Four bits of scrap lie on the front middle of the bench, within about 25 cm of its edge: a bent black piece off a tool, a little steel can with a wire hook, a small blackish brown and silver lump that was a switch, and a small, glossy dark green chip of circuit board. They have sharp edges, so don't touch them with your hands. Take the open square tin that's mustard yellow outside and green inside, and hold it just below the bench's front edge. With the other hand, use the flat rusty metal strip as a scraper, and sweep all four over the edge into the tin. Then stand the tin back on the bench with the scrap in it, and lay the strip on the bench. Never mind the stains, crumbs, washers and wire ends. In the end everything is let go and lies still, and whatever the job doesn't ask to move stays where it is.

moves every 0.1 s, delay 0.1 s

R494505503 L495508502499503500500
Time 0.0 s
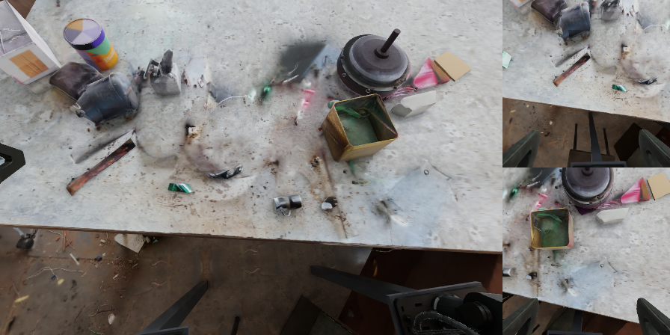C570 R607556291491588546598500518094 L434555269497588547599498511094

R487510505 L491515504499506500500
R478517510499499500495 L484527508498511501495
R473519514501500500495 L481533512499515501495
R473518517502501499500 L480534516500518501500
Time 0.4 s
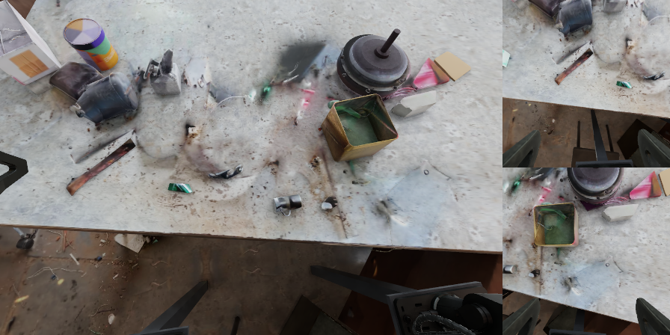C570 R602561292490590543598501521091 L430561269498590544600499507091

R473519519502502499491 L481533518501520501492
R474519521503503499492 L481532519502521501492
R473522522502503500500 L481533518502521500495
R482515518502504500500 L488522514503517500500
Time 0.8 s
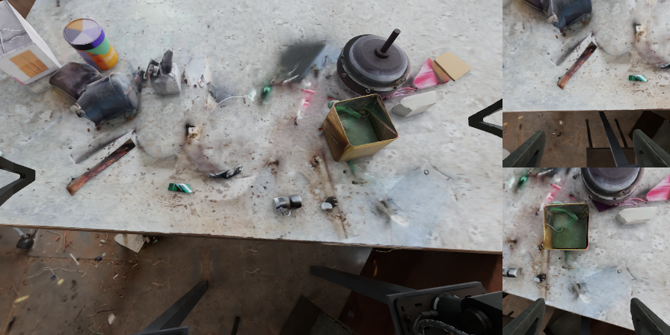C570 R592568295489590541597501524082 L423573272504592540600499492083

R481514518503503500492 L488522513502517500492
R479516519503503500492 L487525513502518500492
R472522519502502500495 L482533514501519499495
R480517517 L487527510500514499500
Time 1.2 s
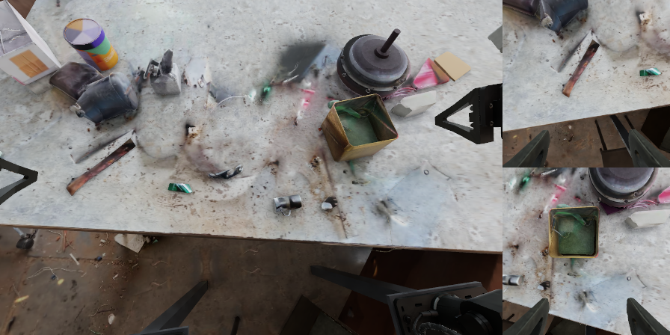C570 R585574298489591541597501524075 L417581276509592538597500477075

R480517517501502500492 L489527509501515499492
R478516518502502500492 L489528509501517499492
R470522519 L485535510500518499500
R469527518501501499492 L486543509499519498492
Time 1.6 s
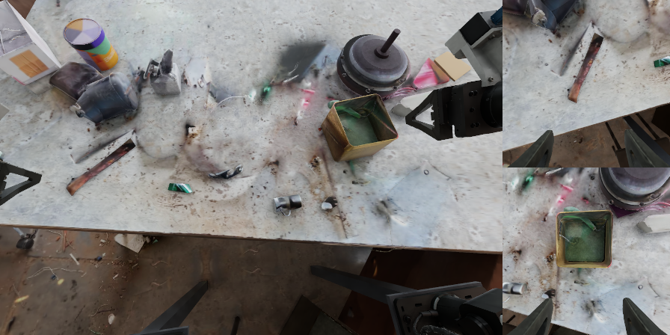C570 R577580302489591540597501525067 L412590279513593535593501464067

R471529518501502499492 L490544508499519498492
R473528519 L492543506500520498495
R476528518502502500492 L494541505500518498492
R479526516502502500492 L495537503500516498492
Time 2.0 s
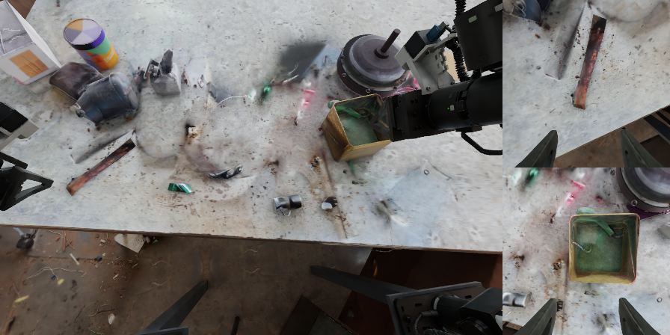C570 R568590305489592538597500526058 L407605281518594528586499449058

R483522514 L498531502500514498495
R486518512502501500500 L499526501500512498500
R488515510 L500522500500510497500
R492512508 L501518498499507497500
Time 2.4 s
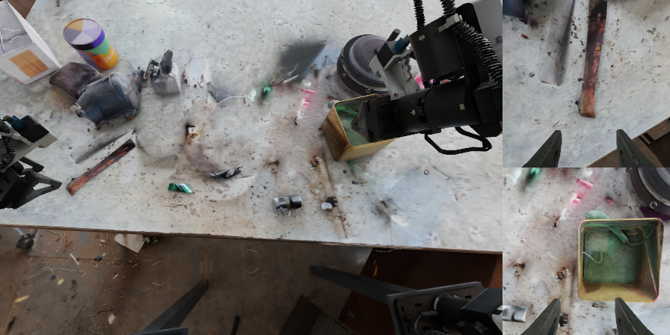C570 R563597308489592538597501526053 L404614283519595526578501438052

R492511506501501499492 L502516497499506496492
R493511505501501499492 L502514496499505496492
R493511505 L502514496498504496500
R494511505 L503514495498504496500
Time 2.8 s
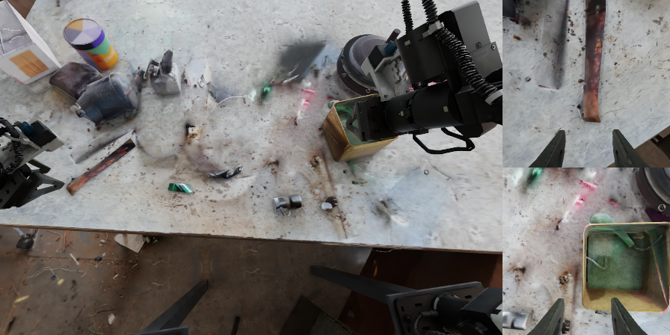C570 R561599309489592538597501526045 L403617284520595525575502433045

R494512505 L503514496498504496500
R494512504 L502513496498504496500
R496510503 L503511495498503496500
R497507503 L503508495498502496500
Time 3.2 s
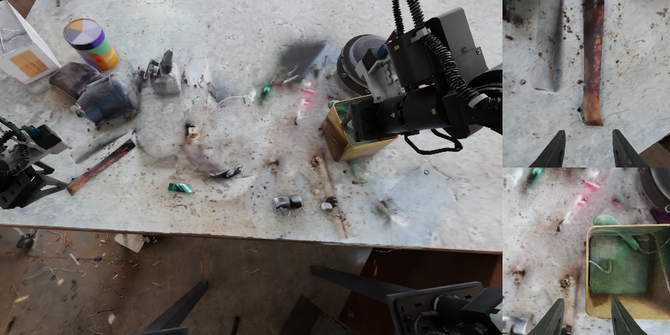C570 R559601310489592539597501526045 L403620284521595524572501431045

R498505503 L503505495499501496500
R499505502 L503504495498500496500
R499505502 L503505495498500496500
R499505502 L504505494498500495500
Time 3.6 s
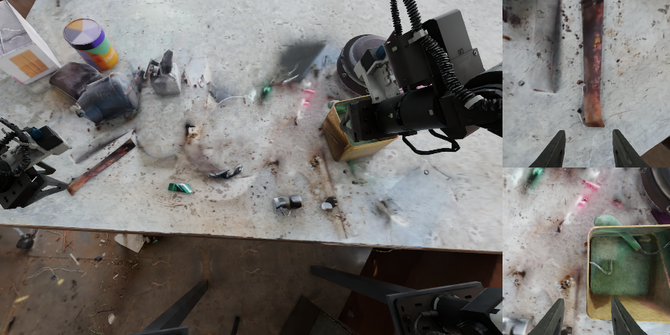C570 R559602310489591539597501526045 L403621284521595524571502430045

R499505501 L504504495498500496500
R499503501 L505502496499500496500
L506499497499500497500
L506499497499500497500
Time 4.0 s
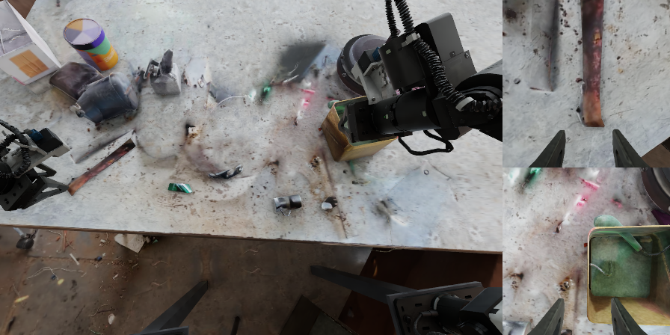C570 R559603311490592539597500525045 L402622283522595523571500430045

L504500497
L503500498
L502500499
hold
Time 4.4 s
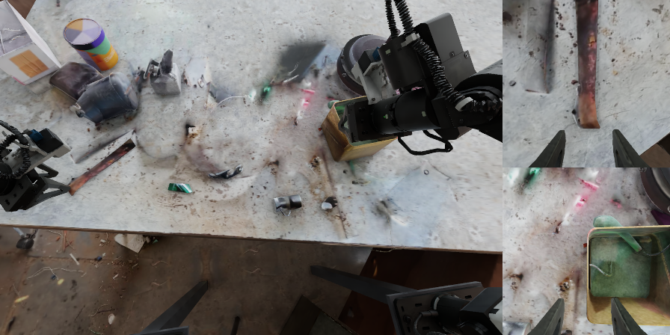C570 R559603311490591539597500525045 L403622283524594522571498430045

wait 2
R500505500 L500505500
R500509500 L500509501
R500518500 L501516501
R500522501 L500521502
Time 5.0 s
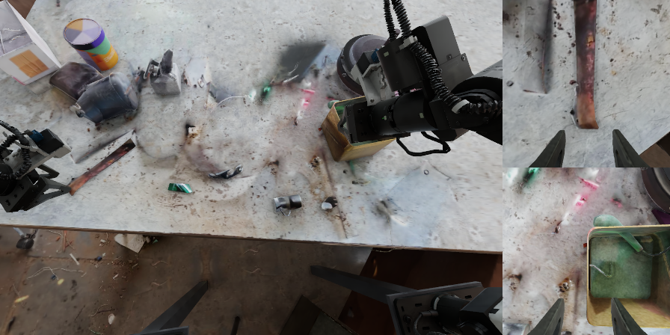C570 R559604311490592539597500525045 L404623282525594522571497430045

R499522502500499500500 L499521504
R499513503 L497514507502499502500
R498509504 L496510508503499503500
R498507504 L496508508503499503500
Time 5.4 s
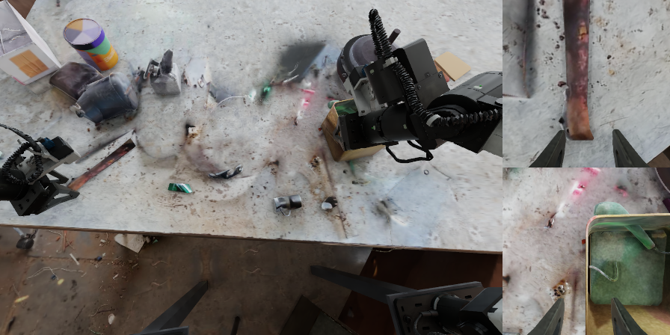C570 R559611310491592538597499525045 L405628281527594520571494430045

R499509503 L497509507503499502500
R500510502 L497509506502499502500
R500510502 L498509506
R500507502 L498508506
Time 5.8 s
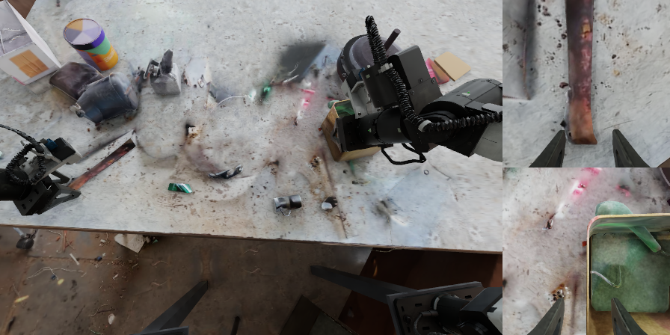C570 R559614311491592538597499525045 L404630282526594521571495430045

R500507502 L498508506
R500506501 L498509506
R500504501 L498508505
R501503501 L499508504
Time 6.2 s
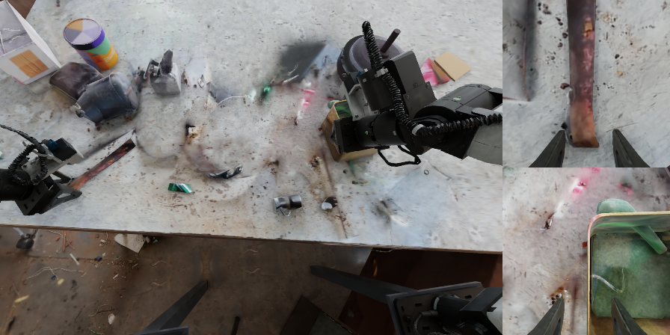C570 R559616311490592539597499525045 L404630282526594521571496430045

R501501501 L499508504
L499508504
L499508504
L499507503
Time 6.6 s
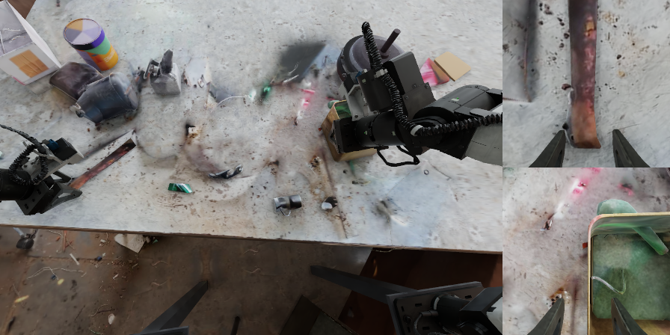C570 R559616311490592539597500525045 L404631282526594522571497430045

L499505502
L499504501
L499503500
L499503499
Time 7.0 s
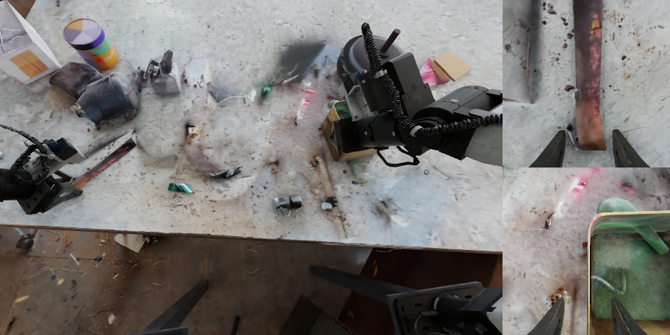C570 R559616311490592539597500525045 L404631283525594523572498430045

L499503499
L499503499
L499503499
L499503499
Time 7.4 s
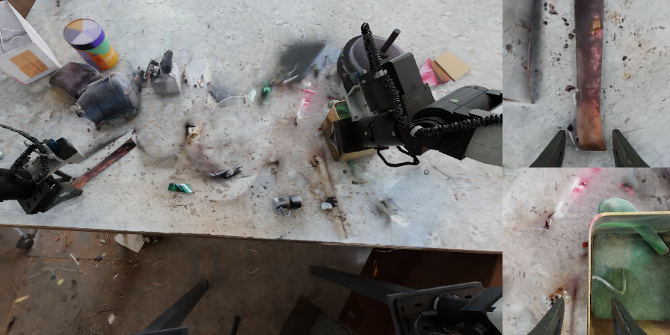C570 R559616311490592539597499526045 L404631283525594523572498431045

L499503499
L499503499
L499503499
R500500500500500501460 L499503499499500501460
R500500500500500500460 L499503499499500501460
R500500500500500500476 L501504496498500500469
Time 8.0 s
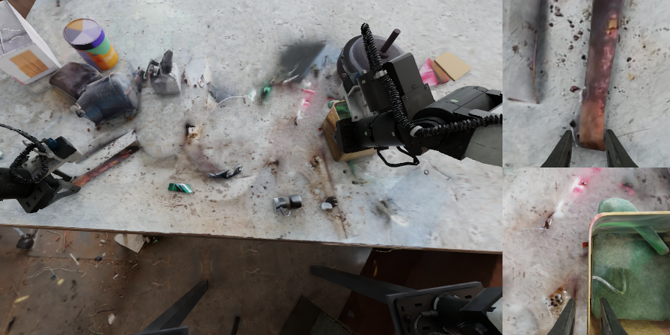C570 R559617311490592539597499526013 L403631284524594525572499431032

L502502495497500500470
L501502495497500500470
L501502495
L501502495
L501503495
L501503495
L501502495
L501502495
L501502495
L501502495
L501502496
L502502496
L502502496
L502502496
L502502496
L502502496
L502502496
L502502496
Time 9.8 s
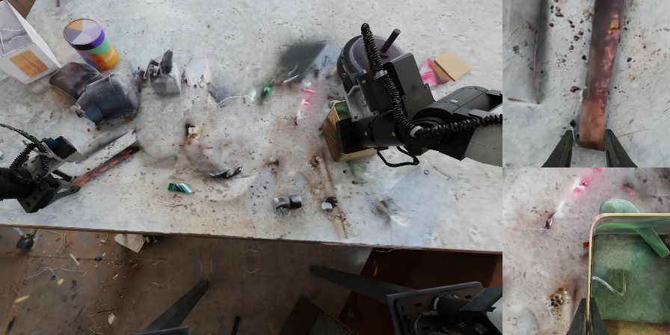C570 R559617311490592539596500526003 L403631284524594525572499431031

L501501496
L502501496
R500489500 L502494497
R500479500 L502487496
R499459497500498500498 L513473497499505501490
R497441495501497501498 L523460498500509502490
R492433492504492502498 L535459501502513503490
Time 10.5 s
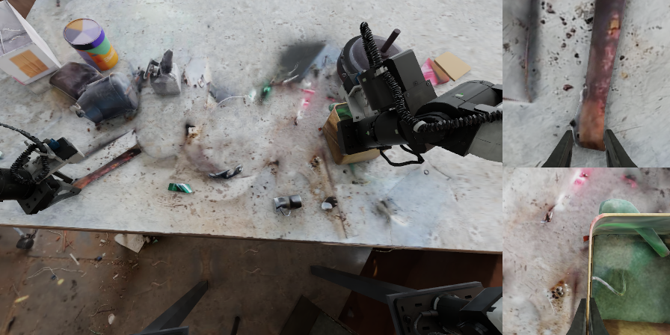C570 R559615309491594533596500527003 L405631282525595520572495430031

R488429489508488503498 L540461506506516504490
R485431483509485503498 L539463512511516505490
R481441474509482503498 L535468516514515505490
R479452469509481503498 L531474519516514505490
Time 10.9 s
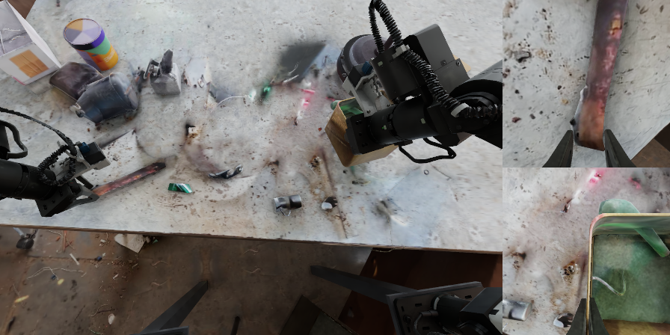C570 R557604303488595530593501536003 L419628278526596507561489422030

R480460467508482503498 L528478521516513504490
R481469464508482503498 L515483526518509504490
R483476461507482503498 L504486530519506504490
R484480460507482503498 L497489530519504504474
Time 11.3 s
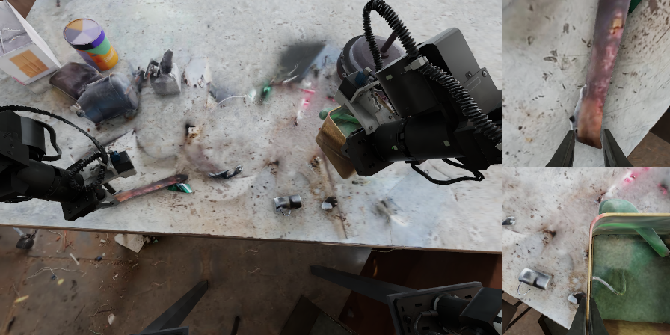C570 R551598292481594528585501552003 L430629276527596501552487416014

R482479461507482504498 L494486531519503504500
R480477463508482505498 L493482531519502503500
R480477464508483505498 L492482531518502503500
R480478464508483505498 L492482531518502503500
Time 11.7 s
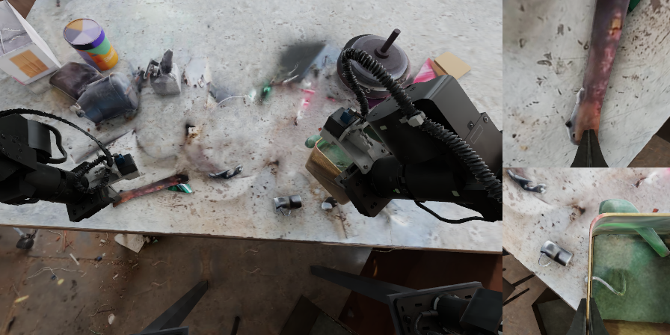C570 R546598277477595523574501567003 L431630276526596502551488415000

R481480463507483506498 L493482531518502503500
R481480463507483506498 L493482531518502503500
R481481463506483506498 L494483528517502502500
R480480463506483506498 L496484523514502501500
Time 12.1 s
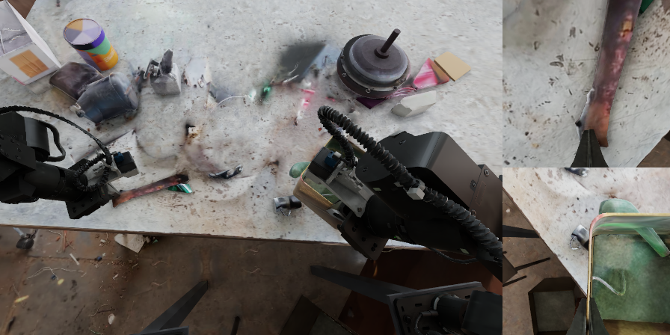C570 R541597263473595519561502579003 L430630278524597507551494414000

R480481463506484507498 L499488516509502500500
R480482463506484507498 L501494509505501499500
R480484463506484507498 L501497505
R480484465505485508498 L500498503
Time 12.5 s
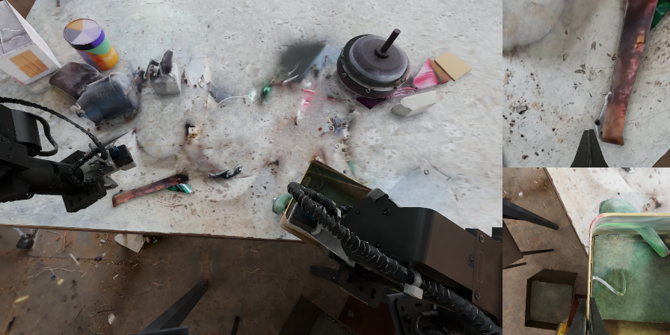C570 R535597250470595513545502589003 L429627283523596516550502413000

R479488466505485508498 L500498501
R477492467505485509498 L499498501
R474494467504485509498 L499498501
R469496468504485510498 L499498501
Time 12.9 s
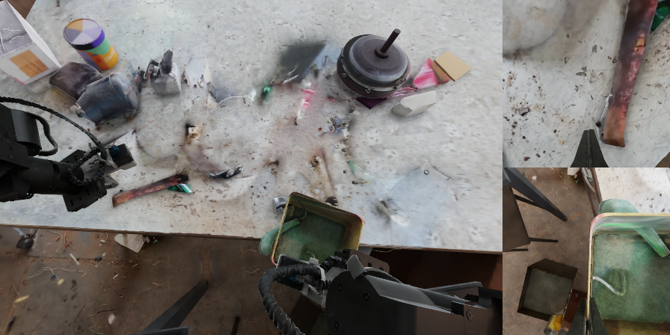C570 R532599236470595507528501596003 L429627283524596517550503413000

R465497469504485511498 L499498501
R463501468503485511498 L499498501
R464507470503486511498 L499498501
R464512472502487511498
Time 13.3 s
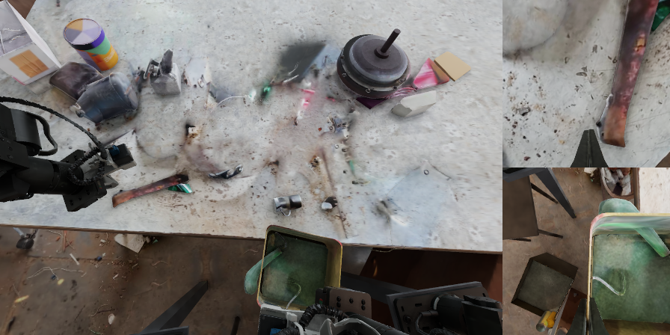C570 R527603225469595502512502599003 L429626283524596517550503413000

R465512477502489511498
R466517485502493512498
R466520492502496513498
R466525495502497513498
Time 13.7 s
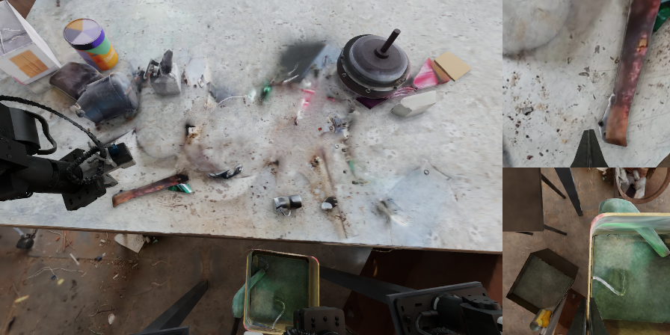C570 R524613218470596499503502600003 L429626284524596517550503413000

R468513497502498513498
R468512498502498513498
R467514498502498514498
R467521499502499514498
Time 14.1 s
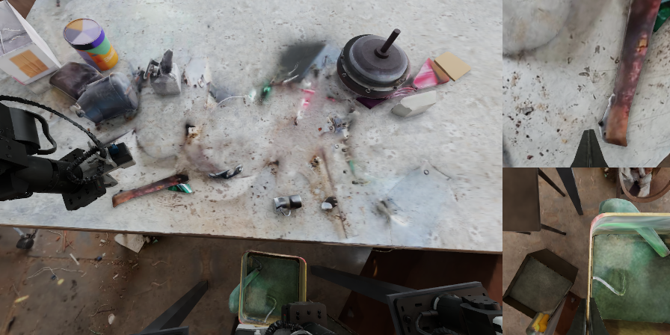C570 R521624217471596499502502600003 L429626284524596517550503413000

R470528499502499512498
R470528499502499512498
R467524499502499513498
R464523501502499514498
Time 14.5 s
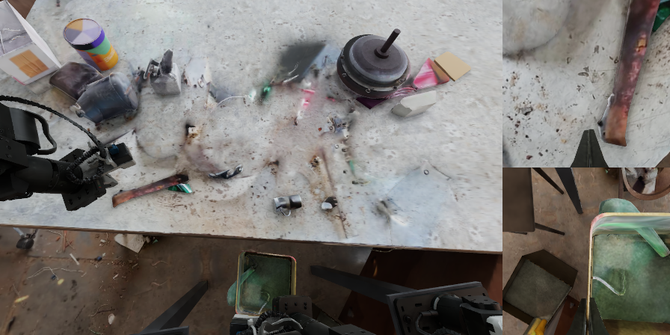C570 R520638217472596499502502600003 L429626283524596517550503413000

R463524503502499515498
R465518503502499514498
R461507514502499513498
R455496523502498513498
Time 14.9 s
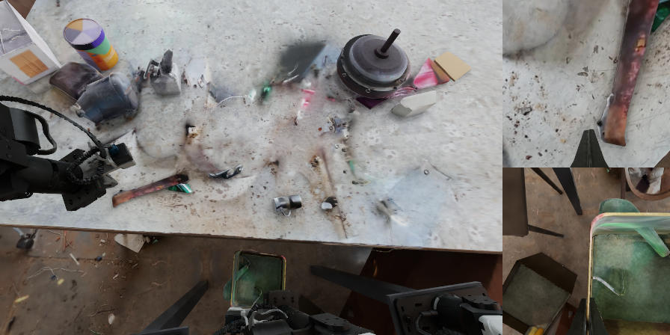C570 R517651217471596499502502600003 L429626283524596517550503413000

R446486533502499514498
R438479539503499515498
R447477527503497514498
R448479518503496511498
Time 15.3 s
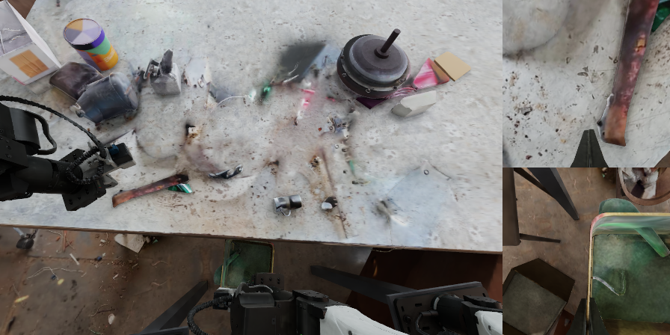C570 R509652226468595499504502600003 L429626283524596517550503413000

R451484512502496508498
R457487509502497507498
R459486506502497507498
R463485506502498506498
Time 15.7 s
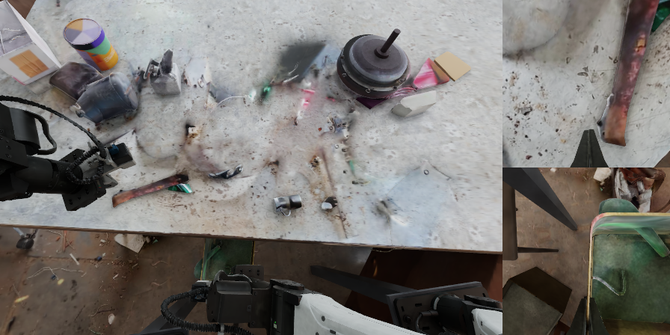C570 R498652228465594499502502600003 L429626283524596517550503413000

R461485507502499506498
R462484507502499507498
R467484506503499507498
R473484506503499506498
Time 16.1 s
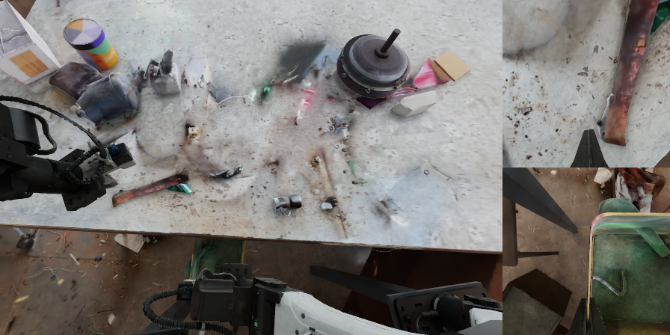C570 R492652229465594498501502600003 L429626283524596517550503413000

R475484505502499506498
R474484505502499506498
R472484505502499507498
R470483505502499508498
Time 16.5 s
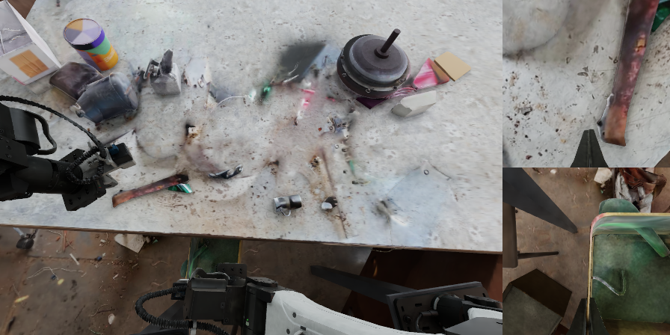C570 R490652229467594498501502600003 L429626283524596517550503413000

R470483505503499508498
R473483505503499508498
R476483505503499508498
R478483504502499507498
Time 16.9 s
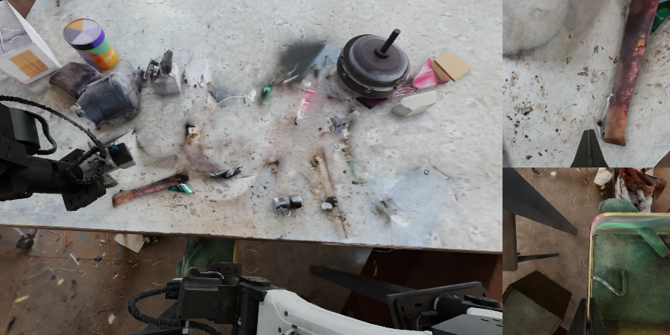C570 R487652229466594498501502600003 L429626283524596517550503413000

R479483503502499507498
R478483504502499508498
R478482504502499508498
R480483503502499508498
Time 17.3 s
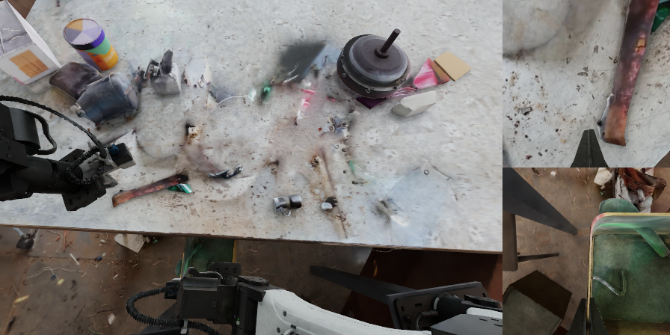C570 R486652229466594498501502600003 L429626283524596517550503413000

R484487503502499506498
R490491502501499505498
R492493502501500504498
R493494502501500504498
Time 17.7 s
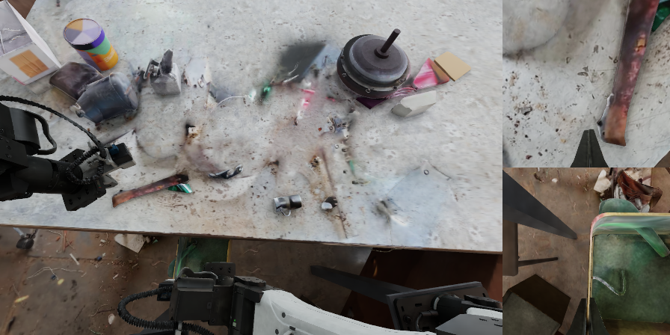C570 R483650230463593499500501600003 L429626283524596517550503413000

R494494502501500503498
R495495501
R497496501
R498496501
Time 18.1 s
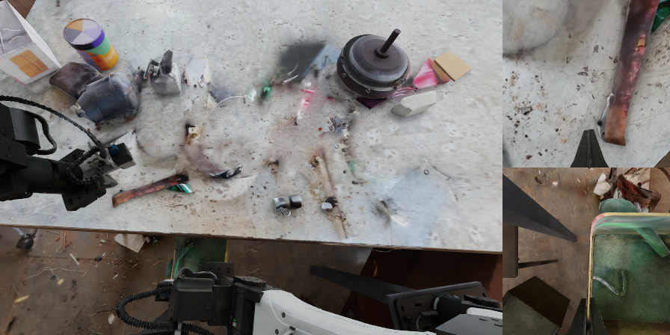C570 R482649230462592499500501600003 L429626283524596517550503413000

R498496501
R499497501
R499497501
R499497501
R499497501
R499497501
R499497501
R499497501
R499497501
R499497500
R499497500 L504501499500502499540
R499497500 L508501498499503499540
R499497500 L518501496499506498525
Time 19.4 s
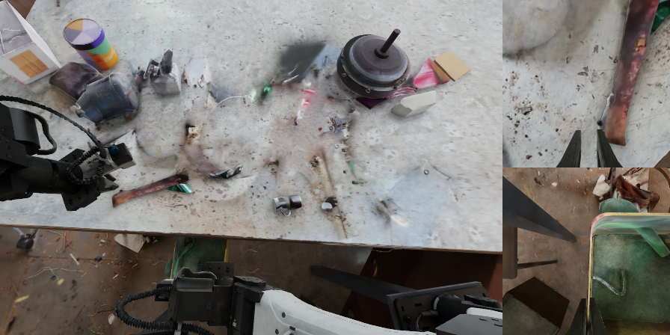C570 R482649230461592499500501600003 L429626283524596517550503413027

R499497500 L526502494498509496500
R499497500 L532503492498511495500
R499497500 L533505489497511494500
R499497500 L528506488497509494500
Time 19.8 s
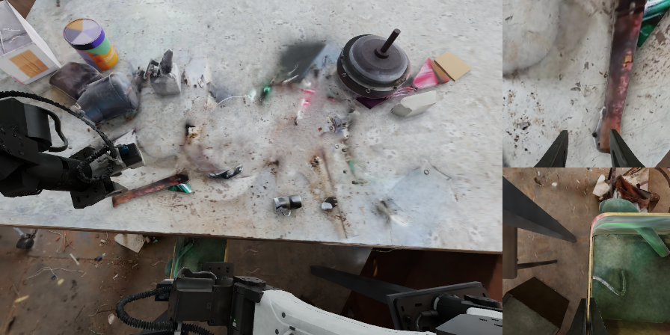C570 R482649230461592499500501600003 L435625284525596515544503410039

R500498500 L524510487497508494500
L520514487497507494500
L518514488497506494500
L514515490498504495500
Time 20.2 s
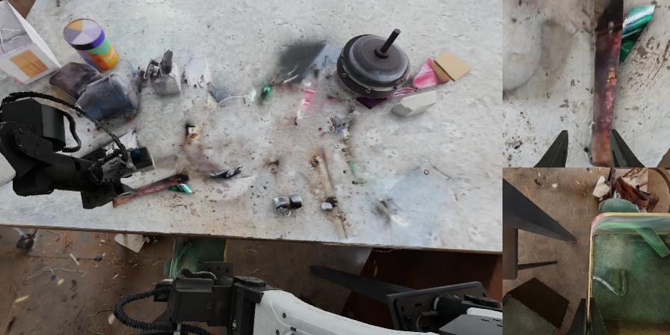C570 R482649230461592499500501600003 L439626283527595512538501408039

L512517492498503495500
L510519492498503496500
L509519495499503496500
L509520495499503496500
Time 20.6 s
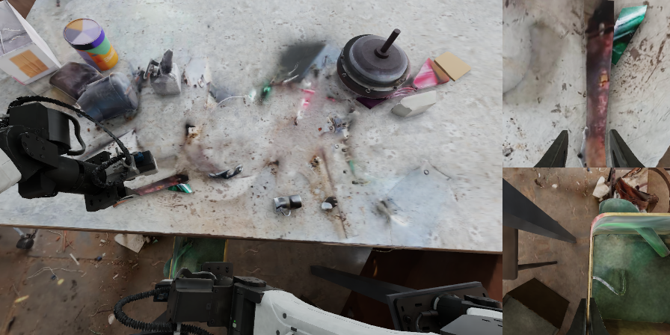C570 R482648230460592499500501600003 L440627282528595511537500407039

L509521495499503496500
L509520495498502496500
L509518495498502496500
L509518494498502495500
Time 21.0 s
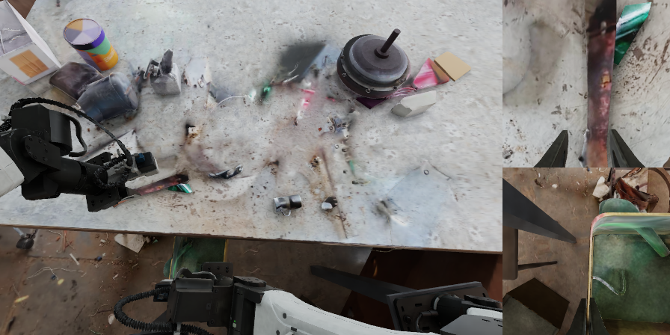C570 R482648230460592499500501600003 L440628282528595512537501407039

L509518493497502495500
L509518493497502495500
L507514494497502496500
L505508497499502498500
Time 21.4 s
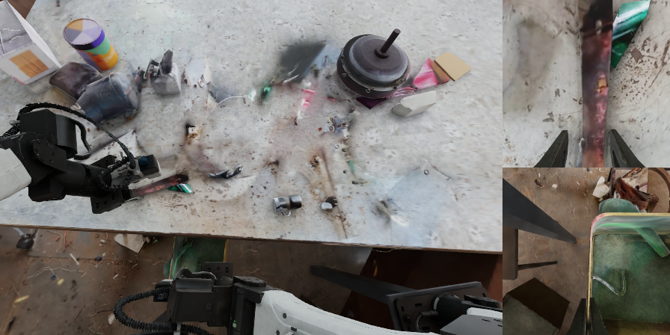C570 R482648230460592499500501600003 L441631281530595511536499407039

L503505498
L502505497
L502505497
L501505497
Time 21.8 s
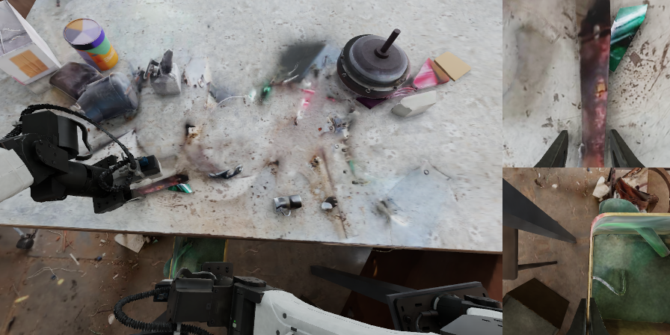C570 R482648230460592499500501600003 L442631282532594511535499406039

L501505496
L501505496
L501505496
L501505496
L501505496
L501505496
L501505496498500500461
L501505496498500500461
L499505497498500501474
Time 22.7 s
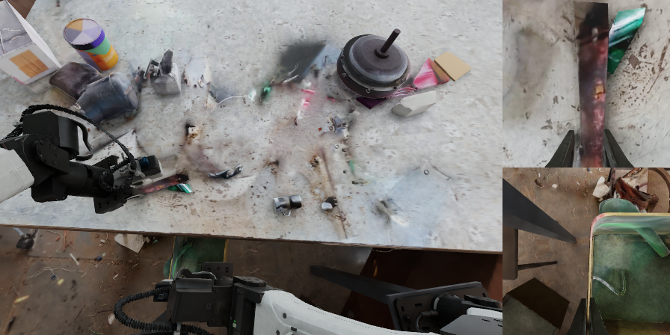C570 R482648230460592499500501600003 L443631282533594512535499406027

L499505497498500501474
L499505497498500501474
L499501497
L499498497
L499492499498500502490
L498486501498499504490
L497485505498499506490
L496485508498498508490
L492484511499496509490
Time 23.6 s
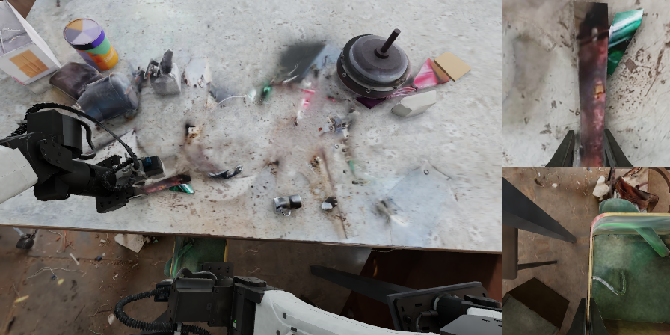C570 R482649230461592499500501600003 L444631282532594510533499406027

L490485513500494509490
L489485512500494507490
L489486513500494507490
L489486514500494508490
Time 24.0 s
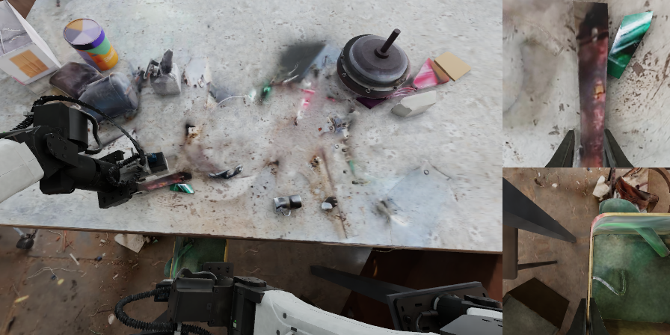C570 R482649230461592499500501600003 L444630284527596510533501406027

L490486513500494508490
L491486510500494506490
L490487507500495505490
L490487505500495504490
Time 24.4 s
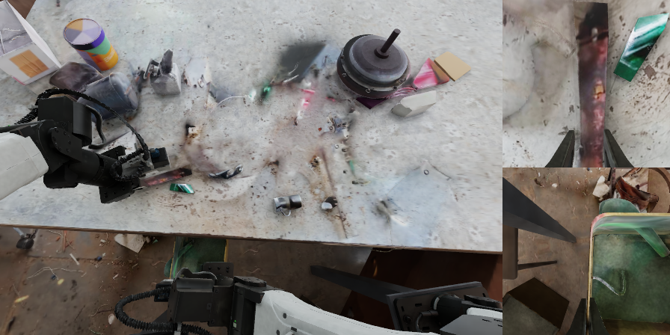C570 R482649230461592499500501600003 L444630286524597510534502406027

L490487505500495504490
L490487505500495504490
L492489505501496504490
L495491503501498502490
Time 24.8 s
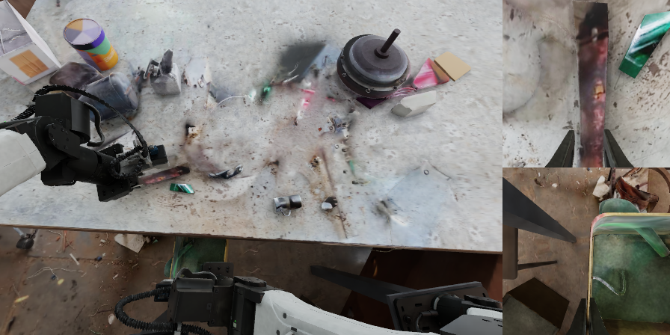C570 R482649230461592499500501600003 L443629287521597510536502407027

L498494501
L499494502
L500495503
L500495503
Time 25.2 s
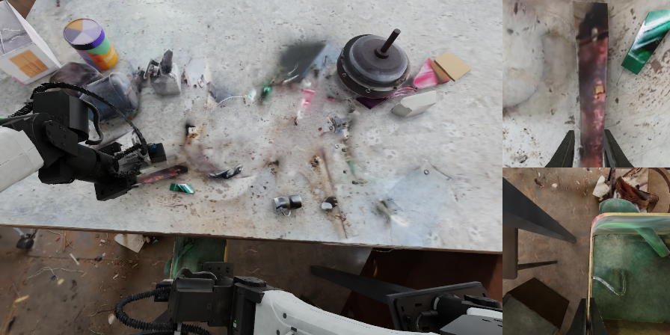C570 R482649230461592499500501600003 L442628287520598509538501407027

L500496502
L500496502
L500496502
L500496502
L500498502
hold
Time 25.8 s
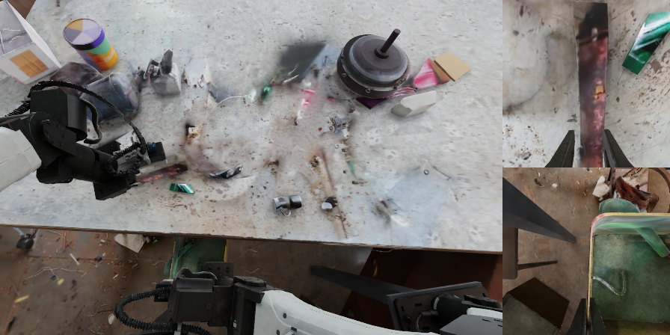C570 R482649230461592499500501600003 L442627287520597511538502407027

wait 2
L500503501
L500506501
L501510499
L502515496
L504516490
L507516483499500500490
L509511479
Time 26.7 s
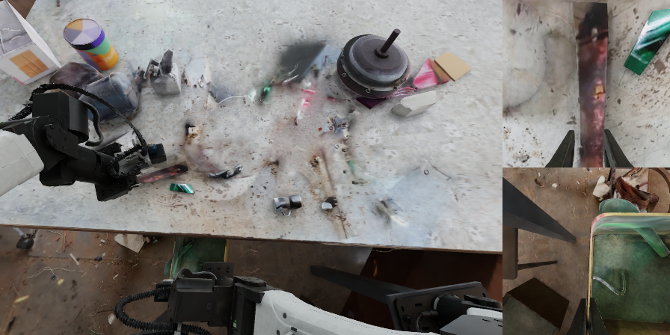C570 R482649230461592499500501600003 L442629286520597511538503407027

L509508478
L510508474499499502490
L511508472
L512508469
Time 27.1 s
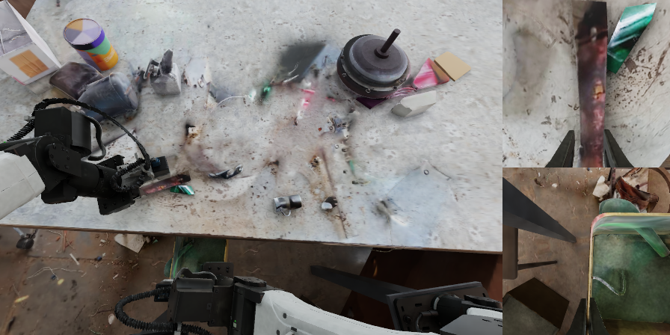C570 R482649230461592499500501600003 L445629280520597512537504407027

L511508468498499502490
L511509468498499503490
L511509468498499503490
L511509467498498503490
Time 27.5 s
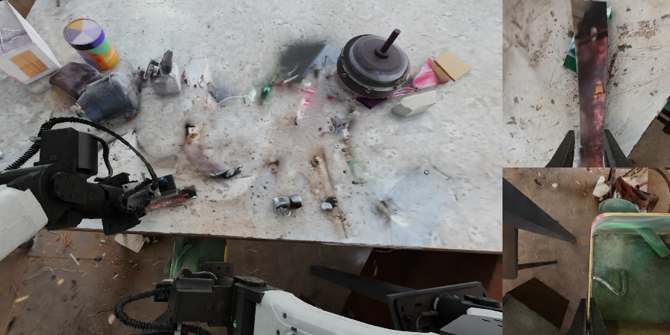C570 R482649230461592499500501600003 L449629270519598511537503407027

L510509468498498503490
L510509468498498503490
L509510468498498502490
L508510469498498502490
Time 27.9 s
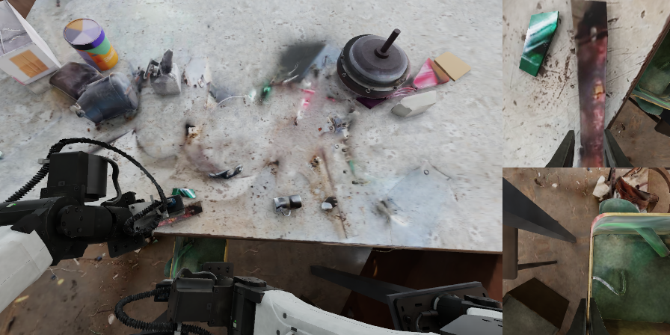C570 R482649230461592499500501600003 L453629261517598511536504407027

L507510470498497502490
L507508473498498503490
L507506474497498503490
L505495482496498502490
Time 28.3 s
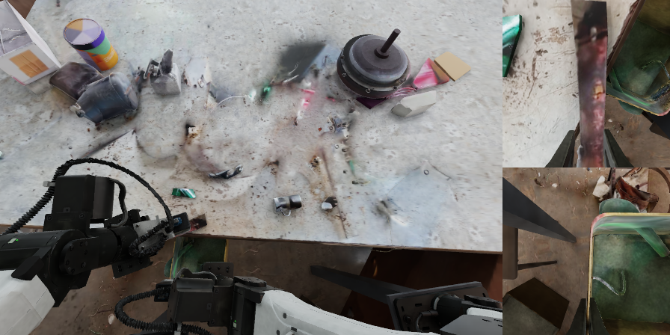C570 R482649230461592499500501600003 L456628254516598513536506407027

L504487487495498502490
R504500500 L505483502494499502490
R508500499 L508480520495500502490
R510499499 L507485525496499502490
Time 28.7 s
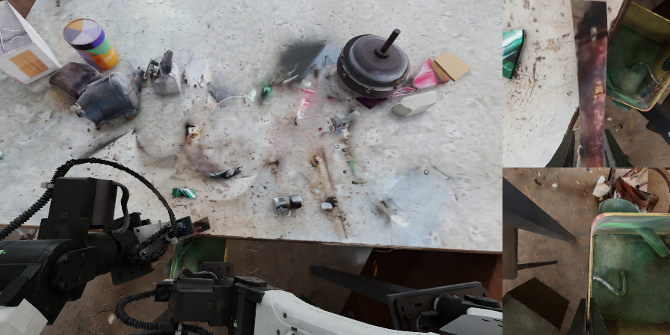C570 R483649230461592499500501600003 L459622254515598513535507407027

R515495499 L508497526494499502490
R517490499 L508506526492499502490
R520488500500500503498 L510508533493500502490
R511489501500500504498 L506508524495500502490
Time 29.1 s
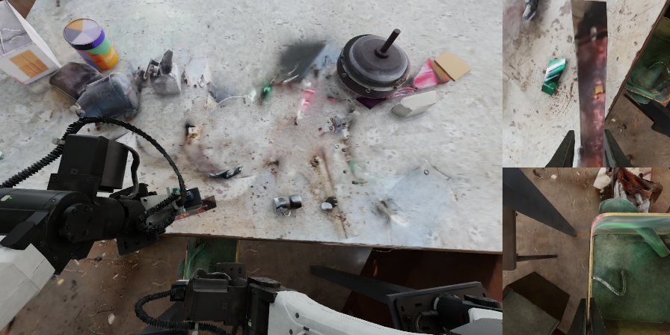C570 R490651229464593499500501600003 L462618266516598511534506406027

R512491501500500504498 L507507524496500502490
R516493500500500503498 L508508528496500502490
R524494499 L511509537496501502490
R516494499 L507511526496500502490
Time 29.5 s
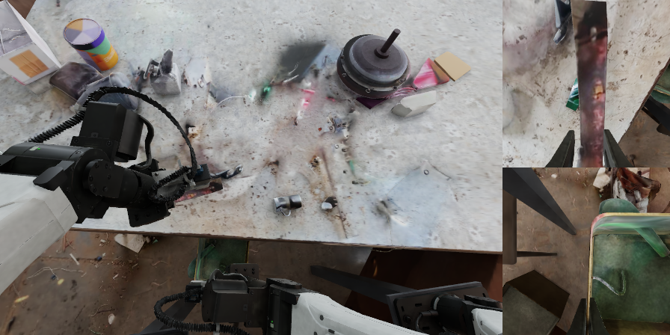C570 R497650229462593499500500600003 L465617276516598511532505406027

R512494500 L507511524495500502490
R511495501500500503498 L507511525495500502490
R514495500500500503498 L509512531495500502490
R513496500 L507513524495500502490
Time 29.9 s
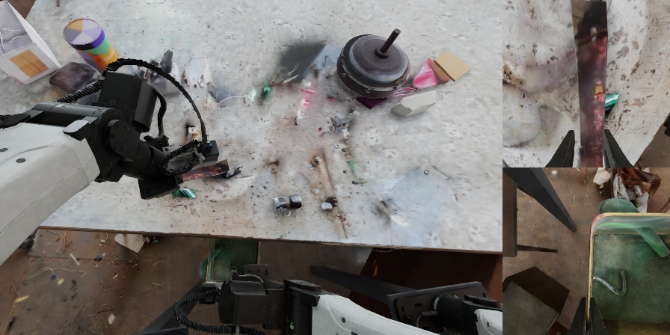C570 R503649229462593500500500600003 L468616287516598511531505405027

R506496500 L505518515494500502490
R501496501 L504521510494500502490
R499496501 L504523508494500502490
R500496501 L504523507495500502490
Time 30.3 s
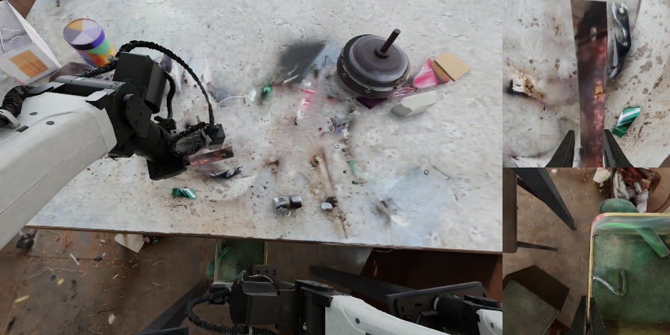C570 R507649229462592500500500600003 L470617295516598511530505405027

R501497500 L503521506495500502490
R501497500 L502519505496500502490
R500497500 L501520503496499502490
R500497500 L501522500496499502490
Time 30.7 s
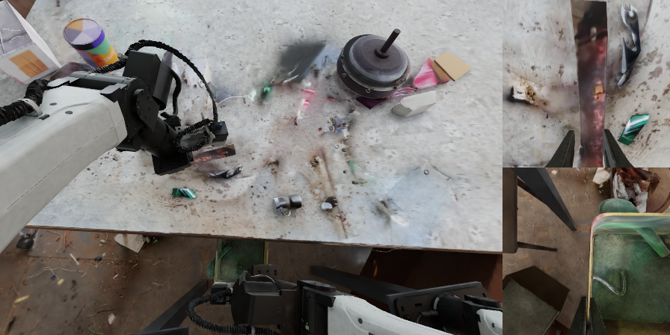C570 R507649229461592500500500600003 L471619297516598509530504405027

R500497500 L501524500496499502490
R500497500 L501525500496499502490
R499498501 L500523500497499502490
L500521500497499502490
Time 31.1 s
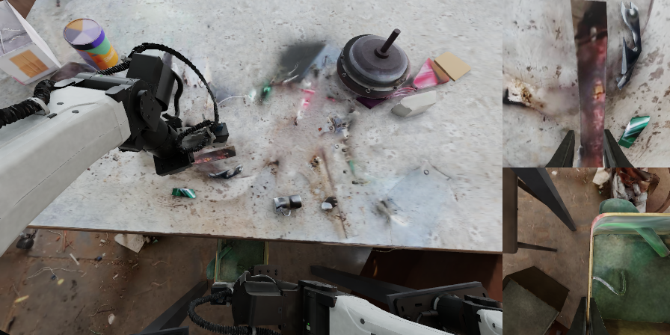C570 R507648229461592500500500600003 L471621297516598508530503405027

L500520500497500502490
L500520500497500502490
L500520500497500502490
L500520500497499502490
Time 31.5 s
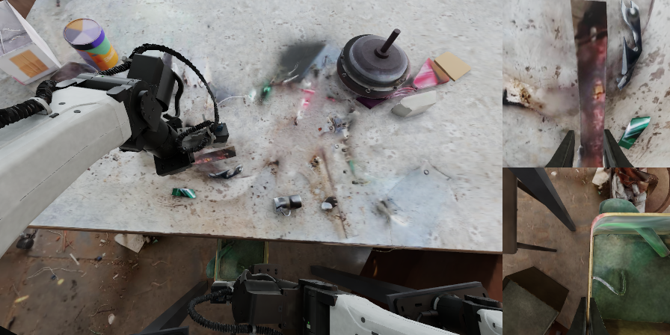C570 R507648229461592500500500600003 L471622297516598507530502405027

L500516499498499502490
L500510499
L499505499
L499504497
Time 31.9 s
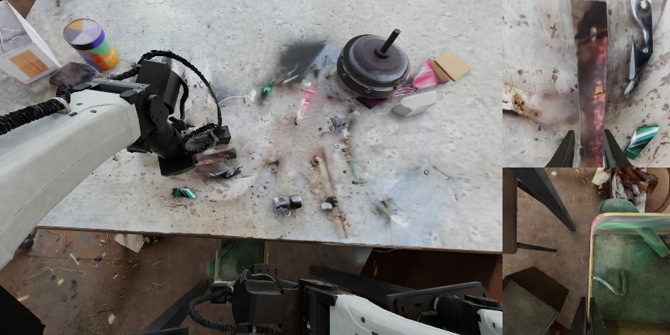C570 R507648229461592500500500600003 L471625298515599507530502405027

L499503496
L499503496
L499502498
L500501499
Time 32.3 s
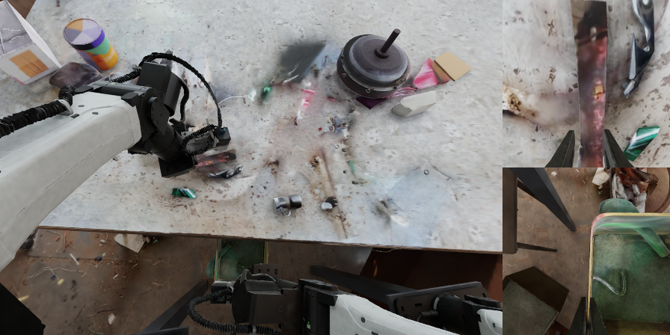C570 R507648229461592500500500600003 L471626297514599506530502405027

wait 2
R493500500 L491500498500501499490
R486500500 L482499497
R474500501 L471499495501501497490
R467502501 L460496494502501495490
R471510501499500496498 L458493493504502495490
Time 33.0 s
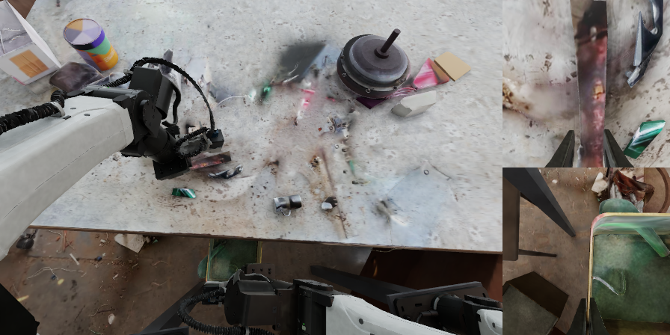C570 R501645230457590500500500600003 L466628296515599505532500405027

R474514501500501495498 L459491488504504495490
R473514501500501495498 L462489486506505495490
R474514501500501495498 L466489486506506494490
R475514500500501494498 L471493487507506494490
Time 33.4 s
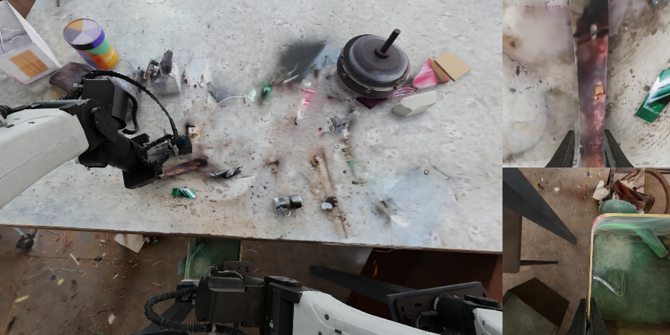C570 R489645231456590499500501600003 L451630291519598505535498406027

R477515500500501494498 L476496490507506495490
R486515499500501494498 L489497491507506496490
R495516497500501494498 L496498492506506498490
R503516497501501494498 L502498487504505499490
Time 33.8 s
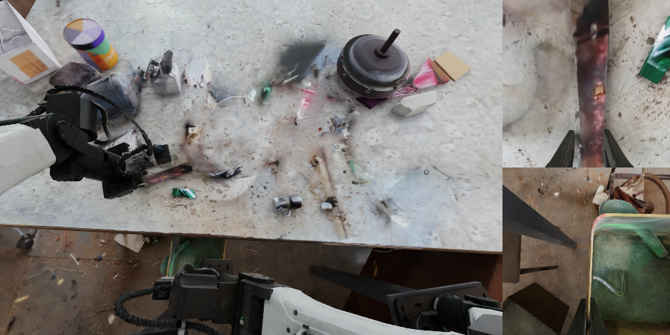C570 R481645231456590499500501600003 L444631288523597508533500406027

R504516497501501495498 L504498482502504499490
R504516497501501495498 L506499477500503498490
R504516497501501495498 L507499473499503498490
R504516497501501495498 L509499469498503498490
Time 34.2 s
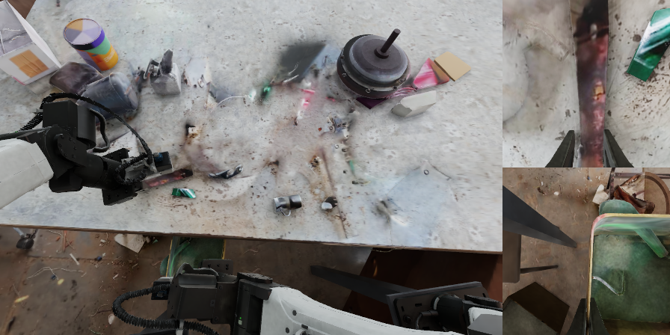C570 R481645231456590499500501600003 L445631285523597512532504405027

R504515497500501495498 L510499465498502498490
R505512498500501496498 L511499462497502498490
R504506500500501497498 L512499460497502499490
R502501502 L512499460498502499490
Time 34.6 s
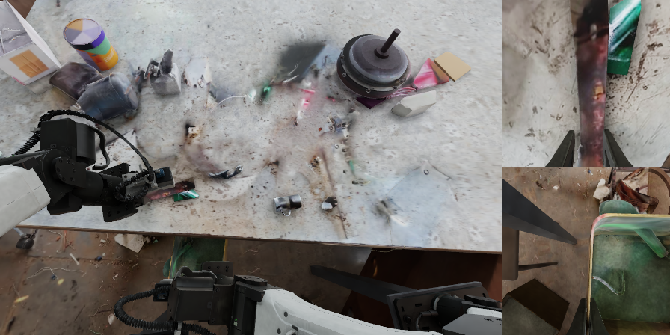C570 R481648230460592499499501600003 L447631277523597512532504405027

L512499460
L512499460
L512499462
L511499463
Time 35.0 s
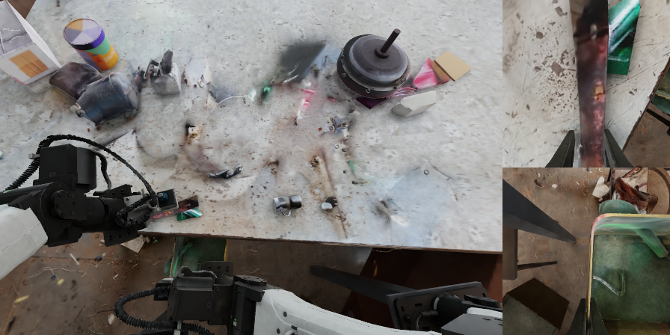C570 R482648230460592499500501600003 L450631266524596512531504405027

L511499465
L510498468
L509496471
L508486478
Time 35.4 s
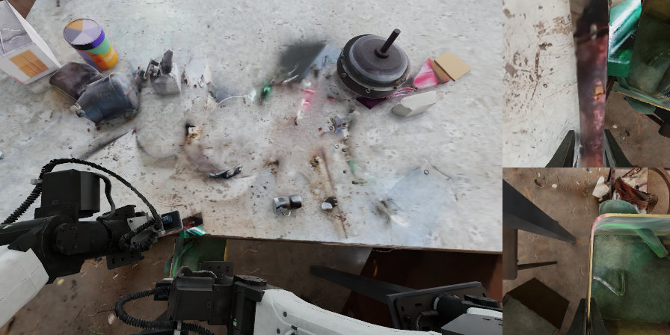C570 R482648230460592499500501600003 L453632256524596512530504405027

L507477484
R503500500 L510470501
R505500500 L511466517
R507500500 L511466526
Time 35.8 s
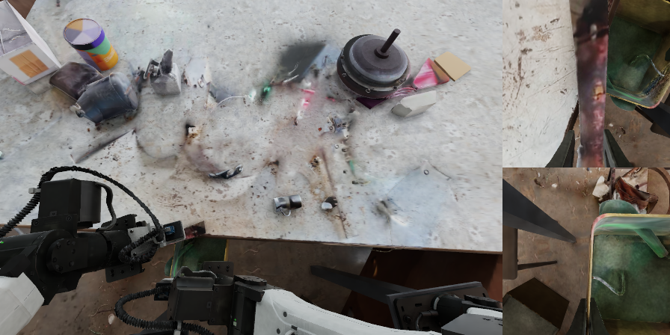C570 R482648230461592499500501600003 L456628253523597510529503404027

R516500499 L511475532
R525500498 L513485531497499499490
R531498498 L515489536497499499490
R518487499500500504498 L510489528
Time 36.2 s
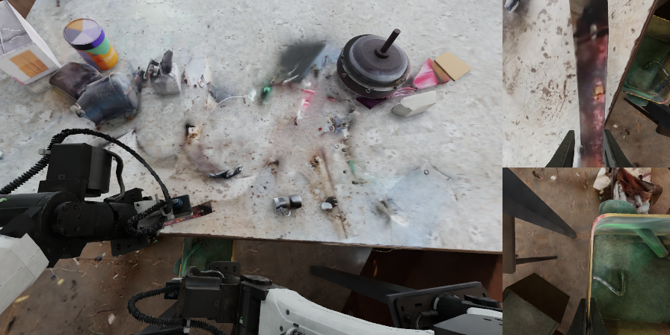C570 R489653230466594499500501600003 L460622264524597510528503404027

R509476500501500509498 L510488531
R506471501501500512498 L511489534
R515474500501500510498 L515489544
R512479500501500508498 L512490534
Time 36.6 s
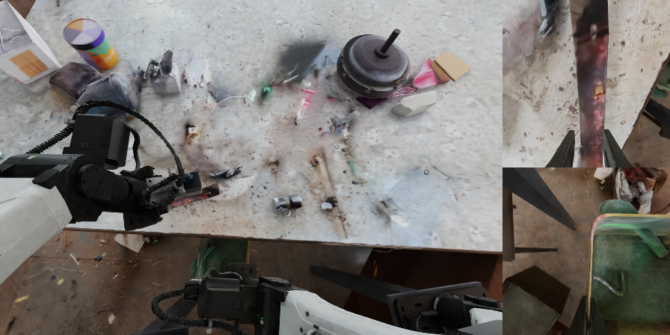C570 R497653229467594499500501600003 L463622274524597508529501404027

R513484501501500507498 L511489533
R514485501501500507498 L511489535
R517484501501500507498 L513489540
R512483502501500507498 L512490533
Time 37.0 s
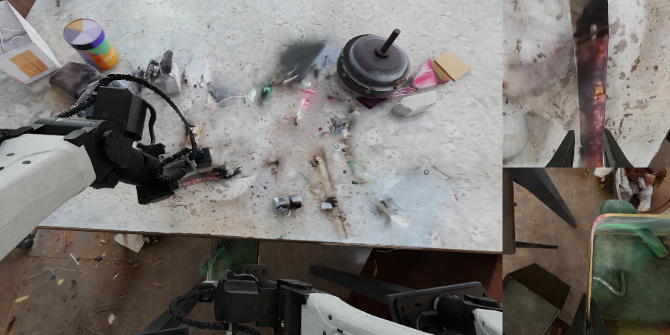C570 R503653228467594499500501600003 L466622286524597509529502404027

R505483503501500508498 L509494523
R500484503501500508498 L507497517499499499490
R499485503501500507498 L506499516
R499486503501500507498 L506498515
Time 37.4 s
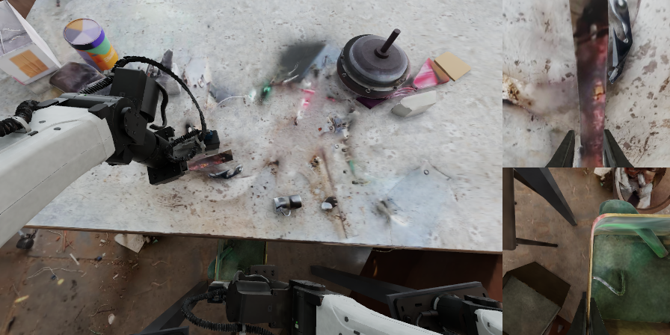C570 R507652228466594499500501600003 L469623294524597510530502405027

R500486502501500506498 L506495514
R500486502501500506498 L505493512
R499486503501500506498 L504494510
R499487503501500506498 L503497507
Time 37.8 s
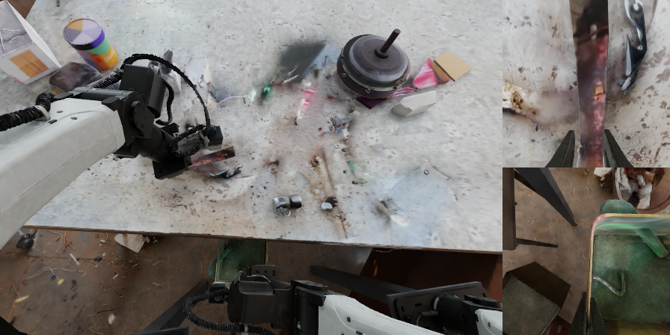C570 R507652228465594499500501600003 L470625297524597509530501405027

R499487503501500506498 L503499506
R499487503501500506498 L503500507
R497488502500500505498 L503498508
R495491502500499504498 L503497507
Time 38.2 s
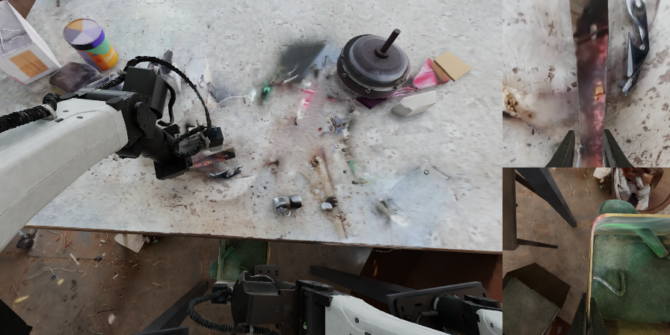C570 R508650229463593499501501600003 L470627297524597507530500405027

R496496501 L503495507
L503495507
R501501498 L502495506
R501502498 L502495507
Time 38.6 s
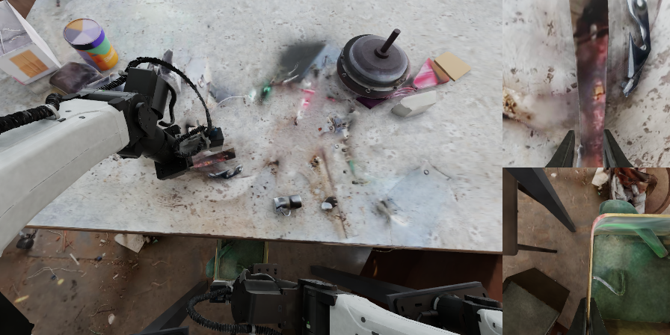C570 R506648230460592500501500600003 L470627297524597507530500405027

R501501498 L502495506
R501501498 L502495506
R501501498 L502495505
R501501498 L501496504
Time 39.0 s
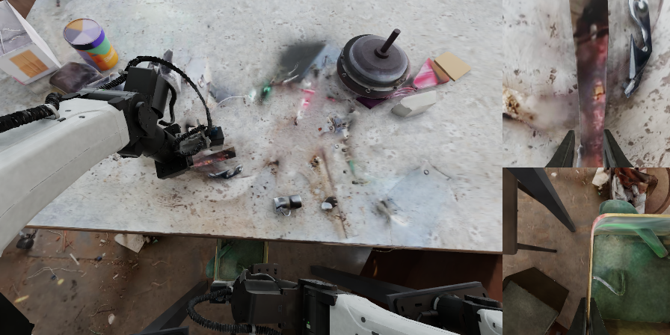C570 R506648230460592500500500600003 L470627298524597508530500405027

L501498502
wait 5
L501503500
L500507500
L501512498
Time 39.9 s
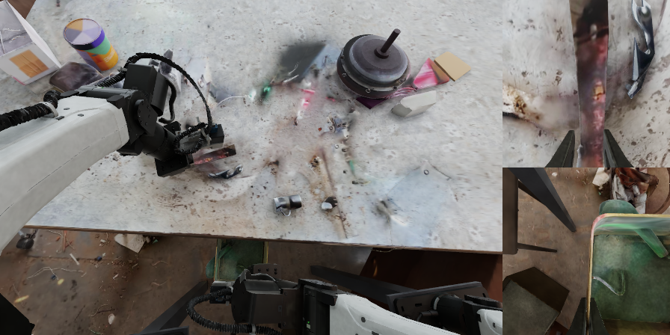C570 R507648229460592500500500600003 L471626299524597509530502405027

L501516496
L503516488498500500490
L504516479497500500490
L506513471496500501490
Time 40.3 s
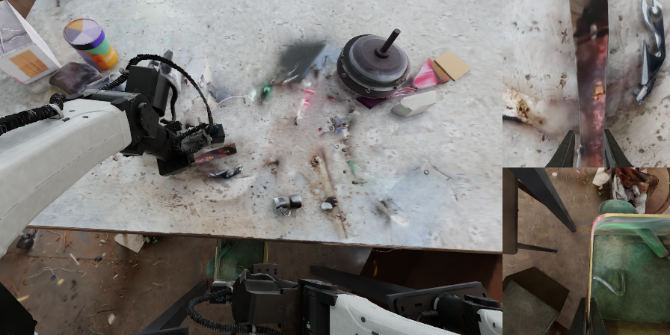C570 R507648229460592500500500600003 L471628299524596511530503405027

L506507470
L507499468
L507499462
L508499456
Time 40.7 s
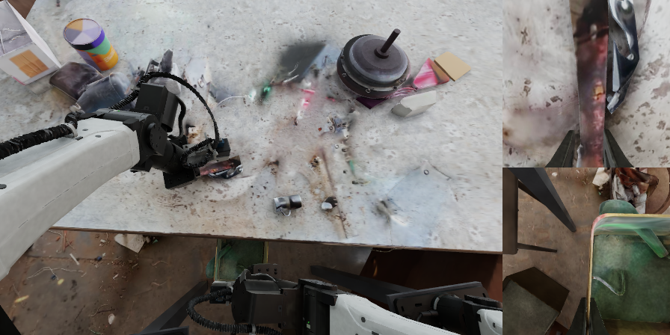C570 R507648229460592500500500600003 L474631292525597509529501404027

L508499455
L508499455
L507499456
L506499458501498502490
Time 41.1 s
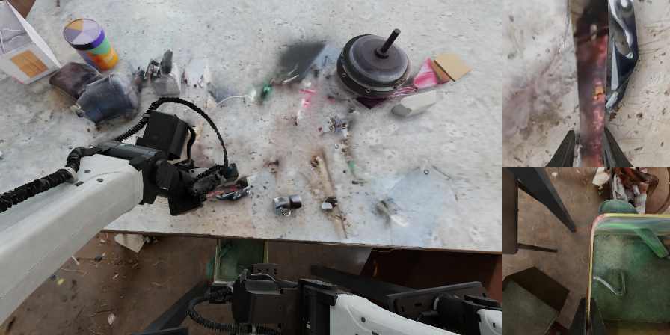C570 R507648229460592500500500600003 L479631278525597507528499404027

L505499458502497502490
L505499459502497502490
L505499460502497502490
L505499465502497502490
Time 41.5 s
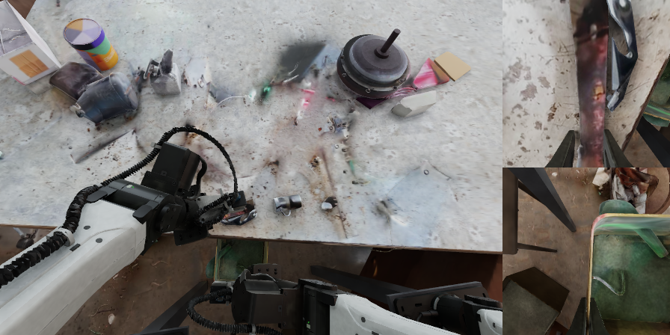C570 R507648229460592500500500600003 L483631265525597506527499404027

L503500467502497502490
L501500471502496502490
L500499474502496502490
L499491481502496502490
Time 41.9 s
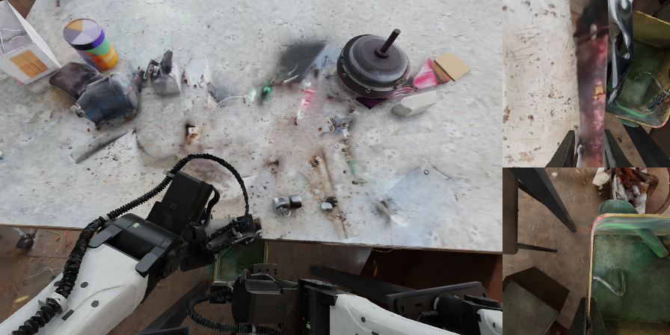C570 R507648229460592500500500600003 L486630255524597506527499404027

L498483486502497502490
R503501500 L497472494501498502490
R505501500 L497464500500500502490
R506501500 L499461506500501502490
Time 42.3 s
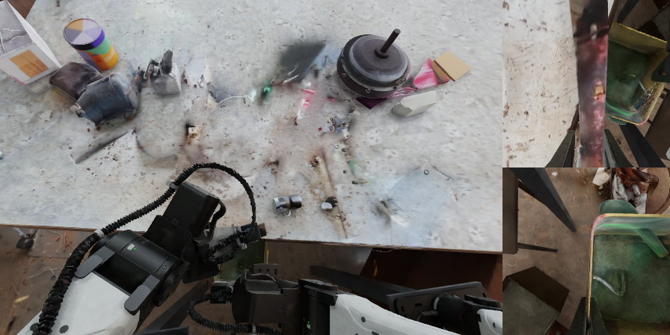C570 R507648229461592500500500600003 L489625252525596508528501404027

R512498500 L505466514501503502490
R517496499 L508474517499505502490
R517493500501500503498 L508483517498505503490
R515490501501500505498 L511494520497506503490
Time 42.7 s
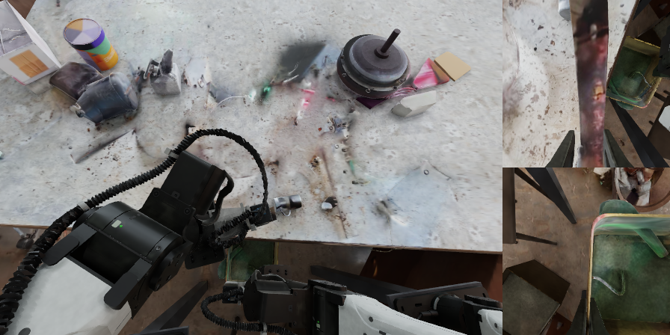C570 R515651228465594499500501600003 L493613260527596511527503404027

R512488502501500507498 L514498523498507502490
R514489502501500507498 L518500527498507502490
R507490503501500506498 L513499518499506501490
R507492502501500506498 L514498519499507500490
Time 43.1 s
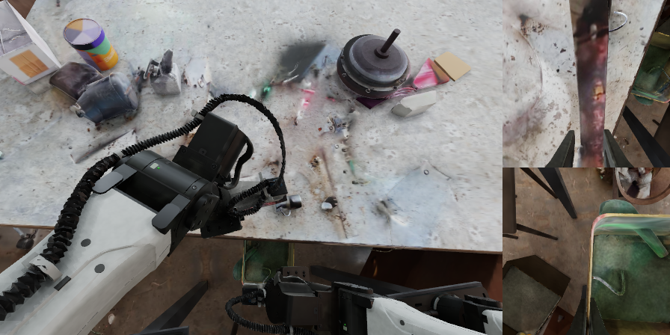C570 R524650228465594499501501600003 L498613271526596509524502403027

R510492502501500506498 L516498521499507500490
R517492501501500506498 L521499529499508500490
R510493502501500505498 L515500519499506500490
R509494502501499505498 L513506515499507500490
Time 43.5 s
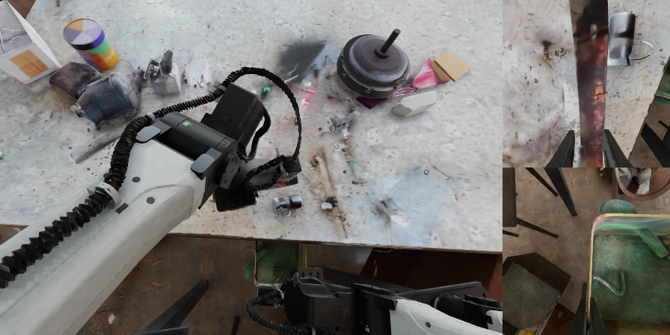C570 R531650228465594499501501600003 L504613281526596509520503402027

R507494503501499506498 L512511512498506500490
R507493502501499505498 L511511512498506500490
R502494502502499505498 L507516505498505500490
R495494502502498505498 L503516500499504500490
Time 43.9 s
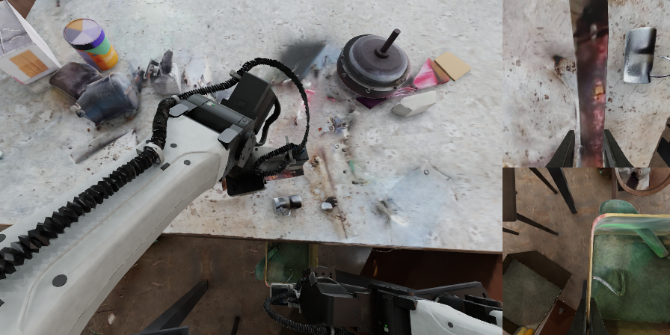C570 R537649228464593499502502600003 L508616286526596506517502401027

R493495502502498504498 L502517498500504499490
R493495502502498504498 L502518499500504499490
R493495502502498504498 L501519497500504499490
R493495502501498504498 L499518495499503500490
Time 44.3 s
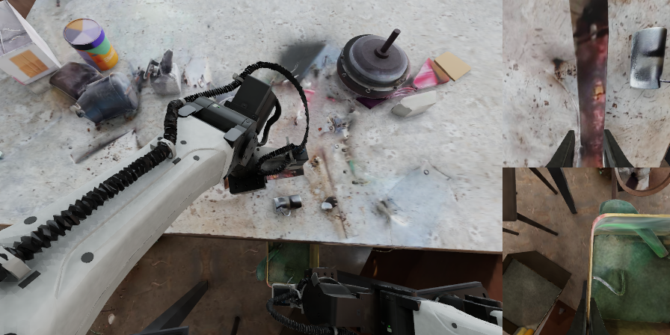C570 R537649228463593499502501600003 L509619288526596507516502401027

R494496502501498504498 L498517493499503500490
R495497502501499503498 L499517494499503500490
R498499501 L499518494498503500490
L499519494498503500490
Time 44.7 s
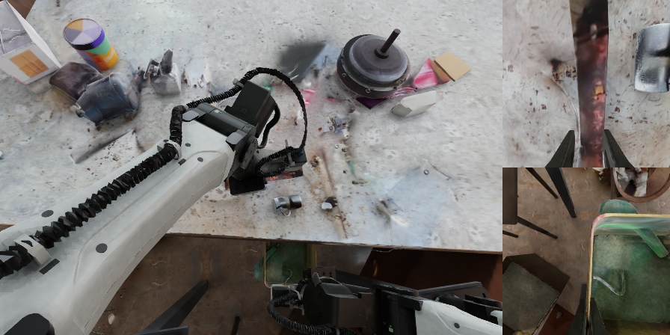C570 R535648228460592500500500600003 L509621288527596507516503401027

L498516493498503500490
L498513492499503500490
L498510493499503500490
L498509493499503500490
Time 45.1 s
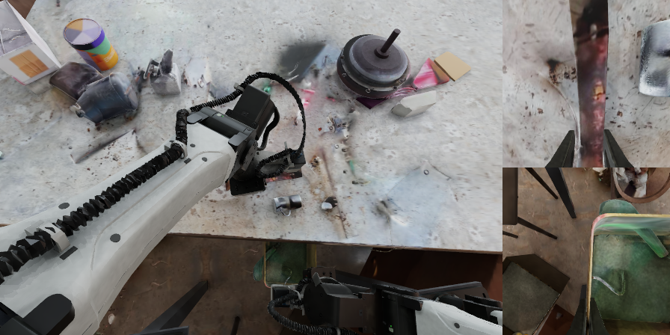C570 R535648228460592500500500600003 L509624288527596506516502401027

L498508493499503500490
L497508492498503500490
L498507493
L499503496
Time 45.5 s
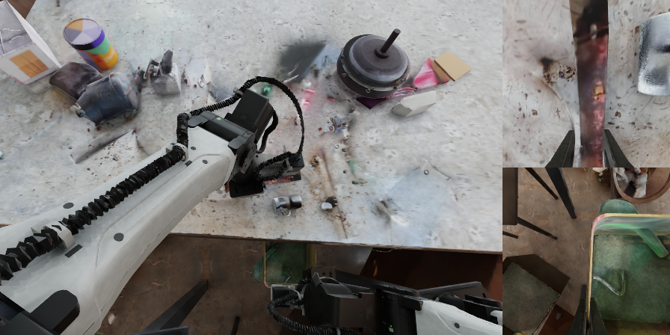C570 R535648228460592500500500600003 L509625287527596505514501401027

hold
hold
hold
hold
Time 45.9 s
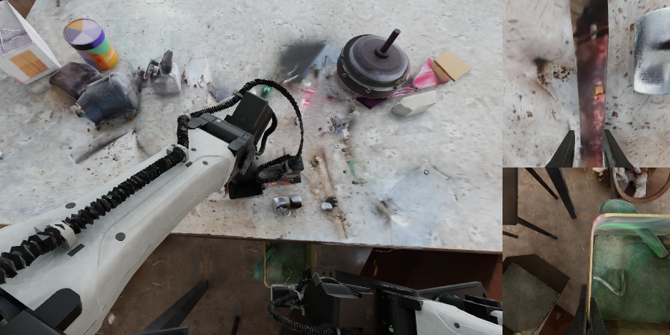C570 R535648228460592500500500600003 L509626286527596504513501401027

hold
L499504500
L500507500500499501490
L500511498
L500514497
L501512490
L503508485
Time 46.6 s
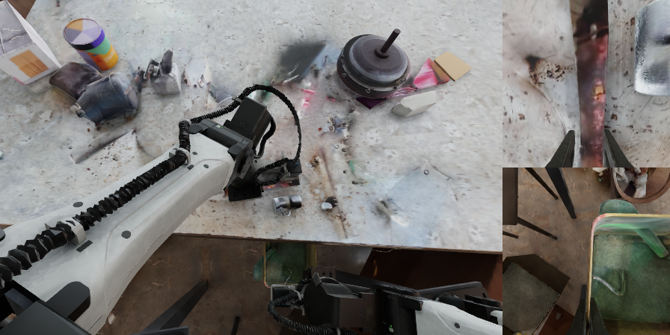C570 R535648228460592500500500600003 L508629285527596504512501401027

L504503480
L504497479
L503497470501497502490
L503497464500497502490
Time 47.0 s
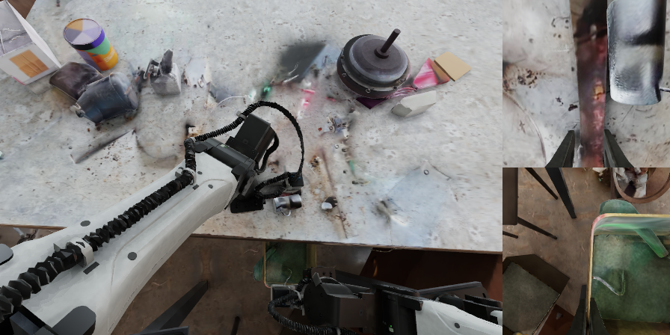C570 R535648228460592500500500600003 L510631279528596504510501401027

L502497460500497503490
L500497459500496503490
L499497462501495503490
L498497465501494503490
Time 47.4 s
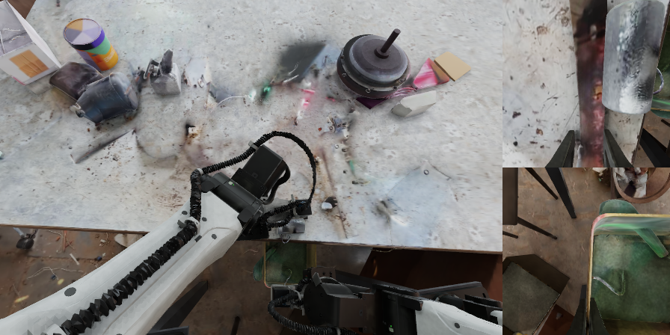C570 R535648228460592500500500600003 L513631265528596502508500400027

L498497472502494503490
L497497476502494503490
L497490484502494502490
L497483488502495502490
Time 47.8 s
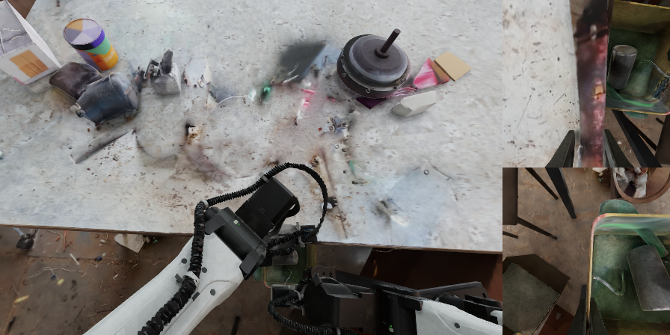C570 R535648228460592500500500600003 L514631254527596502508500400027

R500499501 L503473505502498502490
R501499501 L508464518503502502490
R502500500 L510463524503503502490
R507500500 L515472532503507501490
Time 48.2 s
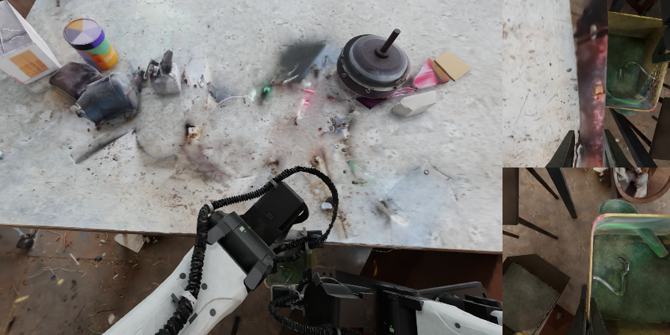C570 R536648228460592500500501600003 L517625254528596502506500400027

R512500500 L513486533501508504490
R514500500 L513494535499510505490
R509499501 L509494525499508504490
R510500501 L511491526500509502490
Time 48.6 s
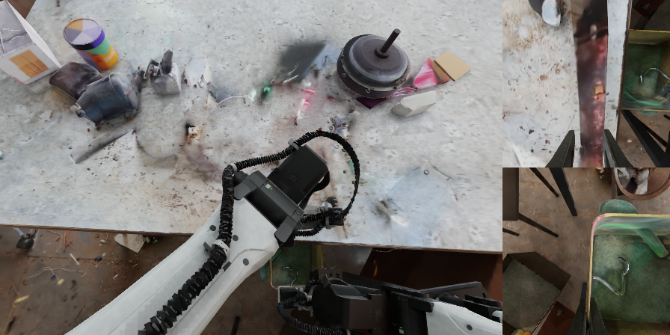C570 R540648227461592499500501600003 L523622265527596502498502400027

R512499501 L513491528499510502490
R517500501 L518492536499511501490
R513500501 L513493529499509501490
R512500501 L511493526499509502490
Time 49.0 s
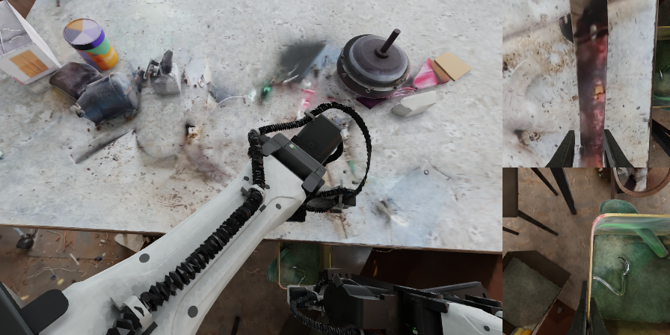C570 R544648227460592500502501600003 L530621276527596500489503401027

R512500500 L511493526498510503490
R513500500 L515494530498510502490
R512501500 L510495525498508502490
R507501500 L503500517497507503490
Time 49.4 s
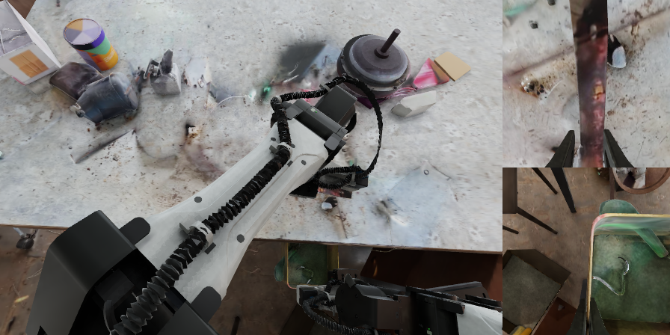C570 R549648227460592500503501600003 L537621286528596499479505402027

R504501500 L501502511496506503490
R503501500 L501503510497505503490
R503501501 L500503509497504503490
R503501501 L498502508497503503490
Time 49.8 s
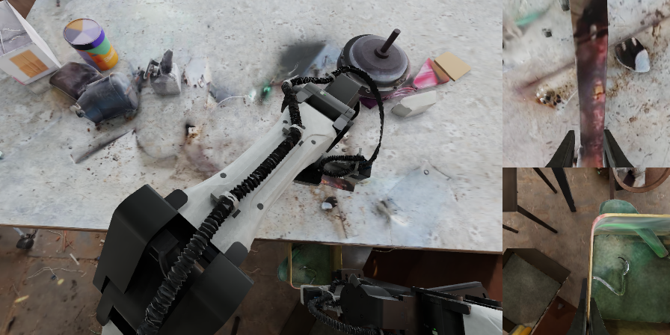C570 R550648227460592501503501600003 L540623291526596496472504404027

L497500506497502502490
L495501503498501502490
L494503501498500502490
L494504501
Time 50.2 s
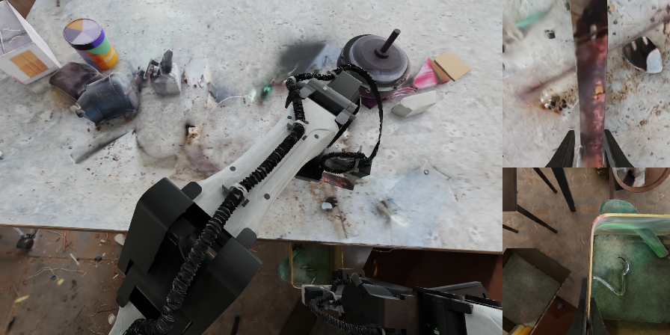C570 R551648227460592501503500600003 L541624293526597495470504405027

L494507501
L495507501
L494507501
L494507501
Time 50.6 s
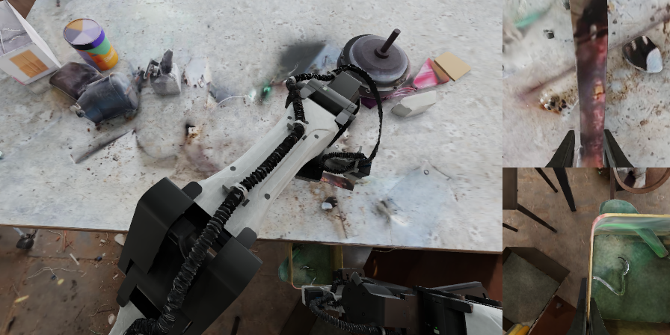C570 R551648228460592500501500600003 L541624293526597495469503405027

L494505501
L494505501
L494505501
L495505501
L496502501
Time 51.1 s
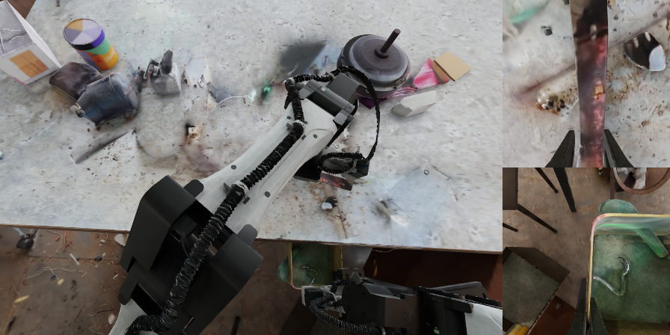C570 R551648228459591500500500600003 L540626293525597494470502405027

hold
L499498499
L500498498
L500498499
L500499499
hold
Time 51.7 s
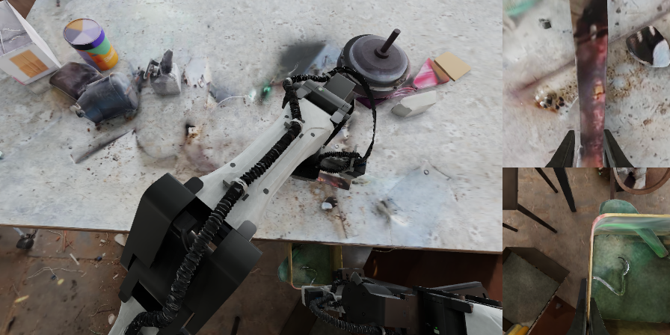C570 R551648228459591500500500600003 L540626294524597494470502405027

hold
L501498500
L501498500
L501498501
L501498501
L502502500
L503506500
L503511498
L504516496
L501516490
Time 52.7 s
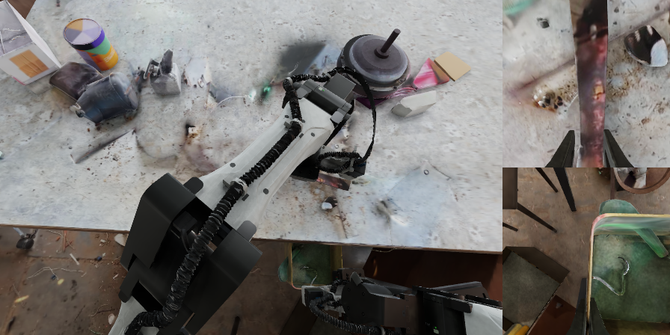C570 R551648228460592500500500600003 L539626293524597493470501405027

L497515485
L497507480
L500500500500500500490
L500500500
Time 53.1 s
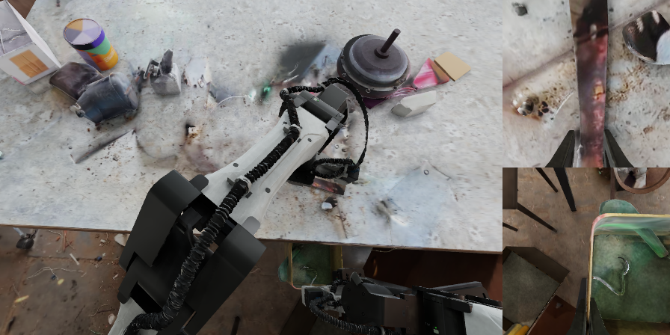C570 R551648228460592500500500600003 L538631291523597492470499405027

L504499505
hold
L499501496
L499502497
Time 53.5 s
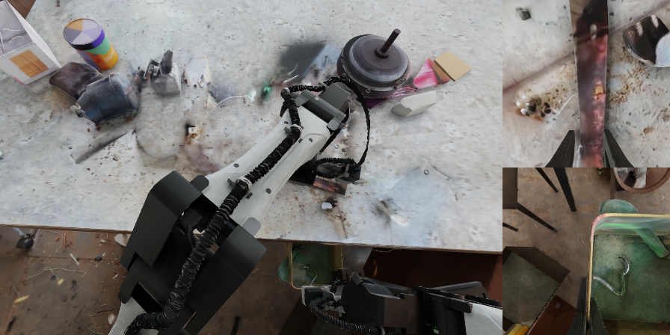C570 R551648228460592500500500600003 L539631292523597492470500405027

L500501498
L500501498
hold
L500500499
L499500494
L498499490501500500490
L496499483
L495498476
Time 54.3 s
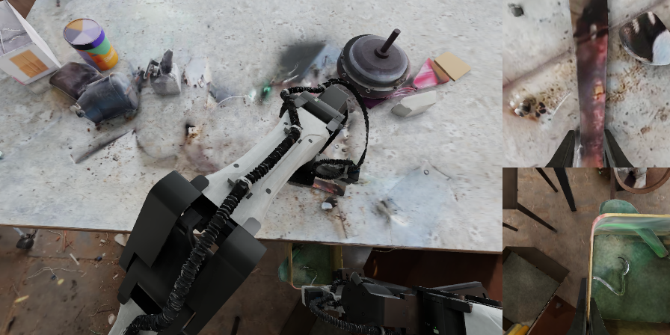C570 R551648228460592500500500600003 L538631291523597492470499405027

L492498468
L491498464501499501490
L489498462
L489498462
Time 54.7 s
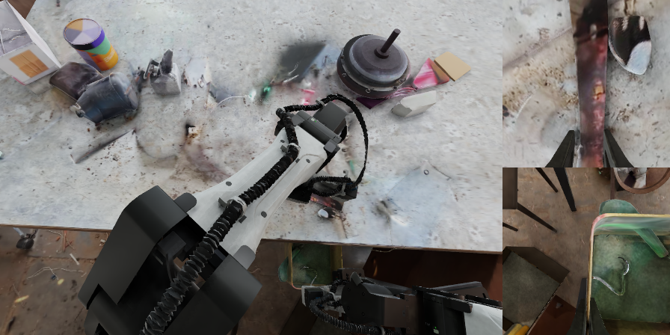C570 R551648228460592500500500600003 L536631281523597491468498405027

L488498463503498500490
L487498464503497500490
L488497468503497500490
L489497471503497500490
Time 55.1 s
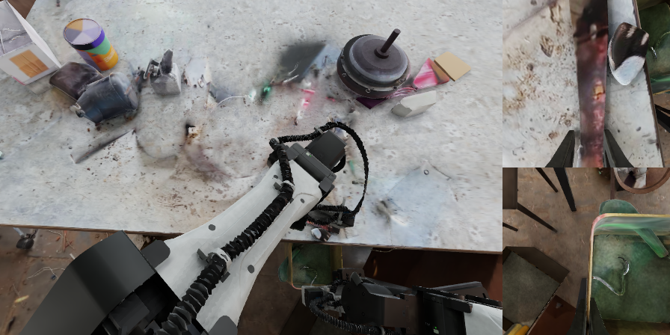C570 R551648228460592500500500600003 L532631268522597490467498405027

L490495477503497500490
L491493479503497500490
L485484490503496500490
L480475500504494499490
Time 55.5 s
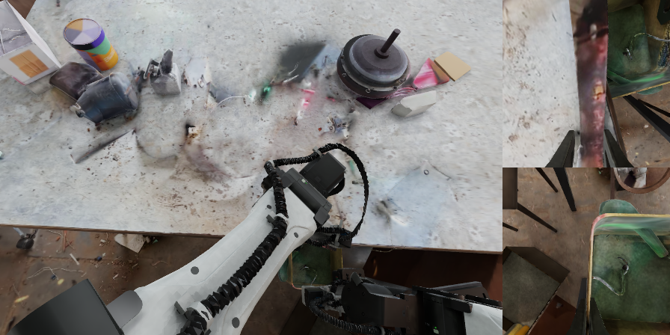C570 R551648228460592500501500600003 L530631260521597489467496406027

L470473513504493498490
L461475521503491498490
L454480525502491499490
L454488521501493499490
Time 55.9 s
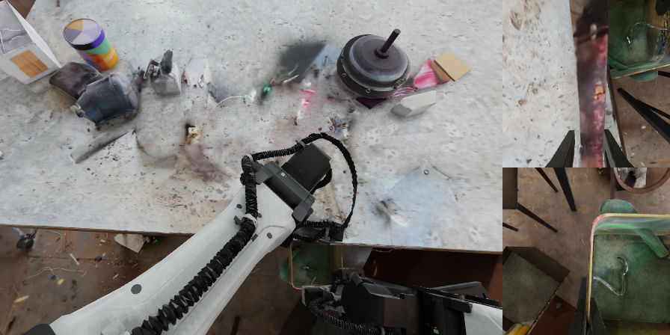C570 R551648228460592500501500600003 L522626264523597492475498403027

L456492516501496499490
L458493515501497498490
L469492510501498497490
L470492511501498497490
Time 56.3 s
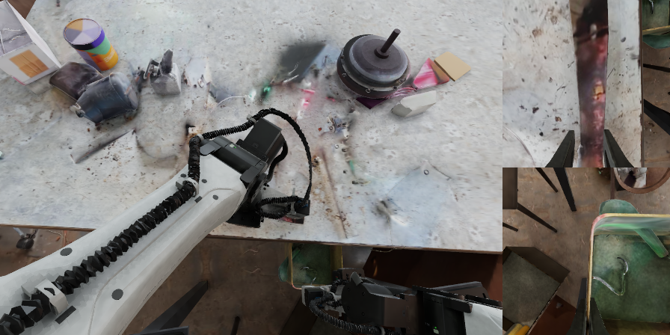C570 R551648228460592500501500600003 L508626271522597493483497401027

L469492511501498497490
L463492514501497497490
L469493510501498497490
L471494509501498497490
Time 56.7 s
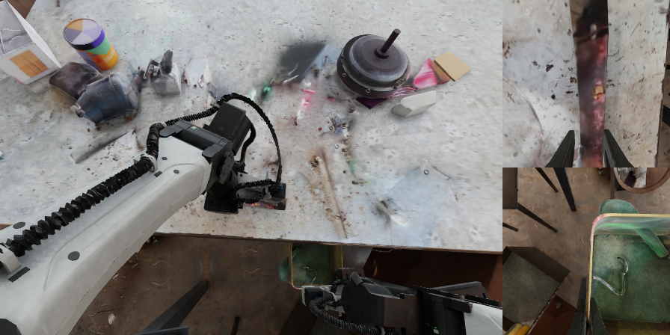C570 R551648228460592500501500600003 L498626277524597494489497401027

L475494508500499497490
L475495508500499497490
L476496509
L482496508500499498490
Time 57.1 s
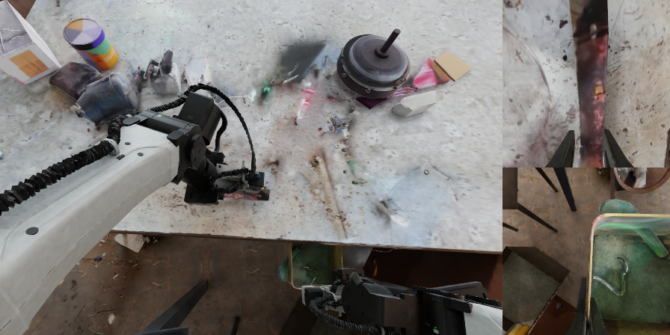C570 R551648228460592500501500600003 L489626281525597495493497400027

L490496506
L492497505
L493497504
L492497504500500498490
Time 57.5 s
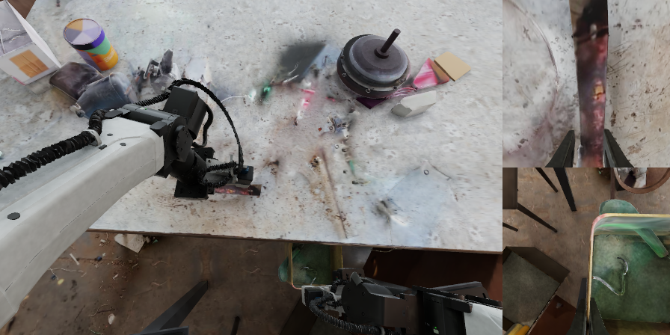C570 R551648228460592500501500600003 L485626283525597496494497400027

L492497504
L491497504500499498490
L492497504
L494497503
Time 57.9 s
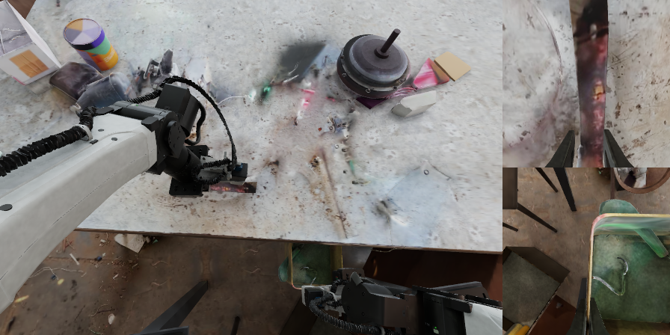C570 R551648228460592500501500600003 L482626284526597496495497400027

L497497502
L499497501
L499497500
L499497500
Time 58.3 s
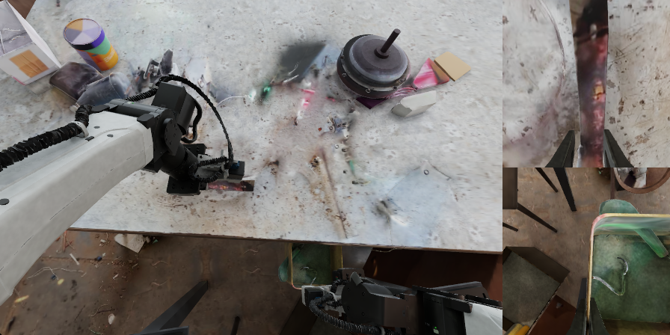C570 R551648228460592500501500600003 L481626285526597496495497400027

L499497500
L499497500
L500497500
L500498500
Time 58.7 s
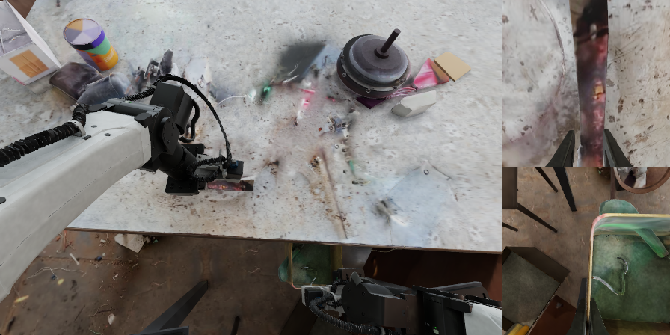C570 R551648228460592500501500600003 L481626285527596495495497400027

hold
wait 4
R499500493 L500502500
R499500485 L500505501
R498497472 L500510501
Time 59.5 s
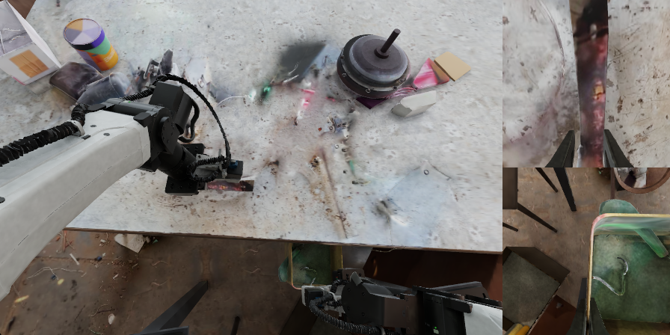C570 R551648227460592500500501600003 L481626285527596495495497400027

R498493463 L500515500
R499479472501503500498 L500517500
R499465486501506500498 L500518500
R498462500503508500498 L500517498
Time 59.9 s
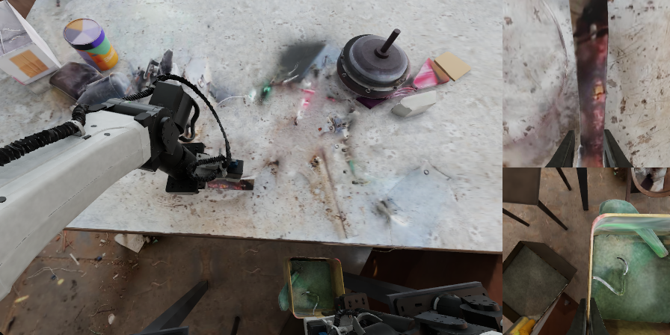C570 R551646214460591494494503600003 L481626286527596496495498400027

R498459505504507499498 L500515497
R503459505504504496498 L500514497
R508456505504503494498 L499513496
R508466505504502495498 L499513496
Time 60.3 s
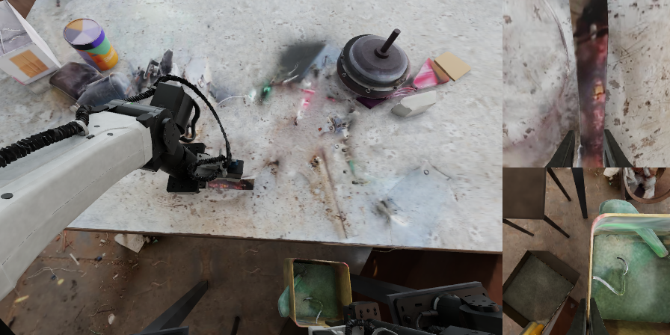C570 R548633214456590496499504600003 L481627286527596497495498400027

R508465506504501495498 L500511496
R509462507504501495498 L500507499
R507454508504501496498 L500502501
R505451518504501499498
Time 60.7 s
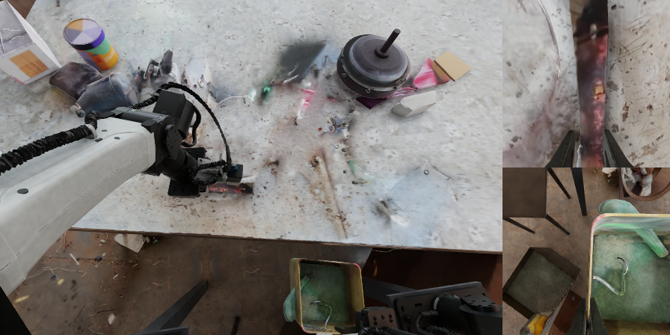C570 R550623214460591497500504600003 L481630285527596495495497400027

R506454528504500499498
R511464532504499498498
R515476534503496496498
R515483534502494497498
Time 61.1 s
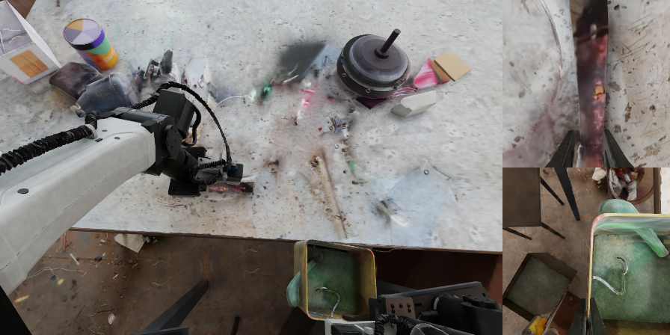C570 R549612223458591501506502600003 L481630285527596496495497400027

R513485536501493498498
R509486536501491500498
R505486536501490502498
R502488535501489502498
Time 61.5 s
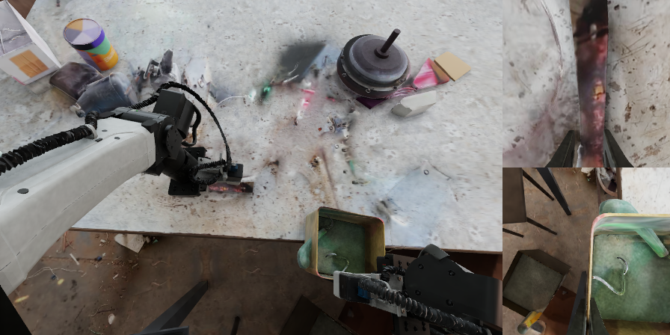C570 R554611238462592503510501599003 L481630285527596496495497400027

R499488521501488502498
R498488522500488503498
R497487526500489504498
R499488535499492504498
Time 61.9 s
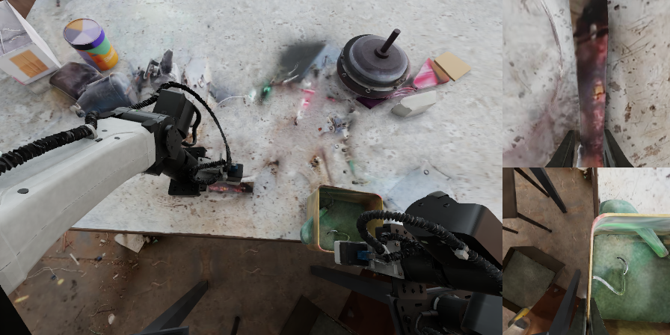C570 R556612249463593502507501600003 L481630285527596496495497400027

R497488526501492503498
R495490521501491504498
R493492518500491505498
R493494520500493505498
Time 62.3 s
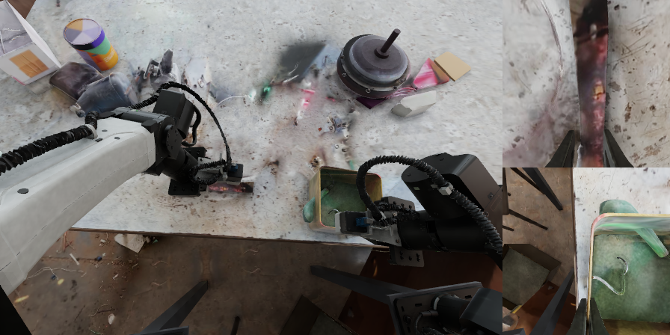C570 R558613258464593501506501600003 L481630285527596496495497400027

R492493521501494505498
R489493515502494507498
R488495510501494507498
R489497506500495506498
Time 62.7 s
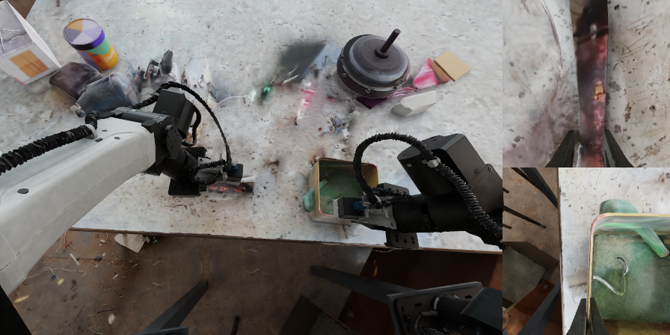C570 R559615264464593501505501600003 L481630285527596496495497400027

R489499504499495506498
R491500502499496505498
R492499500498496504498
R494501497498497504498
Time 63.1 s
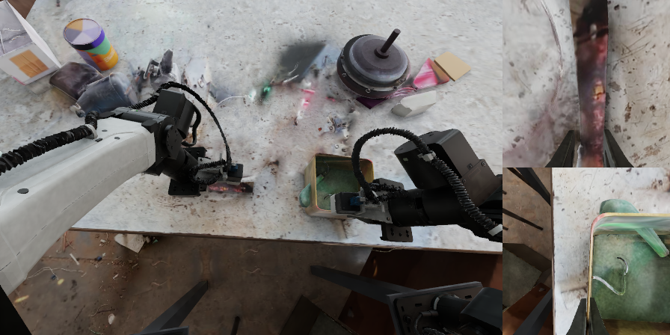C570 R558616267462593502503499600003 L481630285527596496495497400027

R495504496498497503498
R495504495497497503498
R496503495497497502498
R497503493496497502498
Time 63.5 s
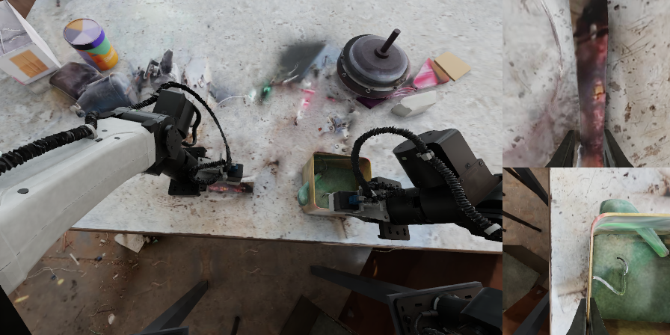C570 R557616268461592503503498600003 L481630285527596496495497400027

R498502493496497501498
R498502492496497501498
R499502492496497501498
R499502492496497501498
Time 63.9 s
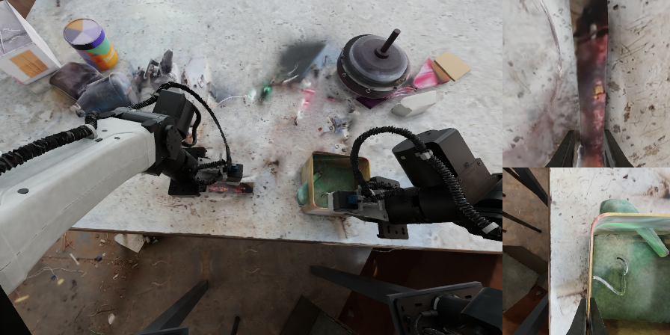C570 R557616268460592503502498600003 L481630285527596496495497400027

R500502493497498501498
R500502493497499500498
R500502493497499500498
R500502494497499500498
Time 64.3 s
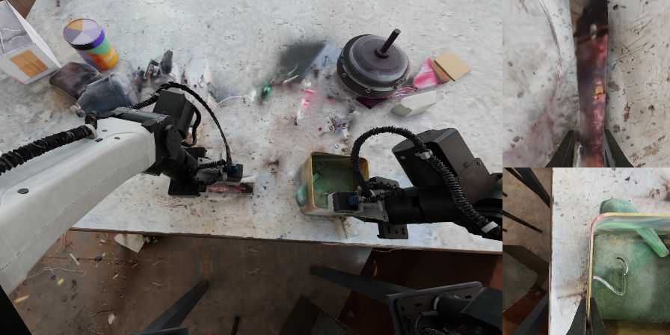C570 R556616268459591502501498600003 L481630285527596496495497400027

R501502494497500500498
R501502494497500500498
R501502495497500499498
R502502495
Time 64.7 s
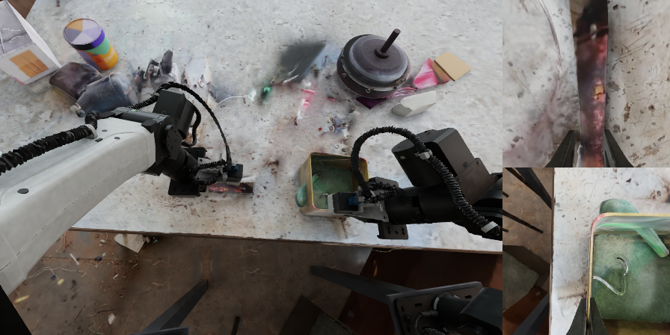C570 R556616267459591502500498600003 L481630285527596496495497400027

R502502495
R502502496
R502502496
R502502497
R501502497
R501502497
R501502498
R501502498
R501501498
R501502498
R501501498
R501501498
R501502498
R501502498499500500530 L500500500500500500520
R501501498499500500530 L500500500500500500520
R503501499500501499520 L500500500500499500518
R504500502
R504500503503501498500
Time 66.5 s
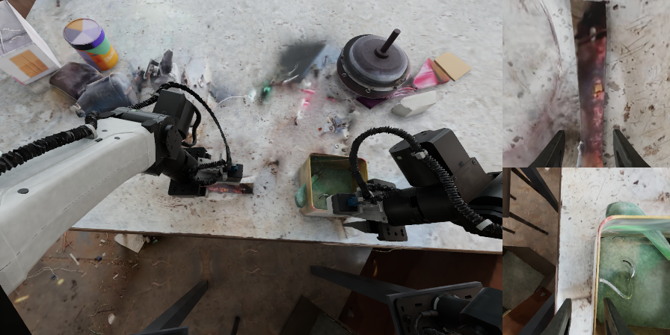C570 R556617266458591498499502600031 L481630285527596496495497400046

R503499504503501498500
R503492504503501498500 L500493500
R503484504503501499500 L500486500
R503468504503501499500 L499470500
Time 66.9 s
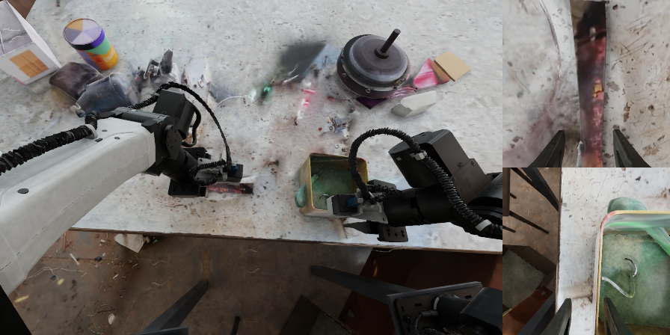C570 R556617265459591497500503600031 L481630285527596495495496400046

R503453505503501500500 L498454503
R506439507504501500500 L493437507503500499500
R513436504503500500500 L487428508504500499500
R517447500 L485438503
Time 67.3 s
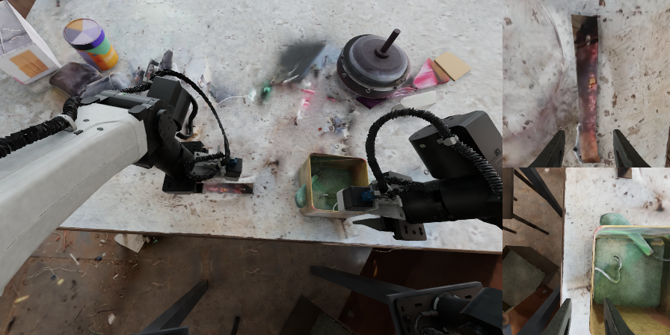C570 R557605267458591499501501600031 L480621285527596494496495400046

R517459496 L487451497
R511476493 L493470494
R506485495 L497480495
R503489498 L499485498502502499500
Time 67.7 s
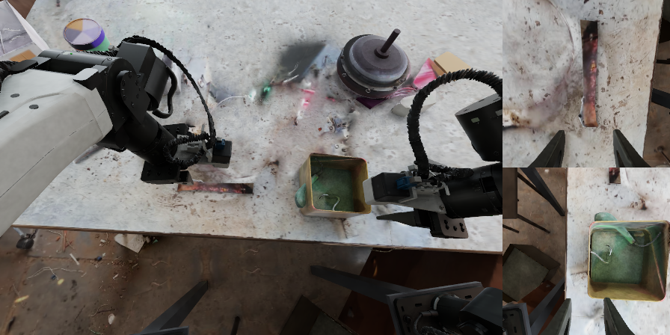C570 R561595266460592499502502600031 L476609285527596494497494400046

R500488502503499502500 L500486502504502499500
R499488504504499502500 L500486504505501499500
R498489504504499502500 L500486504505501499500
R498492503503499502500 L500487504504501499500
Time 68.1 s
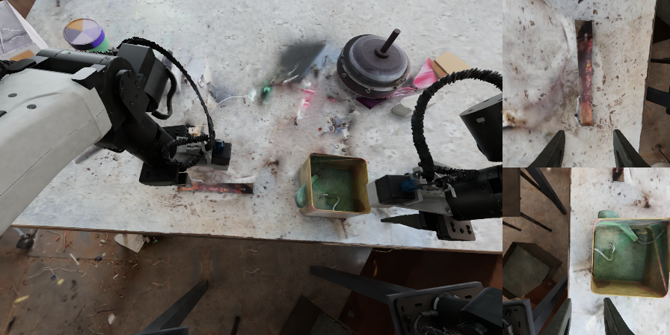C570 R561593266460592498501502600031 L476609284527596493496493400046

R499497501 L500490504503501499500
L501495503
hold
hold
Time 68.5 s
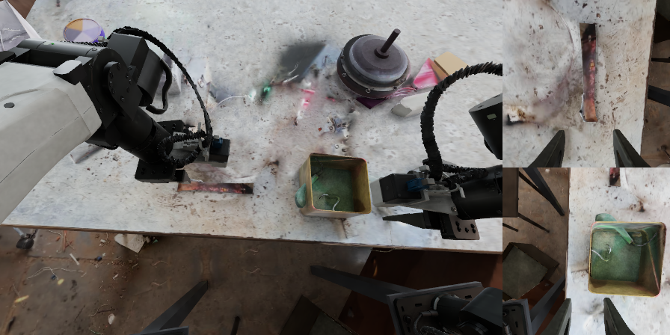C570 R561592266459591500500500600031 L475606286527596496495497400046

hold
hold
hold
hold
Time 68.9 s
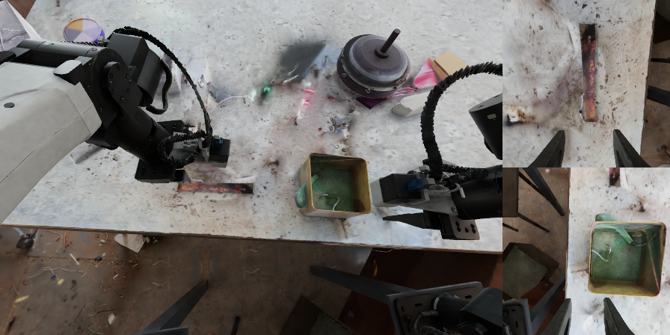C570 R561592266459591500500500600031 L476606285527596495495497400046

hold
hold
hold
hold
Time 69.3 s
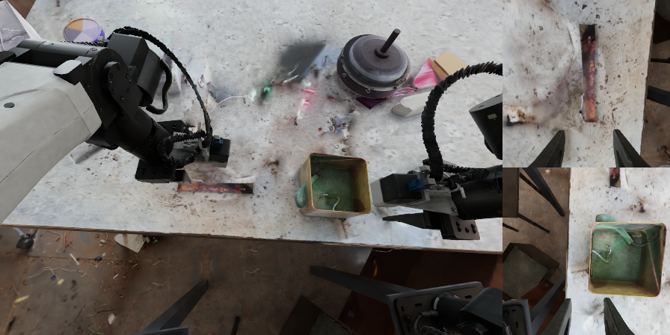C570 R561592266459591500500500600031 L476606285528596495495497400046

hold
hold
hold
hold
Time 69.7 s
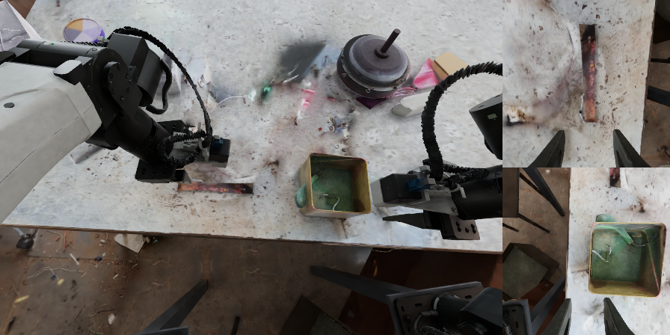C570 R561592266459591500500500600031 L476606285528596495495497400046

done
